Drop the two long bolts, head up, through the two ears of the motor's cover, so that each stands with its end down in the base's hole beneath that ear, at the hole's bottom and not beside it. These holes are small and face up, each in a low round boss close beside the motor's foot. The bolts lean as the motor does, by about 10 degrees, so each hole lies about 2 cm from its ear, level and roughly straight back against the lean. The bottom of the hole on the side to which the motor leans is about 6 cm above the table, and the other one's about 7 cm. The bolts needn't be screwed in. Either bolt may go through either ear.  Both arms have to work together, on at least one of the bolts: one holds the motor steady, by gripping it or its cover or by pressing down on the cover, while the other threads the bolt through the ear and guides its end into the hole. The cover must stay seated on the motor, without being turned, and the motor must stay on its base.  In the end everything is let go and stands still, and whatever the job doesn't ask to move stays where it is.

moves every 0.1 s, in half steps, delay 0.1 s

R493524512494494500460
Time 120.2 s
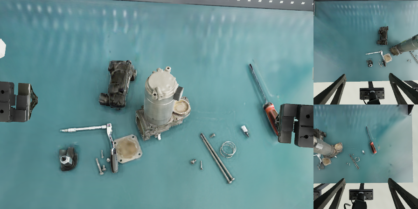C564 R568627306504589546600499492093 L430627318504588547600499493094

R483550525488486499460
R478572533482480499460
R472580538480476497460
R474570534484478495469
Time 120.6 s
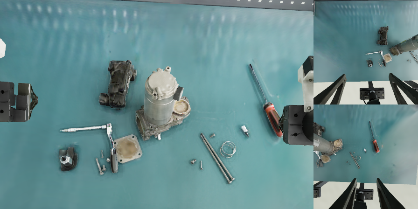C564 R565635308500592539600501498035 L430627318504588547600499493094

R474568530486478495488
R471570526486476495500
R473570522486476495500
R471574516486476493500
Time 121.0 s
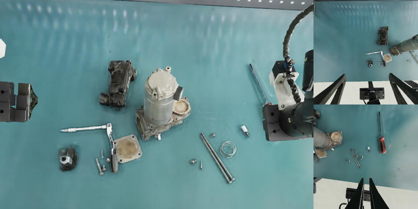C564 R560647312497596529600500510014 L430627318504588547600499493094

R469576512486476493500
R468572510486476493500
R468574506484476493500
R468576502484474493500
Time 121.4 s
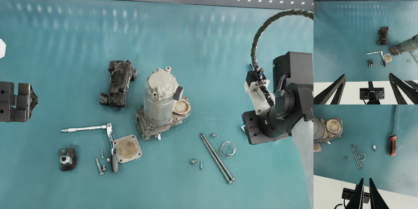C564 R554660314496598520598500521014 L430627318504588547600499493094

R470574496484476495500
R471572490484476495500
R473564487486478495500
R475558485486480495500
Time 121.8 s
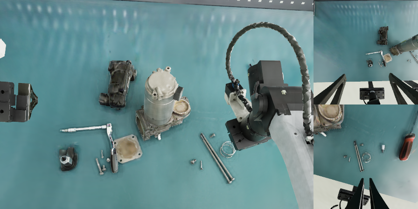C564 R549672313496599510595500533014 L430627318504588547600499493094

R479548487488482495500
R487536491490486495500
R491530488492488496500
R493526486492488496500
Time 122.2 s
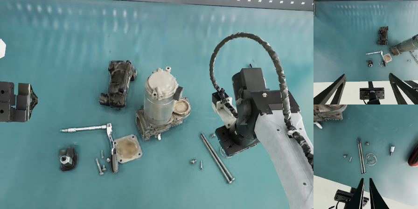C564 R546679312497600505592500540014 L430627318504588547600499493094

R493526484490490497500
R491524484490490497500
R491522484490490497500
R493522482490490497500
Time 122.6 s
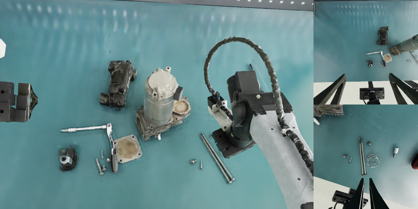C564 R545682311498600503590500543014 L430627318504588547600499493094

R493522482490490497500
R495518482490492497500
R497514484492494496500
R499508486494496498500
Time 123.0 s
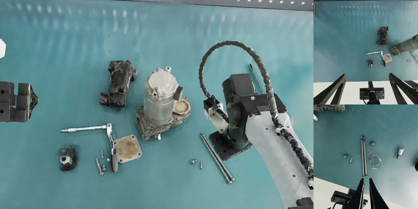C564 R544684310499600502589500545014 L430627318504588547600499493094

R501508488494496498500
R499506488494496498500
R499504486494496498500
R499504488494498498500
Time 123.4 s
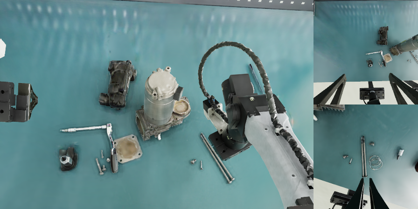C564 R544684310499600502589500546014 L430627318504588547600499493094

R501504488494498498500
R501502490
R502502494
R500500496
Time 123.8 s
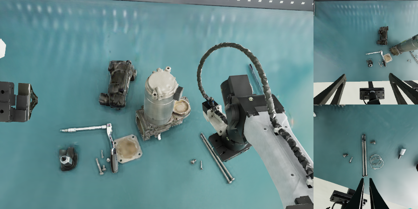C564 R544685309499600500588500547014 L430627318504588547600499493094

hold
hold
hold
hold
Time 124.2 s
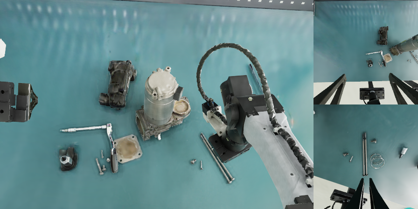C564 R544685309500600499588501547014 L430627318504588547600499493094

hold
R501522488
R501540478500502500500
R501542476
R499532490508504502500
R498522502512504501500
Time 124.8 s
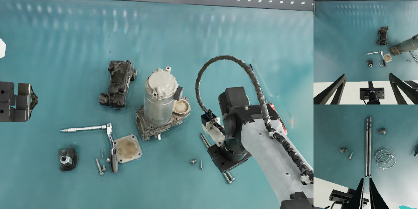C564 R544692303500600494588503547014 L430627318504588547600499493094

R498518502512506501500
R498510506514506501500
R496506508514504501500
R498504508512504501500
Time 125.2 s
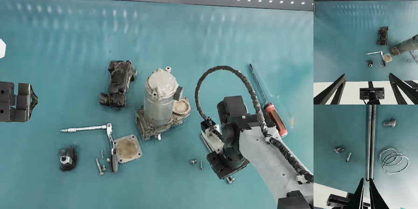C564 R544697300500600494589503546014 L430627318504588547600499493094

R499498512512504501500
R499500512510504501500
R499504512510504501500
R499504512510504501500
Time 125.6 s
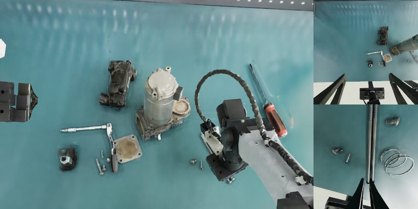C564 R544698300500600495589502546014 L430627318504588547600499493094

R499504510508502502500
R499500512508502502500
R499498510508502502500
R498498508506502502500
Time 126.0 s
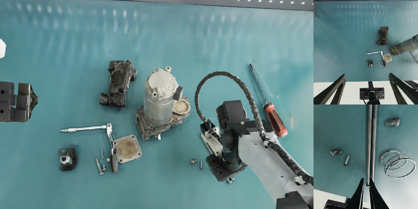C564 R544699300500600497589502546014 L430627318504588547600499493094

R498498508506502502500
R498496508506502502500
R498496508506504502500
R498496506
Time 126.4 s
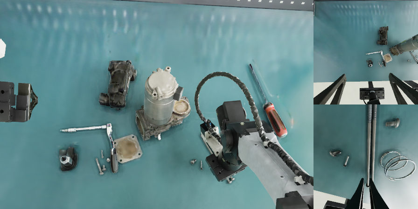C564 R544700301500600497589501546014 L430627318504588547600499493094

R500494506
R500494504
R500496504
hold
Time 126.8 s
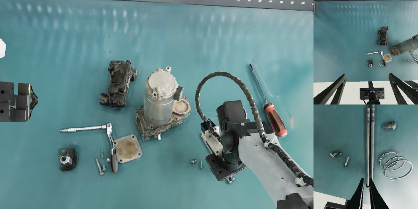C564 R544699301500600499589501545014 L430627318504588547600499493094

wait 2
R500502498
R500506498
R500508498
R500510500
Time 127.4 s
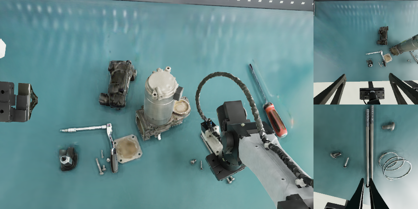C564 R544699301500600500589500545014 L430627318504588547600499493094

R500510502
R500512500
R500514500
R500514498
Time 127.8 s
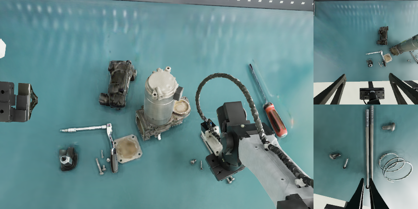C564 R544700302500600501590500545014 L430627318504588547600499493094

R500516498
R500518498
R502516498
R502514498
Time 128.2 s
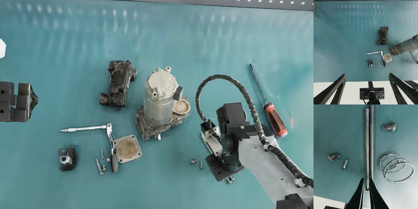C564 R544701302499600502590500545014 L430627318504588547600499493094

R502512496
R500512496
R500512494
R500510496
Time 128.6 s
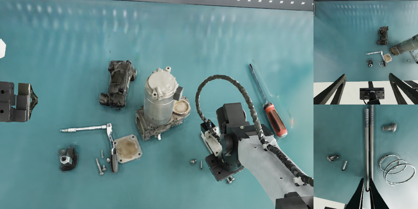C564 R544701302499600501590500545014 L430627318504588547600499493094

R500506498
hold
hold
hold
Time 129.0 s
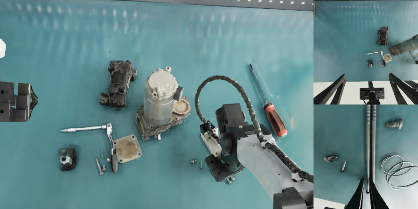C564 R544703301499600500590501545014 L430627318504588547600499493094

hold
R500502500
hold
R500506500
R500508500
R500506498
R502506498
R502506496
R502506496
R500506496
R500506496
R500506496
R500506496
R502506496
R502506496
R500506496
R500506496
R500506496
R502500496
R502496496
R502496496498500500487
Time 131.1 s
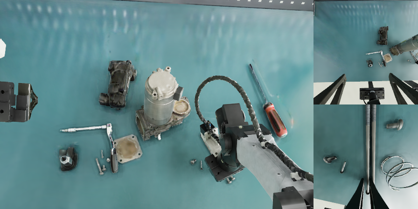C564 R544703302499600500590501545014 L430627318504588547600499493094

R500496498500498500487
R500496498
hold
hold
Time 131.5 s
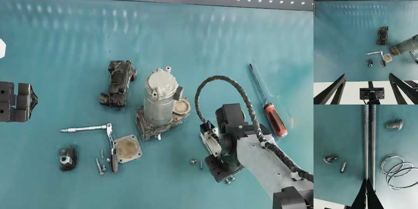C564 R544703302499600500590501545003 L430627318504588547600499493094

hold
hold
hold
hold
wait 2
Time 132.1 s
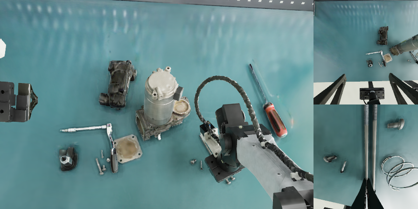C564 R544703301499600499589501545003 L430627318504588547600499493094

hold
R500468500 L508504528508504504460
R500438502 L515506555518506507460
R498434506 L515506555518506507460
R501422522504508504498 L518498569527506509472
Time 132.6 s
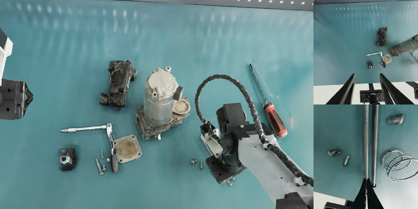C564 R544699300500600498589501545003 L432629321505587549599500490050

R505420522502514508498 L520492579533504508482
R509412524501520510498 L529494591537506508500
R510408530503526516498 L535488594542506508500
R508408530503532522498 L541482596546504505500
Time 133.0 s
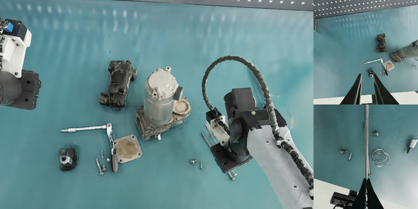C564 R545687305498600501591502541003 L437632330505582558599505484027

R505420526503532522498 L539478588544504504500
R491432527503534524498 L547470586548504501500
R478440531503534526498 L553464583552504501500
R472452534503532526498 L550466573546502499500
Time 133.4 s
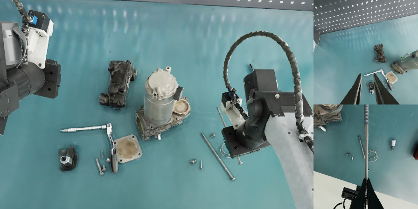C564 R547675309489599504596509527003 L445633341507571570597510480027

R466456540504536528498 L556458565550502495500
R460462544502538530498 L560452563554502493500
R464470542500534528498 L555460553548502491500
R459464548500536530498 L563450545549502489500
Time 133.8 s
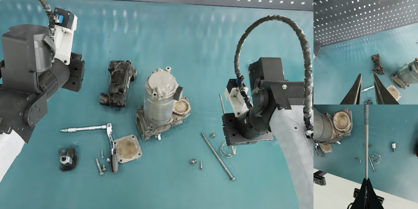C564 R543669314480597509597519513003 L456634349512558581596514476027

R453460551500538532498 L568440540555502485500
R459464546500532528498 L558444531547502485500
R457460547500534530498 L561442521549502481500
R451454549498536534498 L565434514553502479500
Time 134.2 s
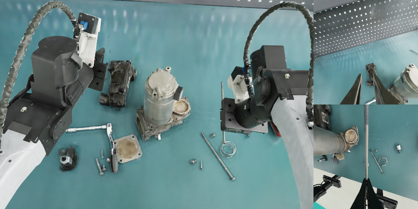C564 R539664319470595513595530497003 L467633353518543589595514474027

R456462543498528530498 L549442509545500481500
R450456545496530532498 L556438497547504477500
R446452545494532536498 L557430489550504471500
R454460541496526530498 L543440490541502474500
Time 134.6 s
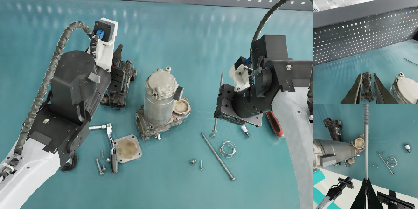C564 R534658324461591516589542482003 L478631353524526594595513472027

R452452541494528534498 L549436475542504470500
R448448543490530539498 L548428465546504465500
R456456539494524532498 L532442470538502470500
R450450539490524535498 L534438458538504466500
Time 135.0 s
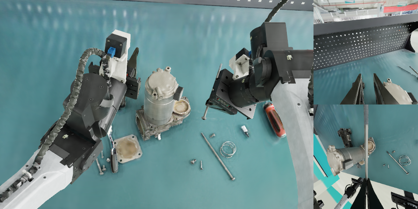C564 R528652328451585520579553469003 L487629348531509595595508468027

R446444537488526539498 L529428448542504462500
R454452537492520533498 L518440457534502466500
R452448533488520535498 L519438443536506462500
R450442535484522539498 L512434433538506458500
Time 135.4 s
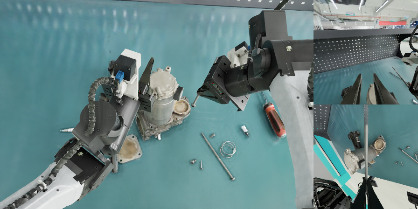C564 R523645332442579521567561457003 L494626341536493593593501464027

R456452533488518533498 L505444444530504464500
R454446529486518537498 L502442434530506460500
R451440527482518539498 L494438426531506454500
R457446526486514533498 L488450437526506460500
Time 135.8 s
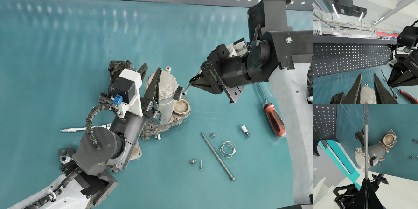C564 R518638335434572522553566447003 L498622333538477590591493460027

R453440525482514537498 L492444466522504467500
R451440519478514539498 L492438496518502471500
R459450518482512533498 L494450504513500477500
R461452516482510533498 L496462506509500483500
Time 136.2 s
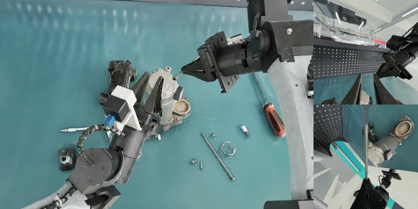C564 R513630337426563523538568437003 L499618327537466586588485456027

R465454516482508531498 L494468502507500488500
R465454518484506529498 L494472502507500490500
R467458516485504527498 L494474504506498492500
R473468512489502521498 L494476504506498492500
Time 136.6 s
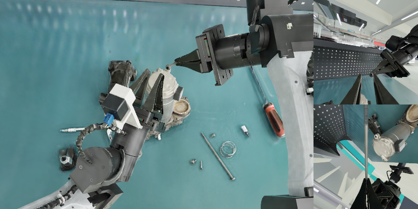C564 R509625338420556522527565429003 L499617327536463586588483455027

R476472509491500519498 L494480502504498494500
R479474511493500516498 L496490502
R477474511493500516498
R477474511493500516498
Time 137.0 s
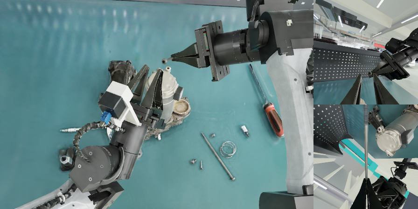C564 R507622338417552520521563425003 L498614328534460585588481456027

R477472511493500518498
R481478511497498514498
R485482511499498512498
R487486513503498510498
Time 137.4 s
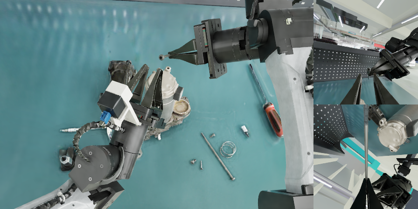C564 R506619338415549519518560422003 L498614328534460585588481456027

R487488511502496508498
R487490513502496508498
R489490513504496508498
R490494509502498506498
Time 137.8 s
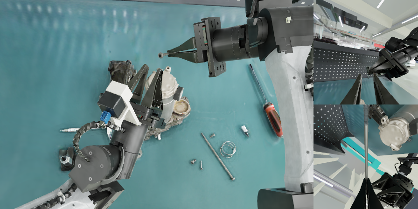C564 R505619339414548519517560422003 L498614328534460585588481456027

R494494506
R496496506
R498498504
hold
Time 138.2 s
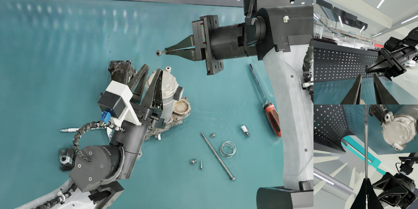C564 R504618339413546518516561422003 L498614328534460585588481456027

hold
hold
hold
L503496512
L505492520
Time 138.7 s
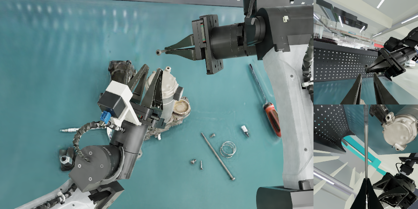C564 R504618340413546519516561423003 L498614328534460585588481456027

L507490526
L511492521
L513498513
L515500509498506502500
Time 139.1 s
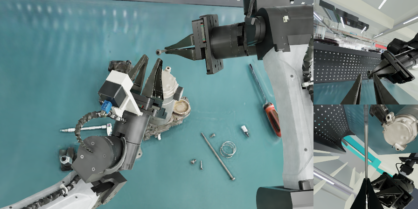C564 R504618340413546519516562423003 L498611332531460586589480458027

L515500509500506502500
L515498513500506502500
L513496511500506502500
L513496509500506502500
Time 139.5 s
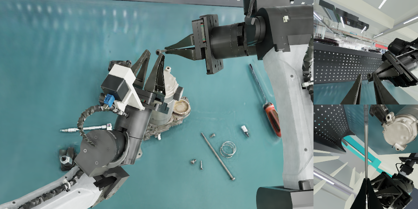C564 R504618340413546519516562423003 L499611334531460586589480458027

L512498503500506502500
L512502501500506502500
L510504499498506504500
L510504497500506502500
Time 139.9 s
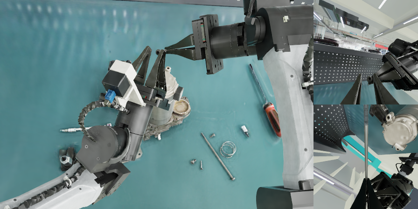C564 R504618340413546519516562423003 L499610335532460586588480458027

L508502498
L508500496
L506500498
L504500498
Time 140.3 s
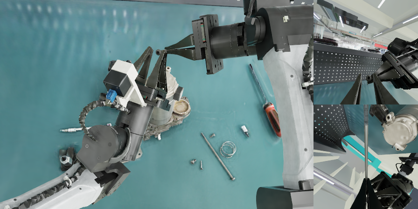C564 R504618340413546519516562423003 L500610335533460586588480457027

hold
hold
hold
hold
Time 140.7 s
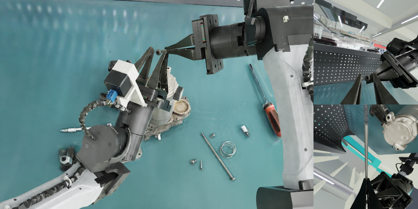C564 R504618340413546519516562423003 L501610335534460585587481455027

L498502500500500500474
L498500500500500500474
L498502500500500500491
L500502500500500500491
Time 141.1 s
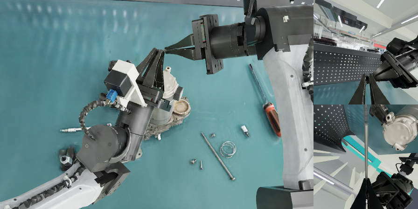C564 R504618340413546519516562423003 L501610335535460585587481455011

L500500500500500500491
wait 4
R500500500500500500520
R500500500500500500520
R500500500500500500514
hold
hold
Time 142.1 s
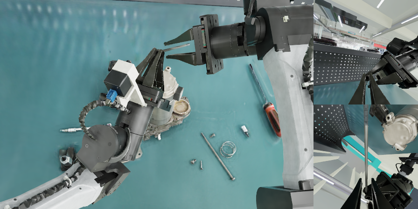C564 R504618340413546519516562423022 L501610335535460585587481455011

hold
R522492497504498500500
R544484496508498498500
R536502504522494493500
R525526513532492490500
R507548516537488488500 L517496523495500510491
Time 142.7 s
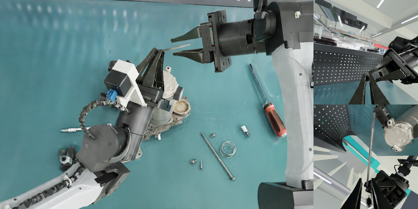C564 R508617340414547520518566427022 L501610335535460585587481455011

R501544518547488487500 L537490546489502519491
R501512512547492489500 L539488546489502519491
R494508498541490490500 L547470547491508521491
R485514489535488490500 L553464549491512523491
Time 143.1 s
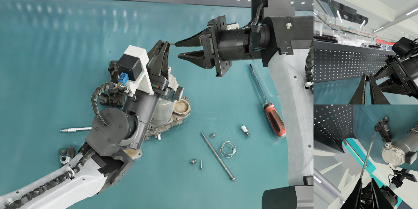C564 R510625344416548526525576440022 L504611341536468588589484458011

R490518501539490490500 L555478557486512529491
R498522506547492489478 L554500567476512537491
R498520508555492487478 L556514573469512546491
R498506506547492489494 L543520554472510538491
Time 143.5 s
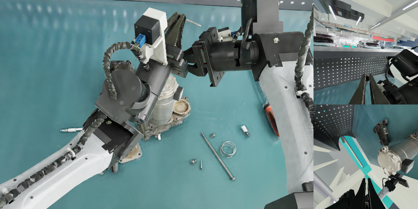C564 R508633343417549527532581450004 L511603351543476587588490453011

R496504508553492489500 L535524546470512540491
R498512508557492487500 L531528544464514542491
R498526498559492485500 L523520545460516544491
R498526498565492484500 L514518537458518544491
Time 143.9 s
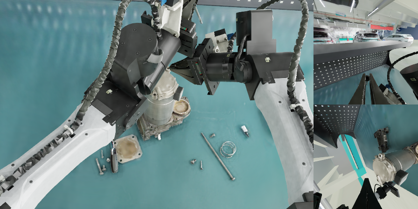C564 R507639342419549532539586467000 L517601360550494586586497449011

R498530500555494489500 L501530516454518545491
R498534502546496491500 L494542504450520543491
R498522506534498496500 L483552485446520541491
R498510506528498498500 L474554471444522539491
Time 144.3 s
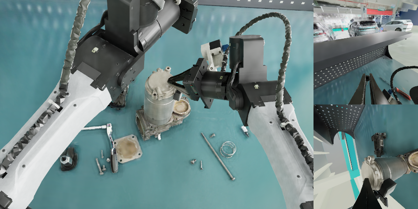C564 R506648340420547538545588484000 L517597365556517581582502443011

R500508502518500497500 L465556454444520535491
R500512498512500497500 L463556444448520531491
R502516494508500498500 L465556442453518527491
R502520492 L482560461463514522491
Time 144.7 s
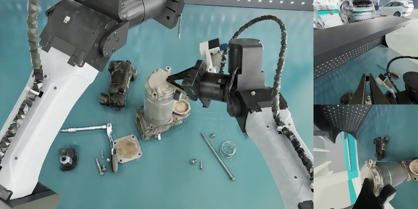C564 R506649342420544541545589492000 L511599361558541570577498437011

R501524490 L497558480475510515491
R501526488 L506556494483508513491
R501528488 L506544500488506509491
R503530486496502496500 L506532504494504506491
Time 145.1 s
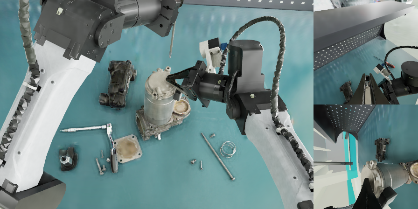C564 R506649342420542543544590496000 L510605358558553562575495434011

R503530486494502496500 L504518504496504504491
R503530484492502496500 L502520502
R501530484492502496500 L502522500
R501530484492502496500 L500520500
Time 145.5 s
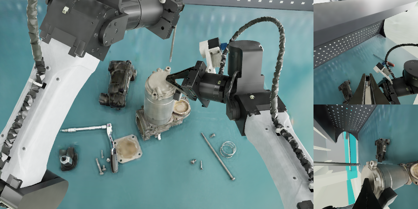C564 R506649343420541543544590497000 L511609359558556560574494434011

R501530484492502496500
R503530484490502497500 L498476498510502497491
R501530484488500497500 L498468496514502497491
R501528486488500497500 L498470496512502497491
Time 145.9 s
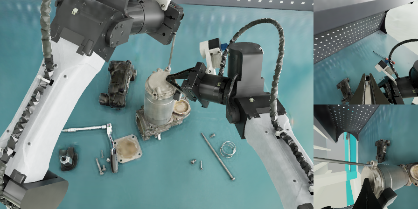C564 R506649342420540545544590499000 L511614359557559557574493434011

R501528488488500499500 L496472494510502497491
R501526488488500499500 L496474496508500498491
R501526488488500499500 L498482496
R501526488486500499500 L498492498
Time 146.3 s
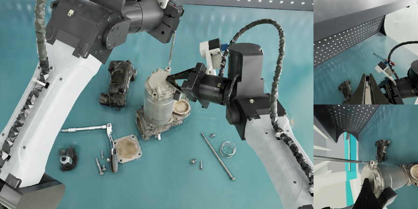C564 R506649342420540545545590500000 L511611359558556559574495433011

R501526490486500499500
R501526490486500499500
R501526490486500499500
R501526490486500499500
R501526490486500499500
R501526490486500499500
R501526490486500499500
R501526490486500499500
R501526490486500499500
R501526490486500499500 L500506500
R501526490486500499500 L498508500
R501526490486500499500 L498512500
R501526490486500499500 L498516500
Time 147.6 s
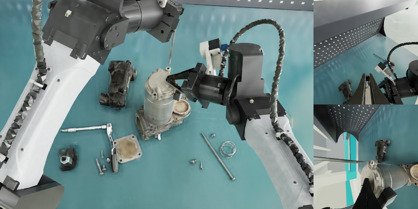C564 R506649342420540545545590500000 L511610358558555560574495433011

R501526490486500499500 L498516498
R501526490486500499500 L498508498
R501526490486500499500 L498498498506500496491
R501526490486500499500 L498490500506500496491
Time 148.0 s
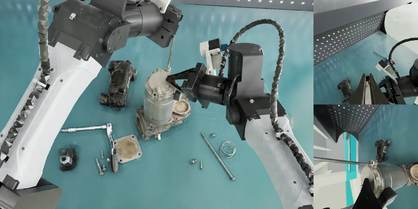C564 R506649342420540545545590500000 L510614358557558558574494433011

R501526490486500499500 L500488502506500496491
R501526490486500499500 L500490502
R501526490486500499500 L500494502
R501526490486500499500 L500494502
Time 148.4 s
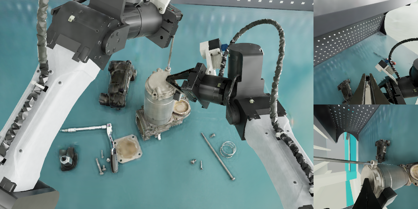C564 R506649342420540545545590500000 L510614358558556559574495433011

R501526490486500499500 L500496500
R501526490486500499500
R501526490486500499500
R501526490486500499500
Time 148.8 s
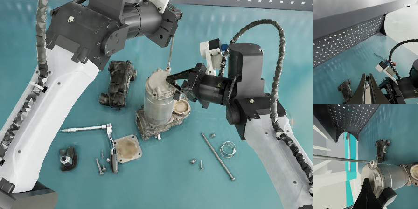C564 R506649342420540545545590500000 L510613358558555560574495433011

R501526490486500499500
R501526490486500499500
R501526490486500499500
R501526490486500499500
R501526490486500499500
R501526490486500499500 L500504498
R501526490486500499500 L500504498
R501526490486500499500 L500506498
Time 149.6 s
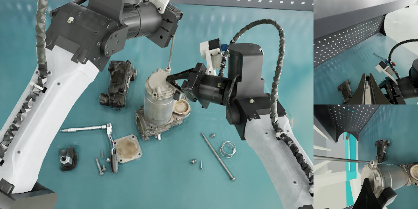C564 R506649342420540545545590500000 L510613358558555560574495433011

R501526490486500499500
R501526490486500499500 L502502498
R501526490486500499500 L500502500
R501526490486500499500 L500506498
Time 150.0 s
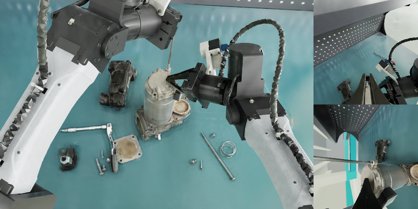C564 R506649342420540545545590500000 L510614358558556559574495433011

R501526490486500499500 L502508498
R501526490486500499500 L502510498
R501526490486500499500 L500512498
R501526490486500499500 L502508500
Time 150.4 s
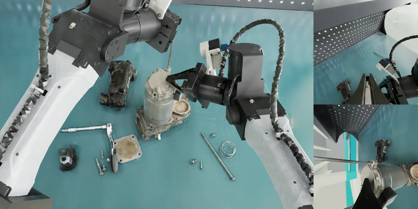C564 R506649342420540545545590500000 L510616357558556559574495433011

R501526490486500499500
R501526490486500499500
R501526490486500499500
R501526490486500499500
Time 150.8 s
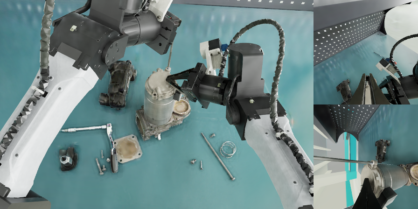C564 R506649342420540545545590500000 L510617357558555560574495433011

R501526490486500499500
R501526490486500499500
R501526490486500499500
R501526490486500499500
R501526490486500499500
R501526490486500499500
R501526490486500499500
R501526490486500499500
R501526490486500499500
R501526490486500499500 L498514498
R501526490486500499500 L498528496
R501526490486500499500 L498538494
R501526490486500499500 L498534496
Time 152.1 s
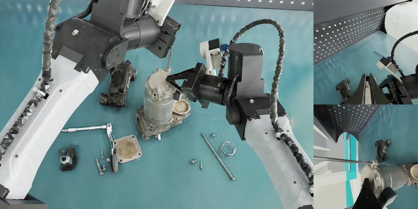C564 R506649342420540545545590500000 L509621357558556559574494433011

R501526490486500499500 L498532496
R501526490486500499500 L498530496
R501526490488500499500 L498528498
R501526490486500499500 L498528498
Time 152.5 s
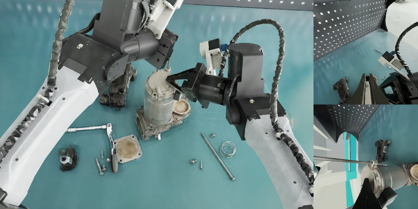C564 R506649342420540545545590500000 L509628356558556559574494433011

R501526490486500499500 L500530498
R501526490488500499500 L500530498
R501526490488500499500 L500530498
R501526490486500499500 L498530500502498500491
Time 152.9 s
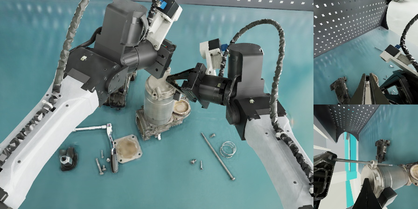C564 R506649342420540545545590500000 L508635355558557559574494433011

R501526490486500499500 L500530500
R501526490486500499500 L500528500
R501526490486500499500 L500518500
R501526490486500499500 L500512500
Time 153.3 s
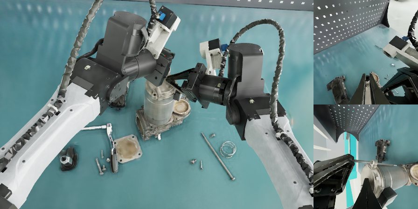C564 R506649342420540545545590500000 L508642354557557559574494433011

R501526490486500499500 L500508500
R501526490486500499500 L500508500
R501526490486500499500 L500510500
R501526490486500499500 L500506500
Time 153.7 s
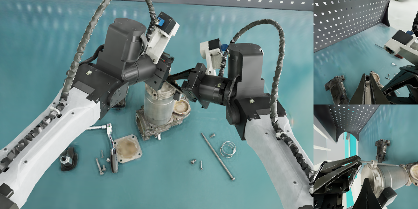C564 R506649342420540545545590500000 L507645353558557559574494433011

R501526490486500499500 L500506500
R501526490486500499500 L502506500
R501526490488500499500
R501526490486500499500
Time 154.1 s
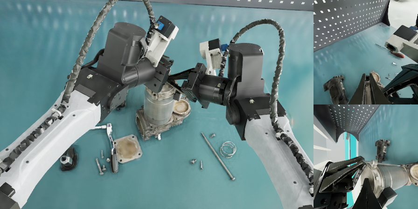C564 R506649342420540545545590500000 L507647353558557559574494433011

R501526490486500499500 L500496502
R501526490486500499500 L500496502
R501526490486500499500
R501526490486500499500
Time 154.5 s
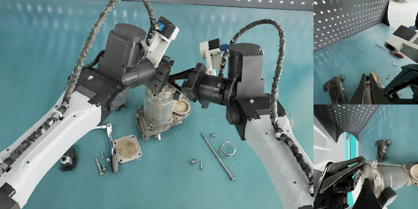C564 R506649342420540545545590500000 L508647353558556559574494433011

R501526490486500499500
R501526490486500499500
R501526490488500499500
R501526490486500499500
R501526490486500499500
R501526490486500499500
R501526490486500499500
R501526490486500499500
R501526490486500499500 L500504500
R501526490486500499500 L500504500496502502491
R501526490486500499500 L500508500
R501526490488500499500 L500510500
R501526490486500499500 L498512500
R501526490486500499500 L498516500
R501526490486500499500 L498518500
R501526490486500499500 L498520500
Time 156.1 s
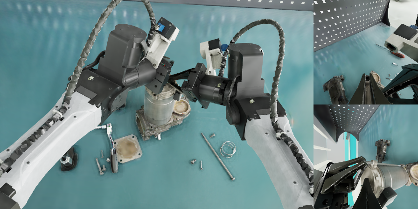C564 R506649342420540545545590500000 L508647353557557559574494433011

R501526490486500499500 L500516502
R501526490486500499500 L500514502
R501526490486500499500 L500514502
R501526490486500499500 L500514502
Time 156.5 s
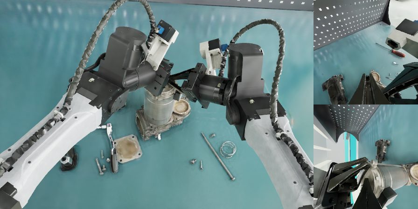C564 R506649342420540545545590500000 L507649352557557559574494433011

R501526490486500499500 L498514502
R501526490486500499500 L498514500
R501526490486500499500 L498512500
R501526490486500499500 L498512500
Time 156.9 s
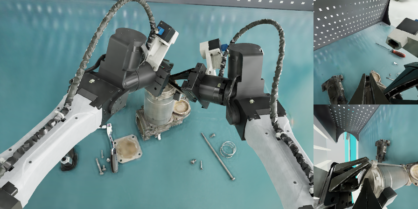C564 R506649342420540545545590500000 L507649353557556559574494433011

R501526490486500499500 L498510500
R501526490486500499500 L500510500
R501526490486500499500 L500508500
R501526490486500499500 L500508500
R501526490488500499500 L500508500
R501526490486500499500 L502508500
R501526490486500499500 L502508500
R501526490486500499500 L502508500
R501526490486500499500 L502508500
R501526490486500499500 L500508500
R501526490486500499500 L500508500
R501526490486500499500 L502506500
R501526490486500499500 L502506500
R501526490486500499500 L502504500
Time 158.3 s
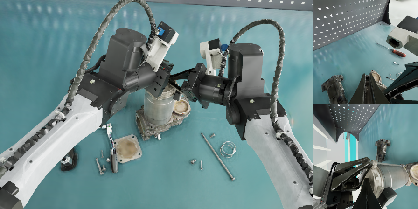C564 R506649342420540545545590500000 L507650353557557559574495433011

R501526490486500499500
R501526490486500499500
R501526490486500499500 L500500500500500500514
R501526490486500499500 L500496500500500500509
R501526490486500499500 L500498500500500500506
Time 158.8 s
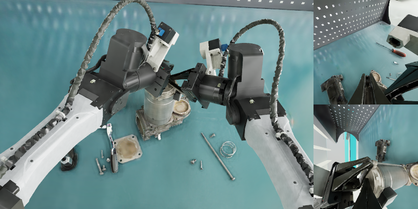C564 R506649342420540545545590500000 L507650353557557559574495433017

R501526490488500499500 L504496498
R501526490488500499500 L504496498
R501526490488500499500 L504496498
R501526490488500499500 L502496498
R501526490488500499500 L502496500
R501526490488500499500 L502496500
R501526490488500499500 L502496500
R501526490488500499500
R501526490488500499500
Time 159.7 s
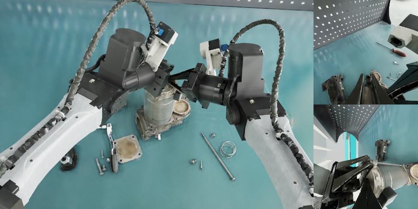C564 R506649342420540545545590500000 L507651353557557559574495433019

R501526490488500499500
R501526490488500499500
R501526490488500499500
R501526490488500499500
R501526490488500499500
R501526490488500499500 L498490498
R501526490488500499500 L496484496
R502506494488500499500 L492468492
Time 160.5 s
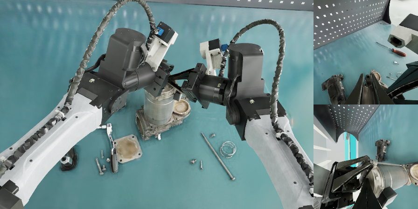C564 R506649342420540545545590500000 L507650353557558559574494433019

R504486496488500499500 L487454489
R510464497488500499500 L483432487
R514440501492500498500 L479414485
R542438506502500492500 L481424487506498498500
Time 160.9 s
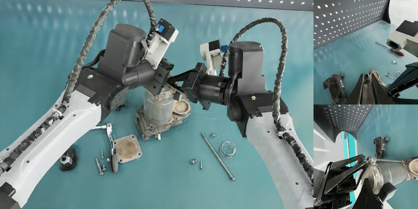C564 R506648340421545541546588492000 L507647352557559557574494433019

R569438510513500483500 L483444487506498498500
R563438520523500487500 L485470487
R569452516529496478522 L486484493
R569466508530492470522 L486482495
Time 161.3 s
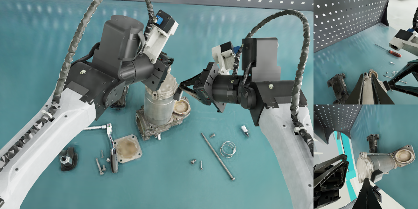C564 R514648337425555537553583483003 L506641351557558558574494433019

R557462513533492474515 L486478497
R551478515534490470500 L490478497
R539498512534486464500 L492482498
R529490518534488470500 L494494500
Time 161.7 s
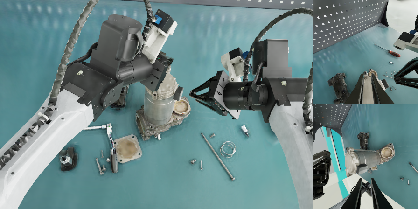C564 R522653332433566533565574485022 L506639350558557558574494433019

R533504514532486468500 L496504502
R535512510532484464500 L496508504
R529500516532488472500 L496508504
R531500512532484470500 L496506504
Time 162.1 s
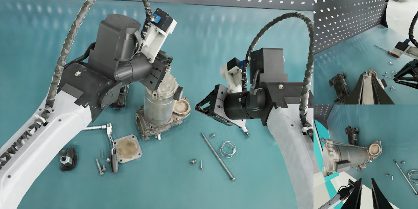C564 R526663327443577527578562490022 L506638350558557559574494433019

R533500512534480466500 L498506502
R525486521535482474500 L500506502
R527492515530480472500 L500506502
R531498512530476470500 L500506502
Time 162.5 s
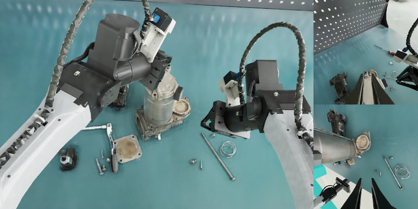C564 R530671321453586521587549496022 L505638350558557559574494433019

R536508500526472464500 L500506500
R540510496524468463500 L500506500
R540508498522466465500
R542508498522464465500
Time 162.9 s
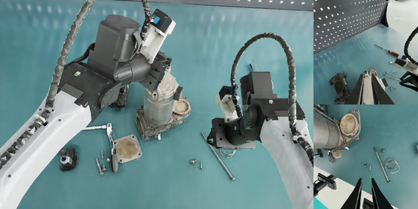C564 R535679313466593511594533508022 L505639350557557559574494433019

R542506498520462467500
R542506498518462467500
R542502498516462469500
R542504498514460471500
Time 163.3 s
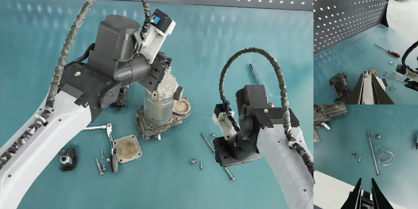C564 R541686303482598500595518526022 L505639350557557559574494433019

R540502500515462473500
R535502508515466477500
R529498516517472483500
R518490533522482491500
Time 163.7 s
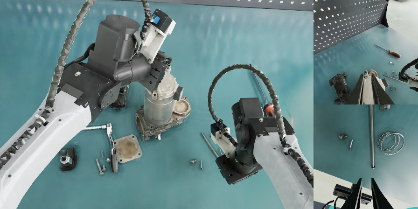C564 R547690294496599490590508543022 L505638350557557559574494433019

R509492546524490497500
R503496554526494501500
R499500556528498502500
R497502560528500502500
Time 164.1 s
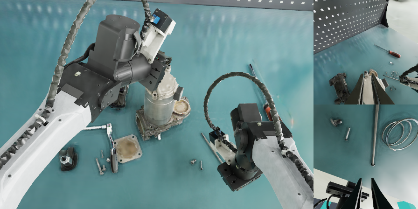C564 R549693291501599487587506549022 L505638350557557559574494433019

R496502564528500504500
R496502566528500504500
R496506564528500504500
R495504562526502505500
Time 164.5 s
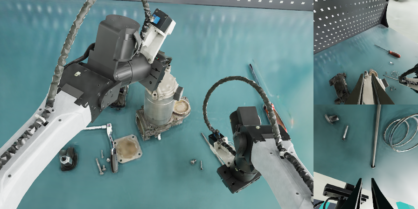C564 R550695291501599488587505550022 L505638350557557559574494433019

R494498564526502505500
R494492566526502505500
R494490564526502505500
R493490562526502505500
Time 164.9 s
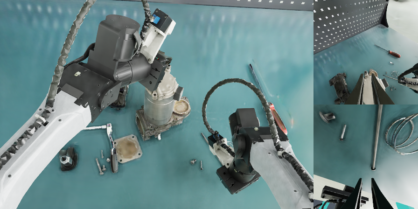C564 R550697291502599488586505550022 L505638350557557559574494433019

R493490562526502505500
R495488558524502505500
R497488548520502505500
R498488538516502503500
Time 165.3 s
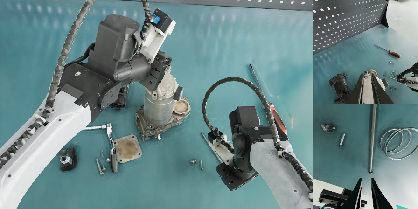C564 R549696295501600494586502550022 L505638350557557559574494433019

R497492524510502503500
R497494512
R498496504
hold
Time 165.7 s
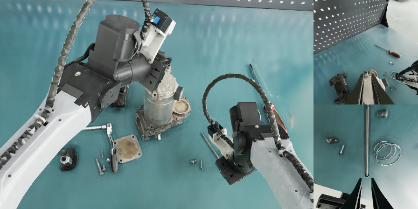C564 R549696299500600499586500550022 L505638350557557559574494433019

hold
hold
hold
R497508510500500500495
R491514521500500500495
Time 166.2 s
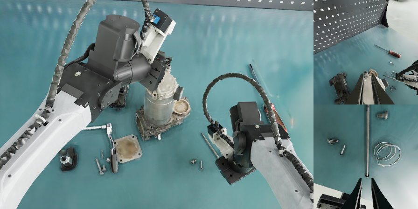C564 R549695299500600499587500550021 L505638350557557559574494433019

R489520527
R491520519
R492524508
R494524502
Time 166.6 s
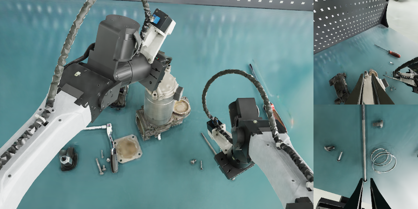C564 R549697302500600500587500550017 L505638350557557559574494433019

R494524500
R494528494
R493532490
R495532488494500498500
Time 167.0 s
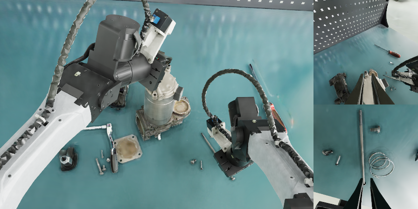C564 R548698304500600502587499549017 L505638350557557559574494433019

R495534484492500498500
R495536482492498498500
R495532482492498498500
R495526480492498498500
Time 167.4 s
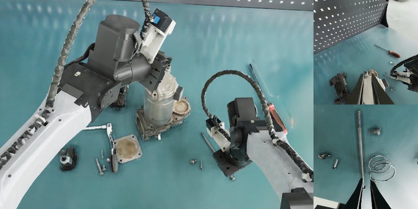C564 R548700305500600503587499549017 L505638350557557559574494433019

R495522482492498498500
R495520480492498498500
R497520480492498498500
R497520480492498498500
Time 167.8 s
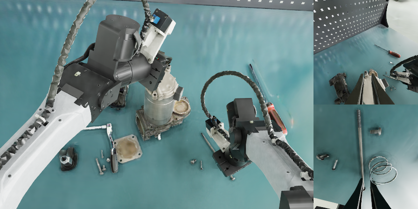C564 R548701305500600503587499549017 L505638350557557559574494433019

R497518482494500498500
R499510490
R500504496
hold
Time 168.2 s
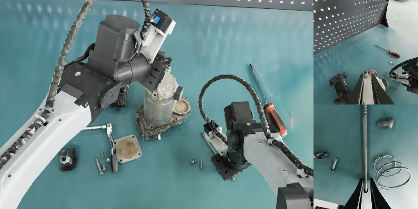C564 R548703303500600500587500550017 L505638350557557559574494433019

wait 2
R502502496
R502502496
R502502496
R502502496
R502502496
R502502496
R502502496
R502502496
R500502496
R500502496
R502502496
R502502496498500500483
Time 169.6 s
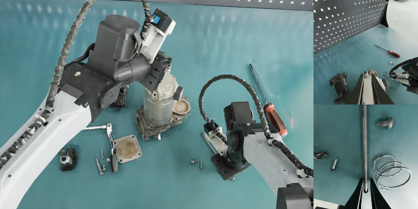C564 R548703303500600500587500550017 L505638350557557559574494433019

R500502496498500500483
R500500498
R500496498
R502496498
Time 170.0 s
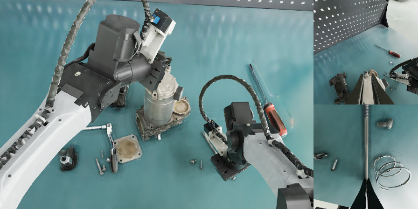C564 R547703303500600500587500549003 L505638350557557559574494433019

R502496498
R502496498
R502496498
R502496498
R502496498
R502496498
R502496498
R500496498
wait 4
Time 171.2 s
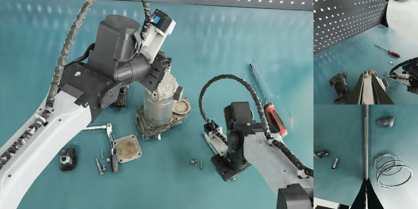C564 R548703302500600499587501549003 L505638350557557559574494433019

hold
hold
hold
R500470506
R500440506
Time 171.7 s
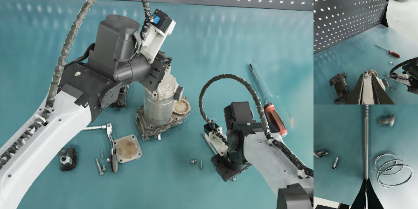C564 R548702302500600498587501549003 L505638350557557559574494433019

R500440508
R494426504510486497498
R492420494510474493498
R485426491511462489498
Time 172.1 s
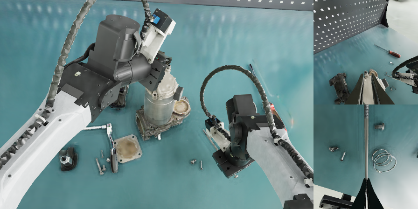C564 R547694302500600498586501551003 L505638350557557559574494433019

R484436495513454487498
R485450491513450485498
R490454493513448483498
R490452497517448483498
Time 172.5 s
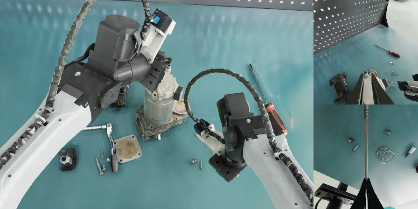C564 R544686300506600502573495569003 L505638350557557559574494433019

R490452497517448485498
R488456499517448485498
R486460501517448483498
R484466505517448483498
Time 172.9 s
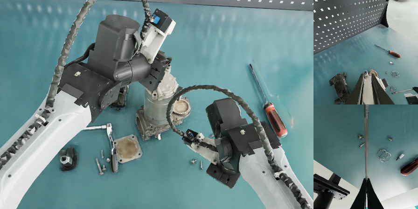C564 R541680298511599509552486584003 L505638350557557559574494433019

R482468507517448483498
R480472509517450483498
R477474511517450481498
R473476514517450481498
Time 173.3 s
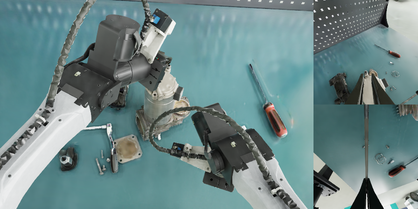C564 R538676297516597518527478594003 L505638350557557559574494433019

R471478516519450481498
R471476516521450483498
R469474518521450485498
R467474516521450485498 L513504483490506505508
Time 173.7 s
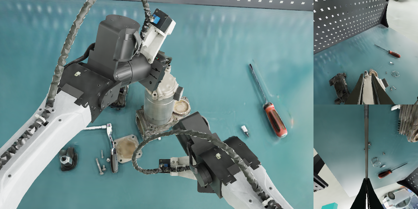C564 R533674297519595526499474596003 L505638350557557559574494433019

R465476516521452483498 L524508465480510509508
R463476514523452483498 L533508440469514514505
R465476514523454483498 L540506420463518518500
R477480513519466489498 L526508432469514516500
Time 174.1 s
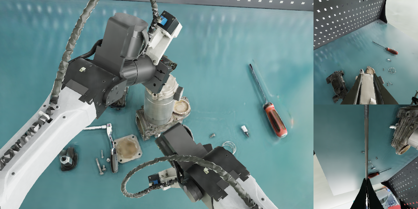C564 R527671297519591536473470591003 L508639346557564552572492431026

R477480511519468489498 L516514423465514518500
R472480510519466489498 L511520413459514520500
R474482509520470491498 L510514421465512518500
R472480508520470491498 L507508411465514518500
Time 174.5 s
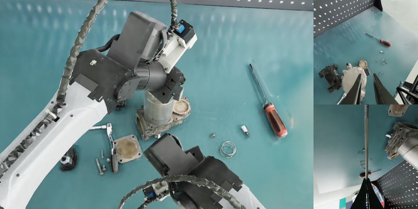C564 R523669296518588544455468583003 L512640336554575538568489427027

R472478508521468489498 L502506400461514520500
R472478508520470491498 L499504412465512518500
R472478506520470491498 L497510404463512520500
R472476506522468491498 L488522396459512522500
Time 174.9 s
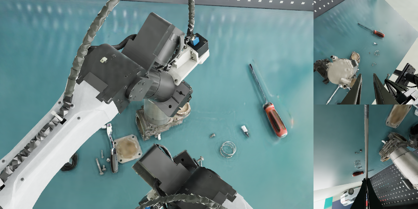C564 R518667296516585551440467573003 L514639325549583525563485424027

R472478504520470491498 L489522404463510520500
R472476504520472491498 L487524407463510520500
R474476505520474493498 L483524415467510520500
R474476505520476495498 L486522423469508518500
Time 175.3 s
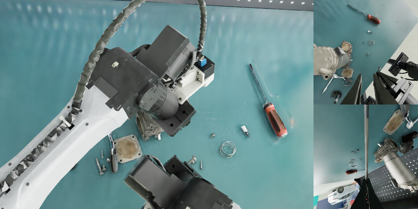C564 R514665294513581557427469561003 L513643313541591510560481423027

R478478505518480497498 L486518431473506516500
R484482507516486497498 L489512447479504511500
R486484507514488499498 L492516456482502509500
R488486507514490499498 L496520464484502507500
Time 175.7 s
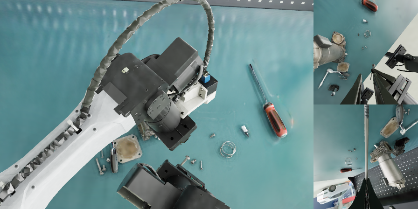C564 R512663294510579561420470552003 L512645306535594501559479422027

R488486507514490501498 L496524466484500507500
R488486507514492501498 L498520470486500505500
R488486507514492503498 L501518474488500503500
R488484507512492503498 L503516476490500503500
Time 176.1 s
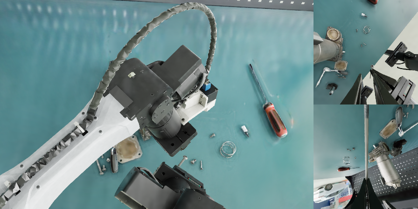C564 R511663293509577563417471548003 L512649303532595497559478422027

R488486505512492503498 L503514476490500501500
R490486507512494503498 L503508478492500500500
R490486507512496503498 L501502482492500498500
R494488508510498505498 L501496484494500498500
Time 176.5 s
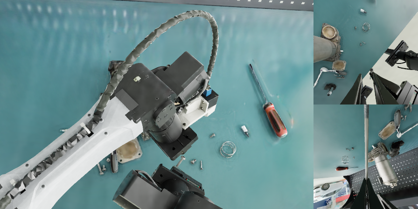C564 R510662293508577564415471545003 L512651302530595495559477422027

R494488508510498505498 L499496484494498498500
R494488508510500505498 L499496484494498498500
R494490508510500505498 L499496484494498500500
R494490506508500506498 L499492484
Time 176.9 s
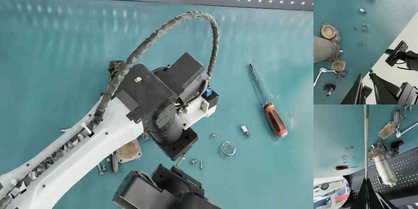C564 R509662293507576565415470544003 L512652301531595495559477423027

R496494504506500504498 L497492488
R498496504 L495492490
L496494494
L496494498
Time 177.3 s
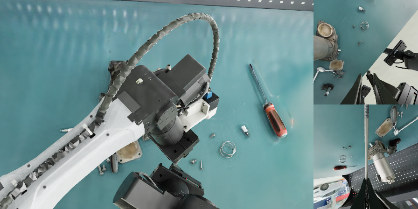C564 R509661294506573568416467543003 L512652300530595493559475423027

L498492500
L498492500
L500492502
L500494502
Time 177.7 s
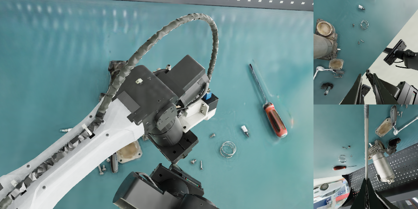C564 R509661294506573568416467543003 L512652299530595492560475424027

L502496502
L502498502
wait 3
L506504502
L510510499
L508510500
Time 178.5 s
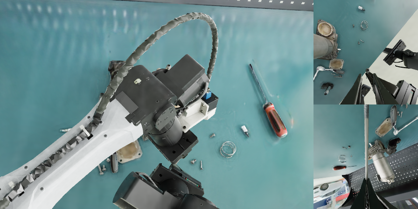C564 R509661294506573568416467543003 L512651299530595493559475423027

L508514500
L506522502
L506528500
L506528498
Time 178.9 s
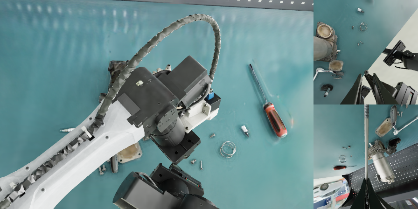C564 R509661294506573568416467543003 L513652299531595493559475423027

L506526500
L504520500
L500518500
L498516500
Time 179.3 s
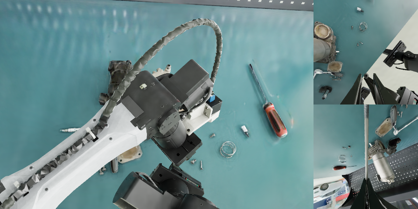C564 R509661294506573568416467543003 L514653299532595493559475423027

L498516500
L498514500
L498514498
L498512500
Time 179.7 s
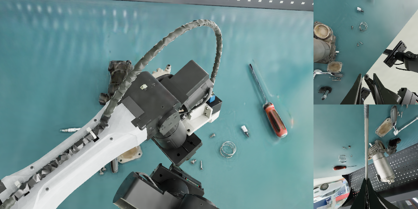C564 R509661294506573568416467543003 L514654299532595493559475423027

L498508500
hold
hold
hold
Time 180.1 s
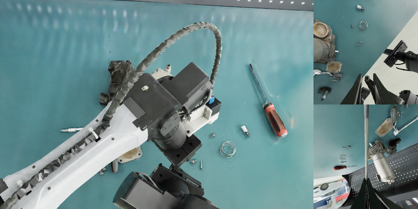C564 R509661294506573568416467543003 L514655299531595493559475423027

hold
L498500500500500500474
L500500500500500500474
L500500500500500500491
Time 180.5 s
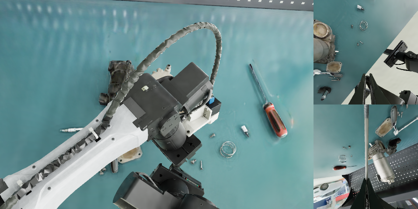C564 R509661294506573568416467543003 L514655299531595493559475423011

L500500500500500500491
L500500500500500500491
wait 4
R498500500500500500520
R498500500500500500520
R498500500500500500515
hold
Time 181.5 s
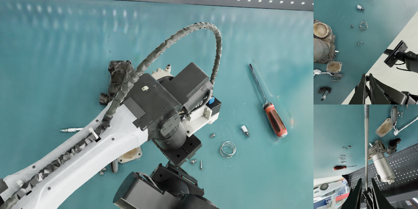C564 R509661294506573568416467543022 L514655299531595493559475423011

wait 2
R497480484496500502500
R492462468492500502500
R490460472492502504500
R493472482494502504500
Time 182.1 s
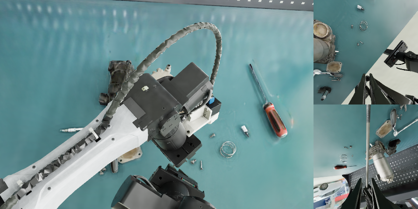C564 R508658292505574567415468542022 L514655299531595493559475423011

R504496492494504500500 L499478522502500492491
R504502494 L496456542505500484491
R492496502486502505500 L495436558509500475491
R483492511476504509500 L494426564510502471491
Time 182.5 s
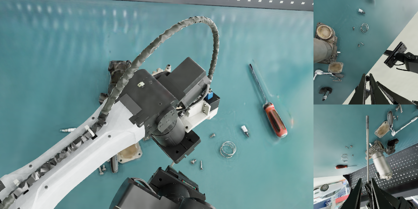C564 R508656290505576565416469544022 L514652302534594495559474424011

R477488515471504512500 L493432554509504473491
R477486517467502514500 L493432548509508473491
R479488513465500516500 L491432547511508473491
R479490511465498516500 L489436547511508475491
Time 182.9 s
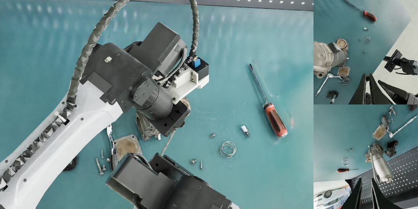C564 R506654294503584555420469551022 L511641313547588503558472423011

R477488513465496518478 L484438545513508477491
R477486513465496520478 L482436545515510477491
R477484513467496522493 L482440545515510477491
R477482515467496526500 L478440543515510477491
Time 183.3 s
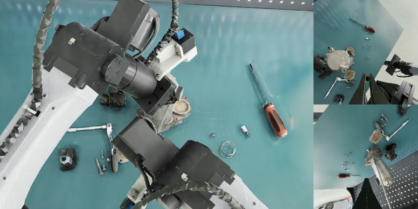C564 R504651298496591542424470558000 L507629321557582512555473421011

R477480517468494528500 L476442543517510479491
R477478517470494528500 L478444541517510481491
R477474519472494530500 L474444540519510481491
R477472519474494532500 L472442538521510481491
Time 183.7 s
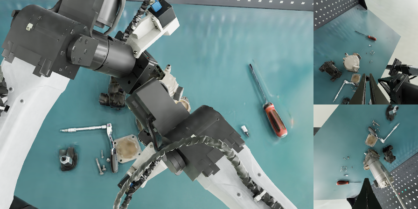C564 R502647303485594530430469564000 L501618328564574521553477418011

R481470521474494532500 L470444536519510483491
R484462529474494540500 L485462525513510487491
R484454535475494546500 L501484514506510492491
R488446543475496551500 L510508505500510496491
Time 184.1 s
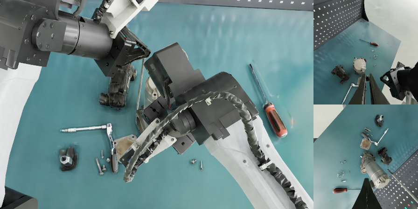C564 R501642310471593520436465569000 L495609332569567529552483416011

R488442545477494555500 L510510507498508496491
R489452549481494559500 L510510507498508496491
R487462551485494561500 L510508507498508496491
R485482559488494563500 L509508510498506496491
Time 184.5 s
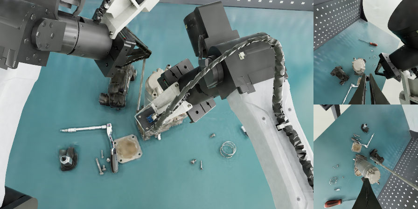C564 R503634320449585515448456574000 L496609332570566527550482415011

R482494573494494564500 L505506510
R483506581500494564500 L500498506
R487518583504496564500 L500492502
R485514559503494550500 L500492500
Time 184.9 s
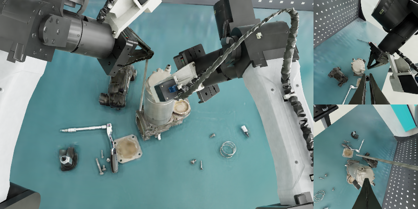C564 R504636331429569512463448577000 L496611333571566524548480414011

R493512554507494550500 L511466509514500495491
R501508552509494550500 L519444519522498491491
R507512548509496546500 L521438521525498489491
R506526536506496536500 L528470526518498491491
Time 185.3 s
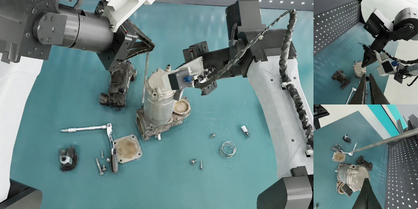C564 R505640339416553513475441576000 L497605335573562529547485413011

R497532518506496528500 L532500530508498496491
R492532508503494522500 L534514530
R494522508503496516500 L526520529
R496510508505498514500 L515524521
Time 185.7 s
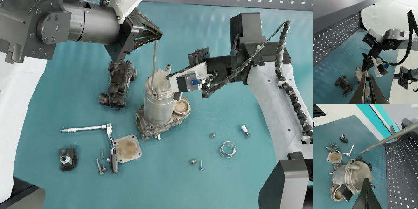C564 R505646342411545513480438576000 L501603338576557532545489412011

R498516504503498512500 L507524514
R500514500499498510500 L504520508
R500508500501498510500 L502500500504494500491
R500514498498500508500 L500482496508494498491
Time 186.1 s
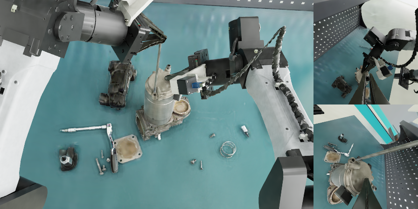C564 R505648342410542514481435574000 L502609340575559529546486412010

R500516498498500506500 L498478492510496497491
R502520496 L498478492508496500491
R502526494494502500500 L500480492506496500491
R502530492492502500500 L500484494504496500491
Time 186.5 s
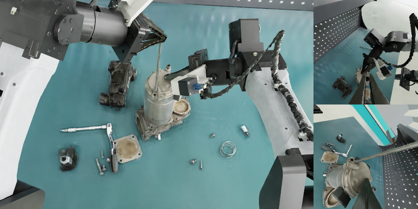C564 R504648343409538514482432571000 L503608340575558531546487412011

R504528492490502499500 L498488496
R504528494488502497500 L496492500
R504528494488502497500
R504530494488502497500
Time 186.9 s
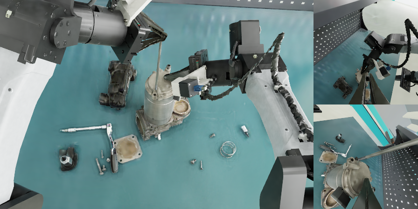C564 R504648343408537514483431570000 L502606339575557533547489412011

R506528494488502497500 L500504502
R504528494488502497500 L500504502
R504528492488502497500 L500504502
R502526492488502497500
R504526492488502497500
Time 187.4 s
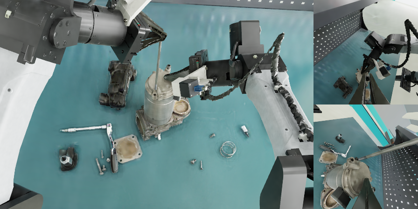C564 R504648343408536514484431570000 L502606340575557533547489413011

R504526494488502495500
R504526494488502495500
R504526494488502495500
R504524494488502495500
R504524494488502495500
R504524494488502495500
R504524494488502495500
R504524494488502495500
R504524494488502495500
R504524494488502495500 L502504496502500502491
R504524494488502495500 L502506492
R504524494488502495500 L499510490
R504524494488502495500 L497502490
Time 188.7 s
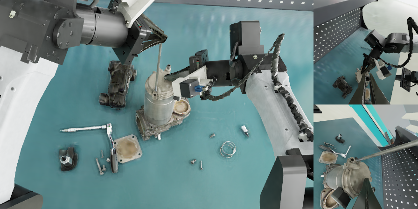C564 R504648343408536514484430570000 L503609340574559532547487413011

R504524494488502495500 L497490488508500500491
R504524494488502495500 L497486490510500497491
R504524494488502495500 L498486492508500498491
R504524494488502495500 L498488492506500500491
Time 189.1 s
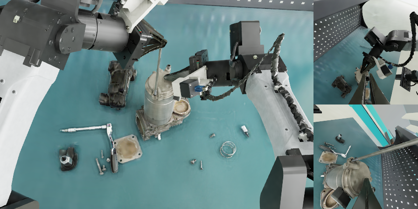C564 R504648343408536514484430570000 L502611339574559532547487413011

R504524494488502495500 L498484494506500500491
R504524494488502495500 L498486494506500500491
R504524494488502495500 L498486494
R504524494488502495500 L498486494
R504524494488502495500 L498486494
R504524494488502495500 L500488494
R504524494488502495500 L500492496
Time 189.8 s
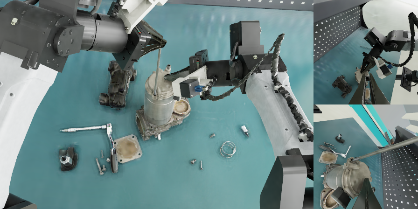C564 R504648343408536514484430570000 L502610338574558533547489413011

R504524494488502495500
R504524494488502495500
R504524494488502495500 L500504502
R504524494488502495500 L500504502
R504524494488502495500 L500504502
R504524494488502495500 L500504502
R504524494488502495500 L500504502
R506524494488502495500
R506524494488502495500
R504524494488502495500
R504524494488502495500 L500506500
R504524494488502495500 L500508500
R504524494488502495500 L500510498
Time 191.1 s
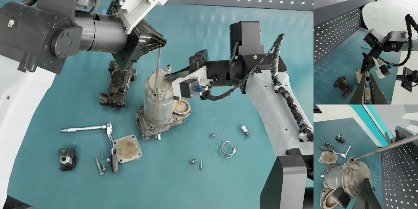C564 R504648343408536514484430570000 L502609338574558533547490412011

R504524494488502495500 L500504496
R504524494488502495500 L500498496
R504524494488502495500 L498492494
R504524494488502495500 L498494492
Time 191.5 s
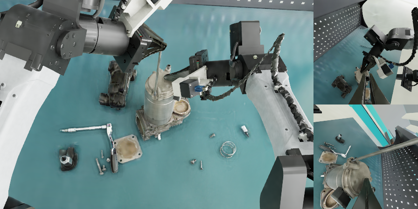C564 R504648343408536514484430570000 L502612339574559532547489413011

R504524494488502495500 L498498492
R504524494488502495500 L498502492
R504524494488502495500 L498502494
R504524494488502495500 L498498494
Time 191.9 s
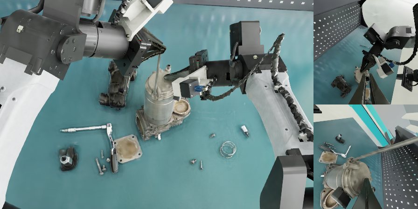C564 R504648343408536514484430570000 L502614338574559532547489413011

R504524494488502495500 L500492496
R504524494488502495500 L500486496
R504524494488502495500 L500486496
R504524494488502495500 L498488494
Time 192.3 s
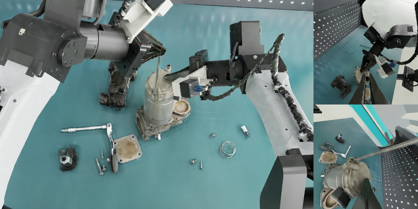C564 R504648343408536514484430570000 L502615338574559533547489413011

R504524494488502495500 L498488494
R504524494488502495500 L498490494
R504524494488502495500 L500494496
R504524494488502495500
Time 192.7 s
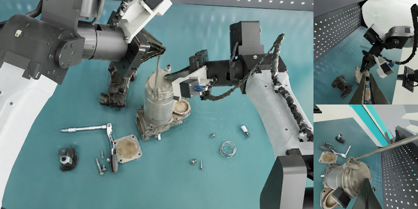C564 R504648343408536514484430570000 L502613337575558534547490412011

R504524494488502495500
R504524494488502495500 L500504502
R504524494488502495500
R504524494488502495500
R504524494488502495500
R504524494488502495500
R504524494488502495500
R504524494488502495500
R504524494488502495500 L500516498
R504524494488502495500 L498532496
R504524494488502495500 L498544494
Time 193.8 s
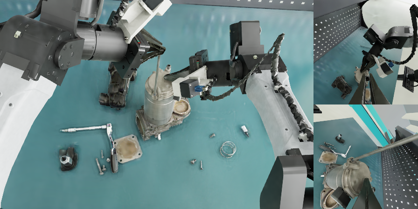C564 R504648343408536514484430570000 L502615337574558533547490412011

R504524494488502495500 L498534492
R504524494488502495500 L498524492506500496491
R504524494488502495500 L498520492508500496491
R506524494488502495500 L498522492506500496491
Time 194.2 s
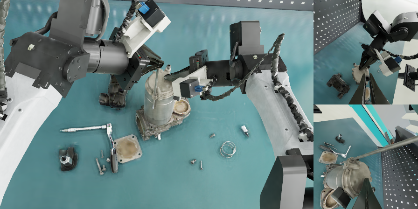C564 R504648343408536514484430570000 L501624336574560532547488413011

R506524494488502495500 L498524492
R504524494488502495500 L498526492
R504524494488502495500 L498528492
R504524494488502495500 L498526492
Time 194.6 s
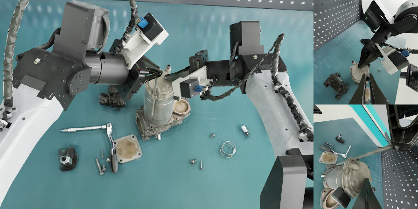C564 R504648343408536514484431570000 L501630335574560532547488413011

R504524494490502495500 L498526492
R504524494490502495500 L498526492
R504524494490502495500 L498524494
R504524496490502495500 L498514496
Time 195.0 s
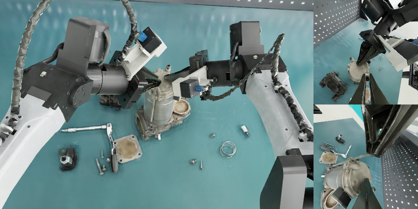C564 R504648343408536514484431570000 L500637333574560532547488413011

R504524496490502495500 L498508496
R504524496490502495500 L500504496
R504524496490502495500 L500504496
R504524496490502495500 L500504496
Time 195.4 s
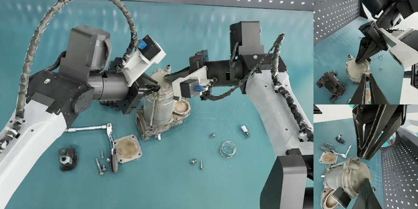C564 R504648343408536514484431570000 L500641333574560532547488413011

R504524496490502495500 L500500498
R504524496490502495500 L500500496
R504524496490502495500 L498502496
R504524496490502495500 L498500496
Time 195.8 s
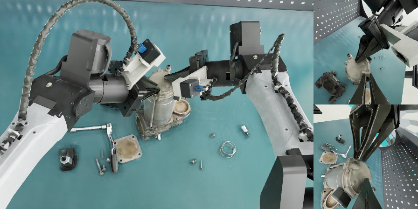C564 R504648343408536514484431570000 L500644332574559532547489413011

R504524496490502495500 L500494496
R504524496490502495500 L500490498
R504524496490502495500 L500488498
R504524496490502495500 L500490496
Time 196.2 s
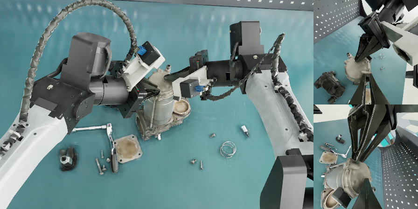C564 R504648343408536514484431570000 L500645332574559532547489413011

R504524496490502495500 L500490496
R504524496490502495500 L500492496
R504524496490502495500 L500494498
R504524496490502495500
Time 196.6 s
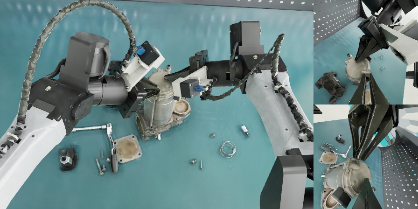C564 R504648343408536514484431570000 L500643332574558533547490412011

R504524496490502495500
R504524496490502495500 L502502496
R504524496490502495500
R504524494490502495500
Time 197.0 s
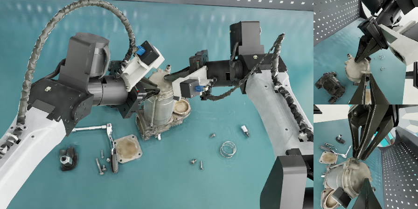C564 R504648343408536514484431570000 L500643332574558533547490412011

R504524496490502495500
R504524496490502495500
R504524496490502495500 L502502500500500502491
R504524496490502495500 L502506500
R504524496490502495500 L500508500
R504524496490502495500 L498510500
R504524496490502495500 L498512500
R504524496490502495500 L498512500
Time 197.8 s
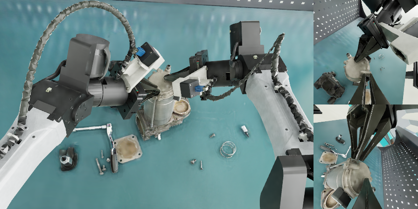C564 R504648343408536514484431570000 L500644332575558533547489412011

R504524496490502495500 L498512500
R504524496490502495500 L498512500
R504524496490502495500 L498514500
R504524496490502495500 L498516500
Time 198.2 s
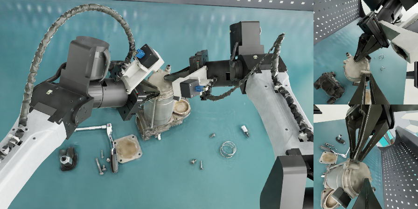C564 R504648343408536514484431570000 L500645332575558533547490412011

R504524496490502495500 L498514500
R504524496490502495500 L498514500
R504524496490502495500 L498510500
R504524496490502495500 L498508500
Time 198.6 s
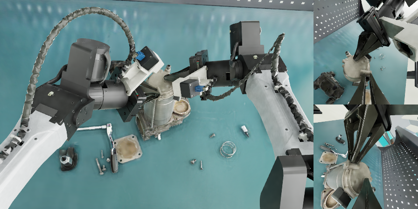C564 R504648343408536514484431570000 L500647332575558533547490412011

R504524496490502495500 L498508500
R504524496490502495500 L498508500
R504524496490502495500 L498508500
R504524496490502495500 L498508500
R504524496490502495500 L498508500
R504524496490502495500 L498506500
R504524496490502495500 L498508500
R504524496490502495500 L498506500
R504524496490502495500 L498506500
R504524496490502495500 L498506500
R504524496490502495500 L498506500
R504524496490502495500 L498502500498500502514
R504524496490502495500 L498498502498500502509
R504524496490502495500 L498498502498500502506
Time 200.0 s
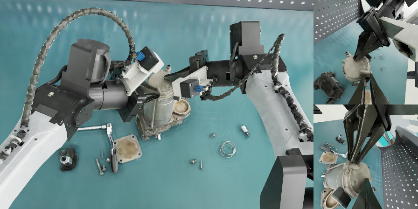C564 R504648343408536514484431570000 L500647331575557533547490412016

R504524496490502495500 L498496502
R504524496490502495500
R504524496490502495500 L500496500
R504524496490502495500
R504524496490502495500
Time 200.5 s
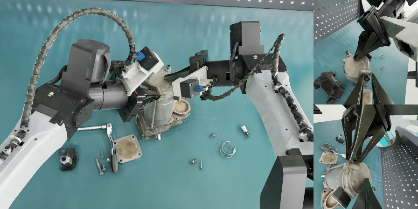C564 R504648343408536514484431570000 L500647332574558534547490412019

R504524496490502495500 L500496502
R504524496490502495500 L502496502
R504524496490502495500 L502496504
R504524496490502495500 L504496504
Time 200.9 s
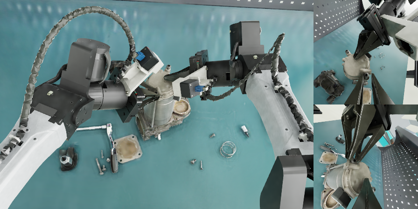C564 R504648343408536514484431570000 L499647331573559533548489413019

R504524496490502495500 L504496504
R504524496490502495500 L504496504
R504524496490502495500 L502496504
R504524496490502495500 L502496504
R504524496490502495500 L504496502
R504524496490502495500 L504496502
R506504498490502495500 L500490500
R506486500490502495500 L494482500
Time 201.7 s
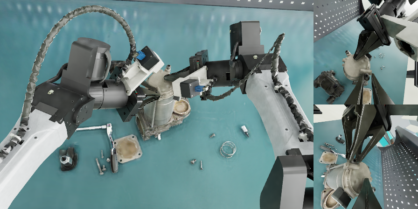C564 R504648343408536514484431570000 L499647331574559533547489413019

R512462503490502495500 L490468497
R514440507 L486454493
R526412507 L477442491
R534382504512498505500 L473432489
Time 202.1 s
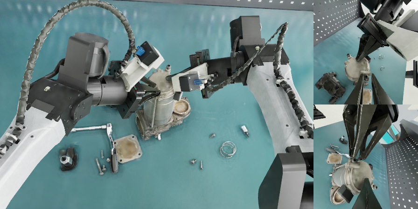C564 R506647342410543511481440578000 L499642332575558533546490412019

R526392503517498509500 L469438484
R512420499517496509500 L469454478
R498450498515494511500 L468474474492500502500
R494452504519494511500 L472482472492500502500
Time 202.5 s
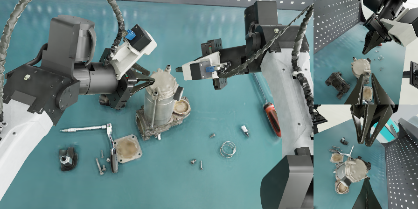C564 R511640342411545511482443580000 L496632332575557534546491412019

R493448510525494511500 L476476473
R493446514527496511500 L479474475
R493450512523496511500 L479470477
R494460508519496511500 L479470479
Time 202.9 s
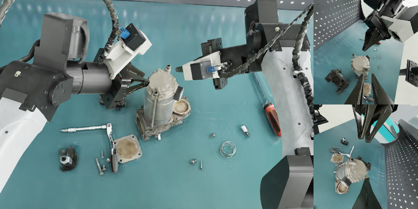C564 R511638342411544512481441578000 L494631331575559532546489412019

R496470504512498507500 L481468479
R498480500508498506500 L483470479
R500488500 L485476479
R500490498 L487480481
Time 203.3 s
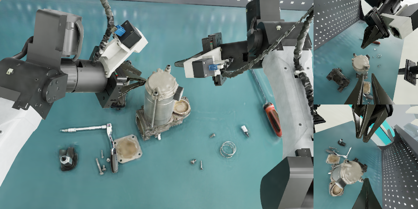C564 R510635343409540512482436575000 L492629330574559531546489412019

R502494498 L489482483
R502494498 L491480484
R502494498 L491480484
R502494498 L491480484
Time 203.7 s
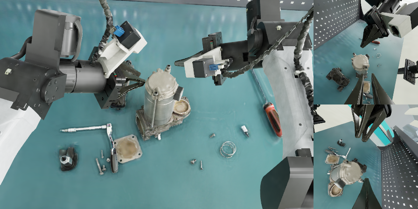C564 R510634343409539512483436574000 L492629330574559531546488412019

R500496498 L491482488
L496488492
hold
L500504500
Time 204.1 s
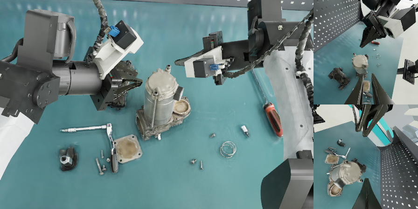C564 R510633343409539513483435574000 L491626328575558533546490412019

L500506502
L500504502
L500504502
L500504502
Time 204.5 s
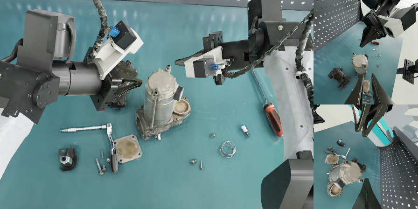C564 R510633343409539513483435574000 L491626328575558532546489412019

L500504502
L500504502
L500504502
L500504502
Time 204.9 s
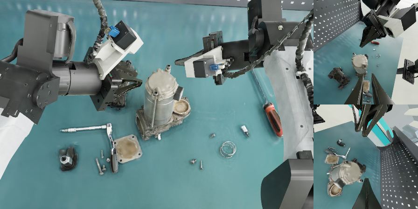C564 R510633343409539513483435574000 L491626328575558532546489412019

L500504502
L500504502
L500504502
hold
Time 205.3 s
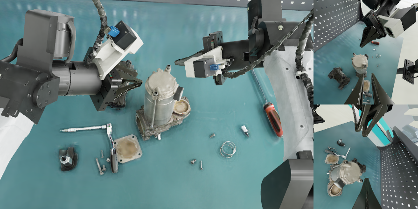C564 R510633343409539513483435574000 L491626328575558533546489412019

hold
hold
hold
hold
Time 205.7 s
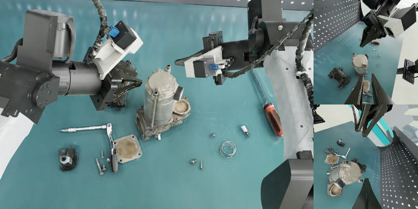C564 R510633343409539513483435574000 L491626328575558533546490412019

done
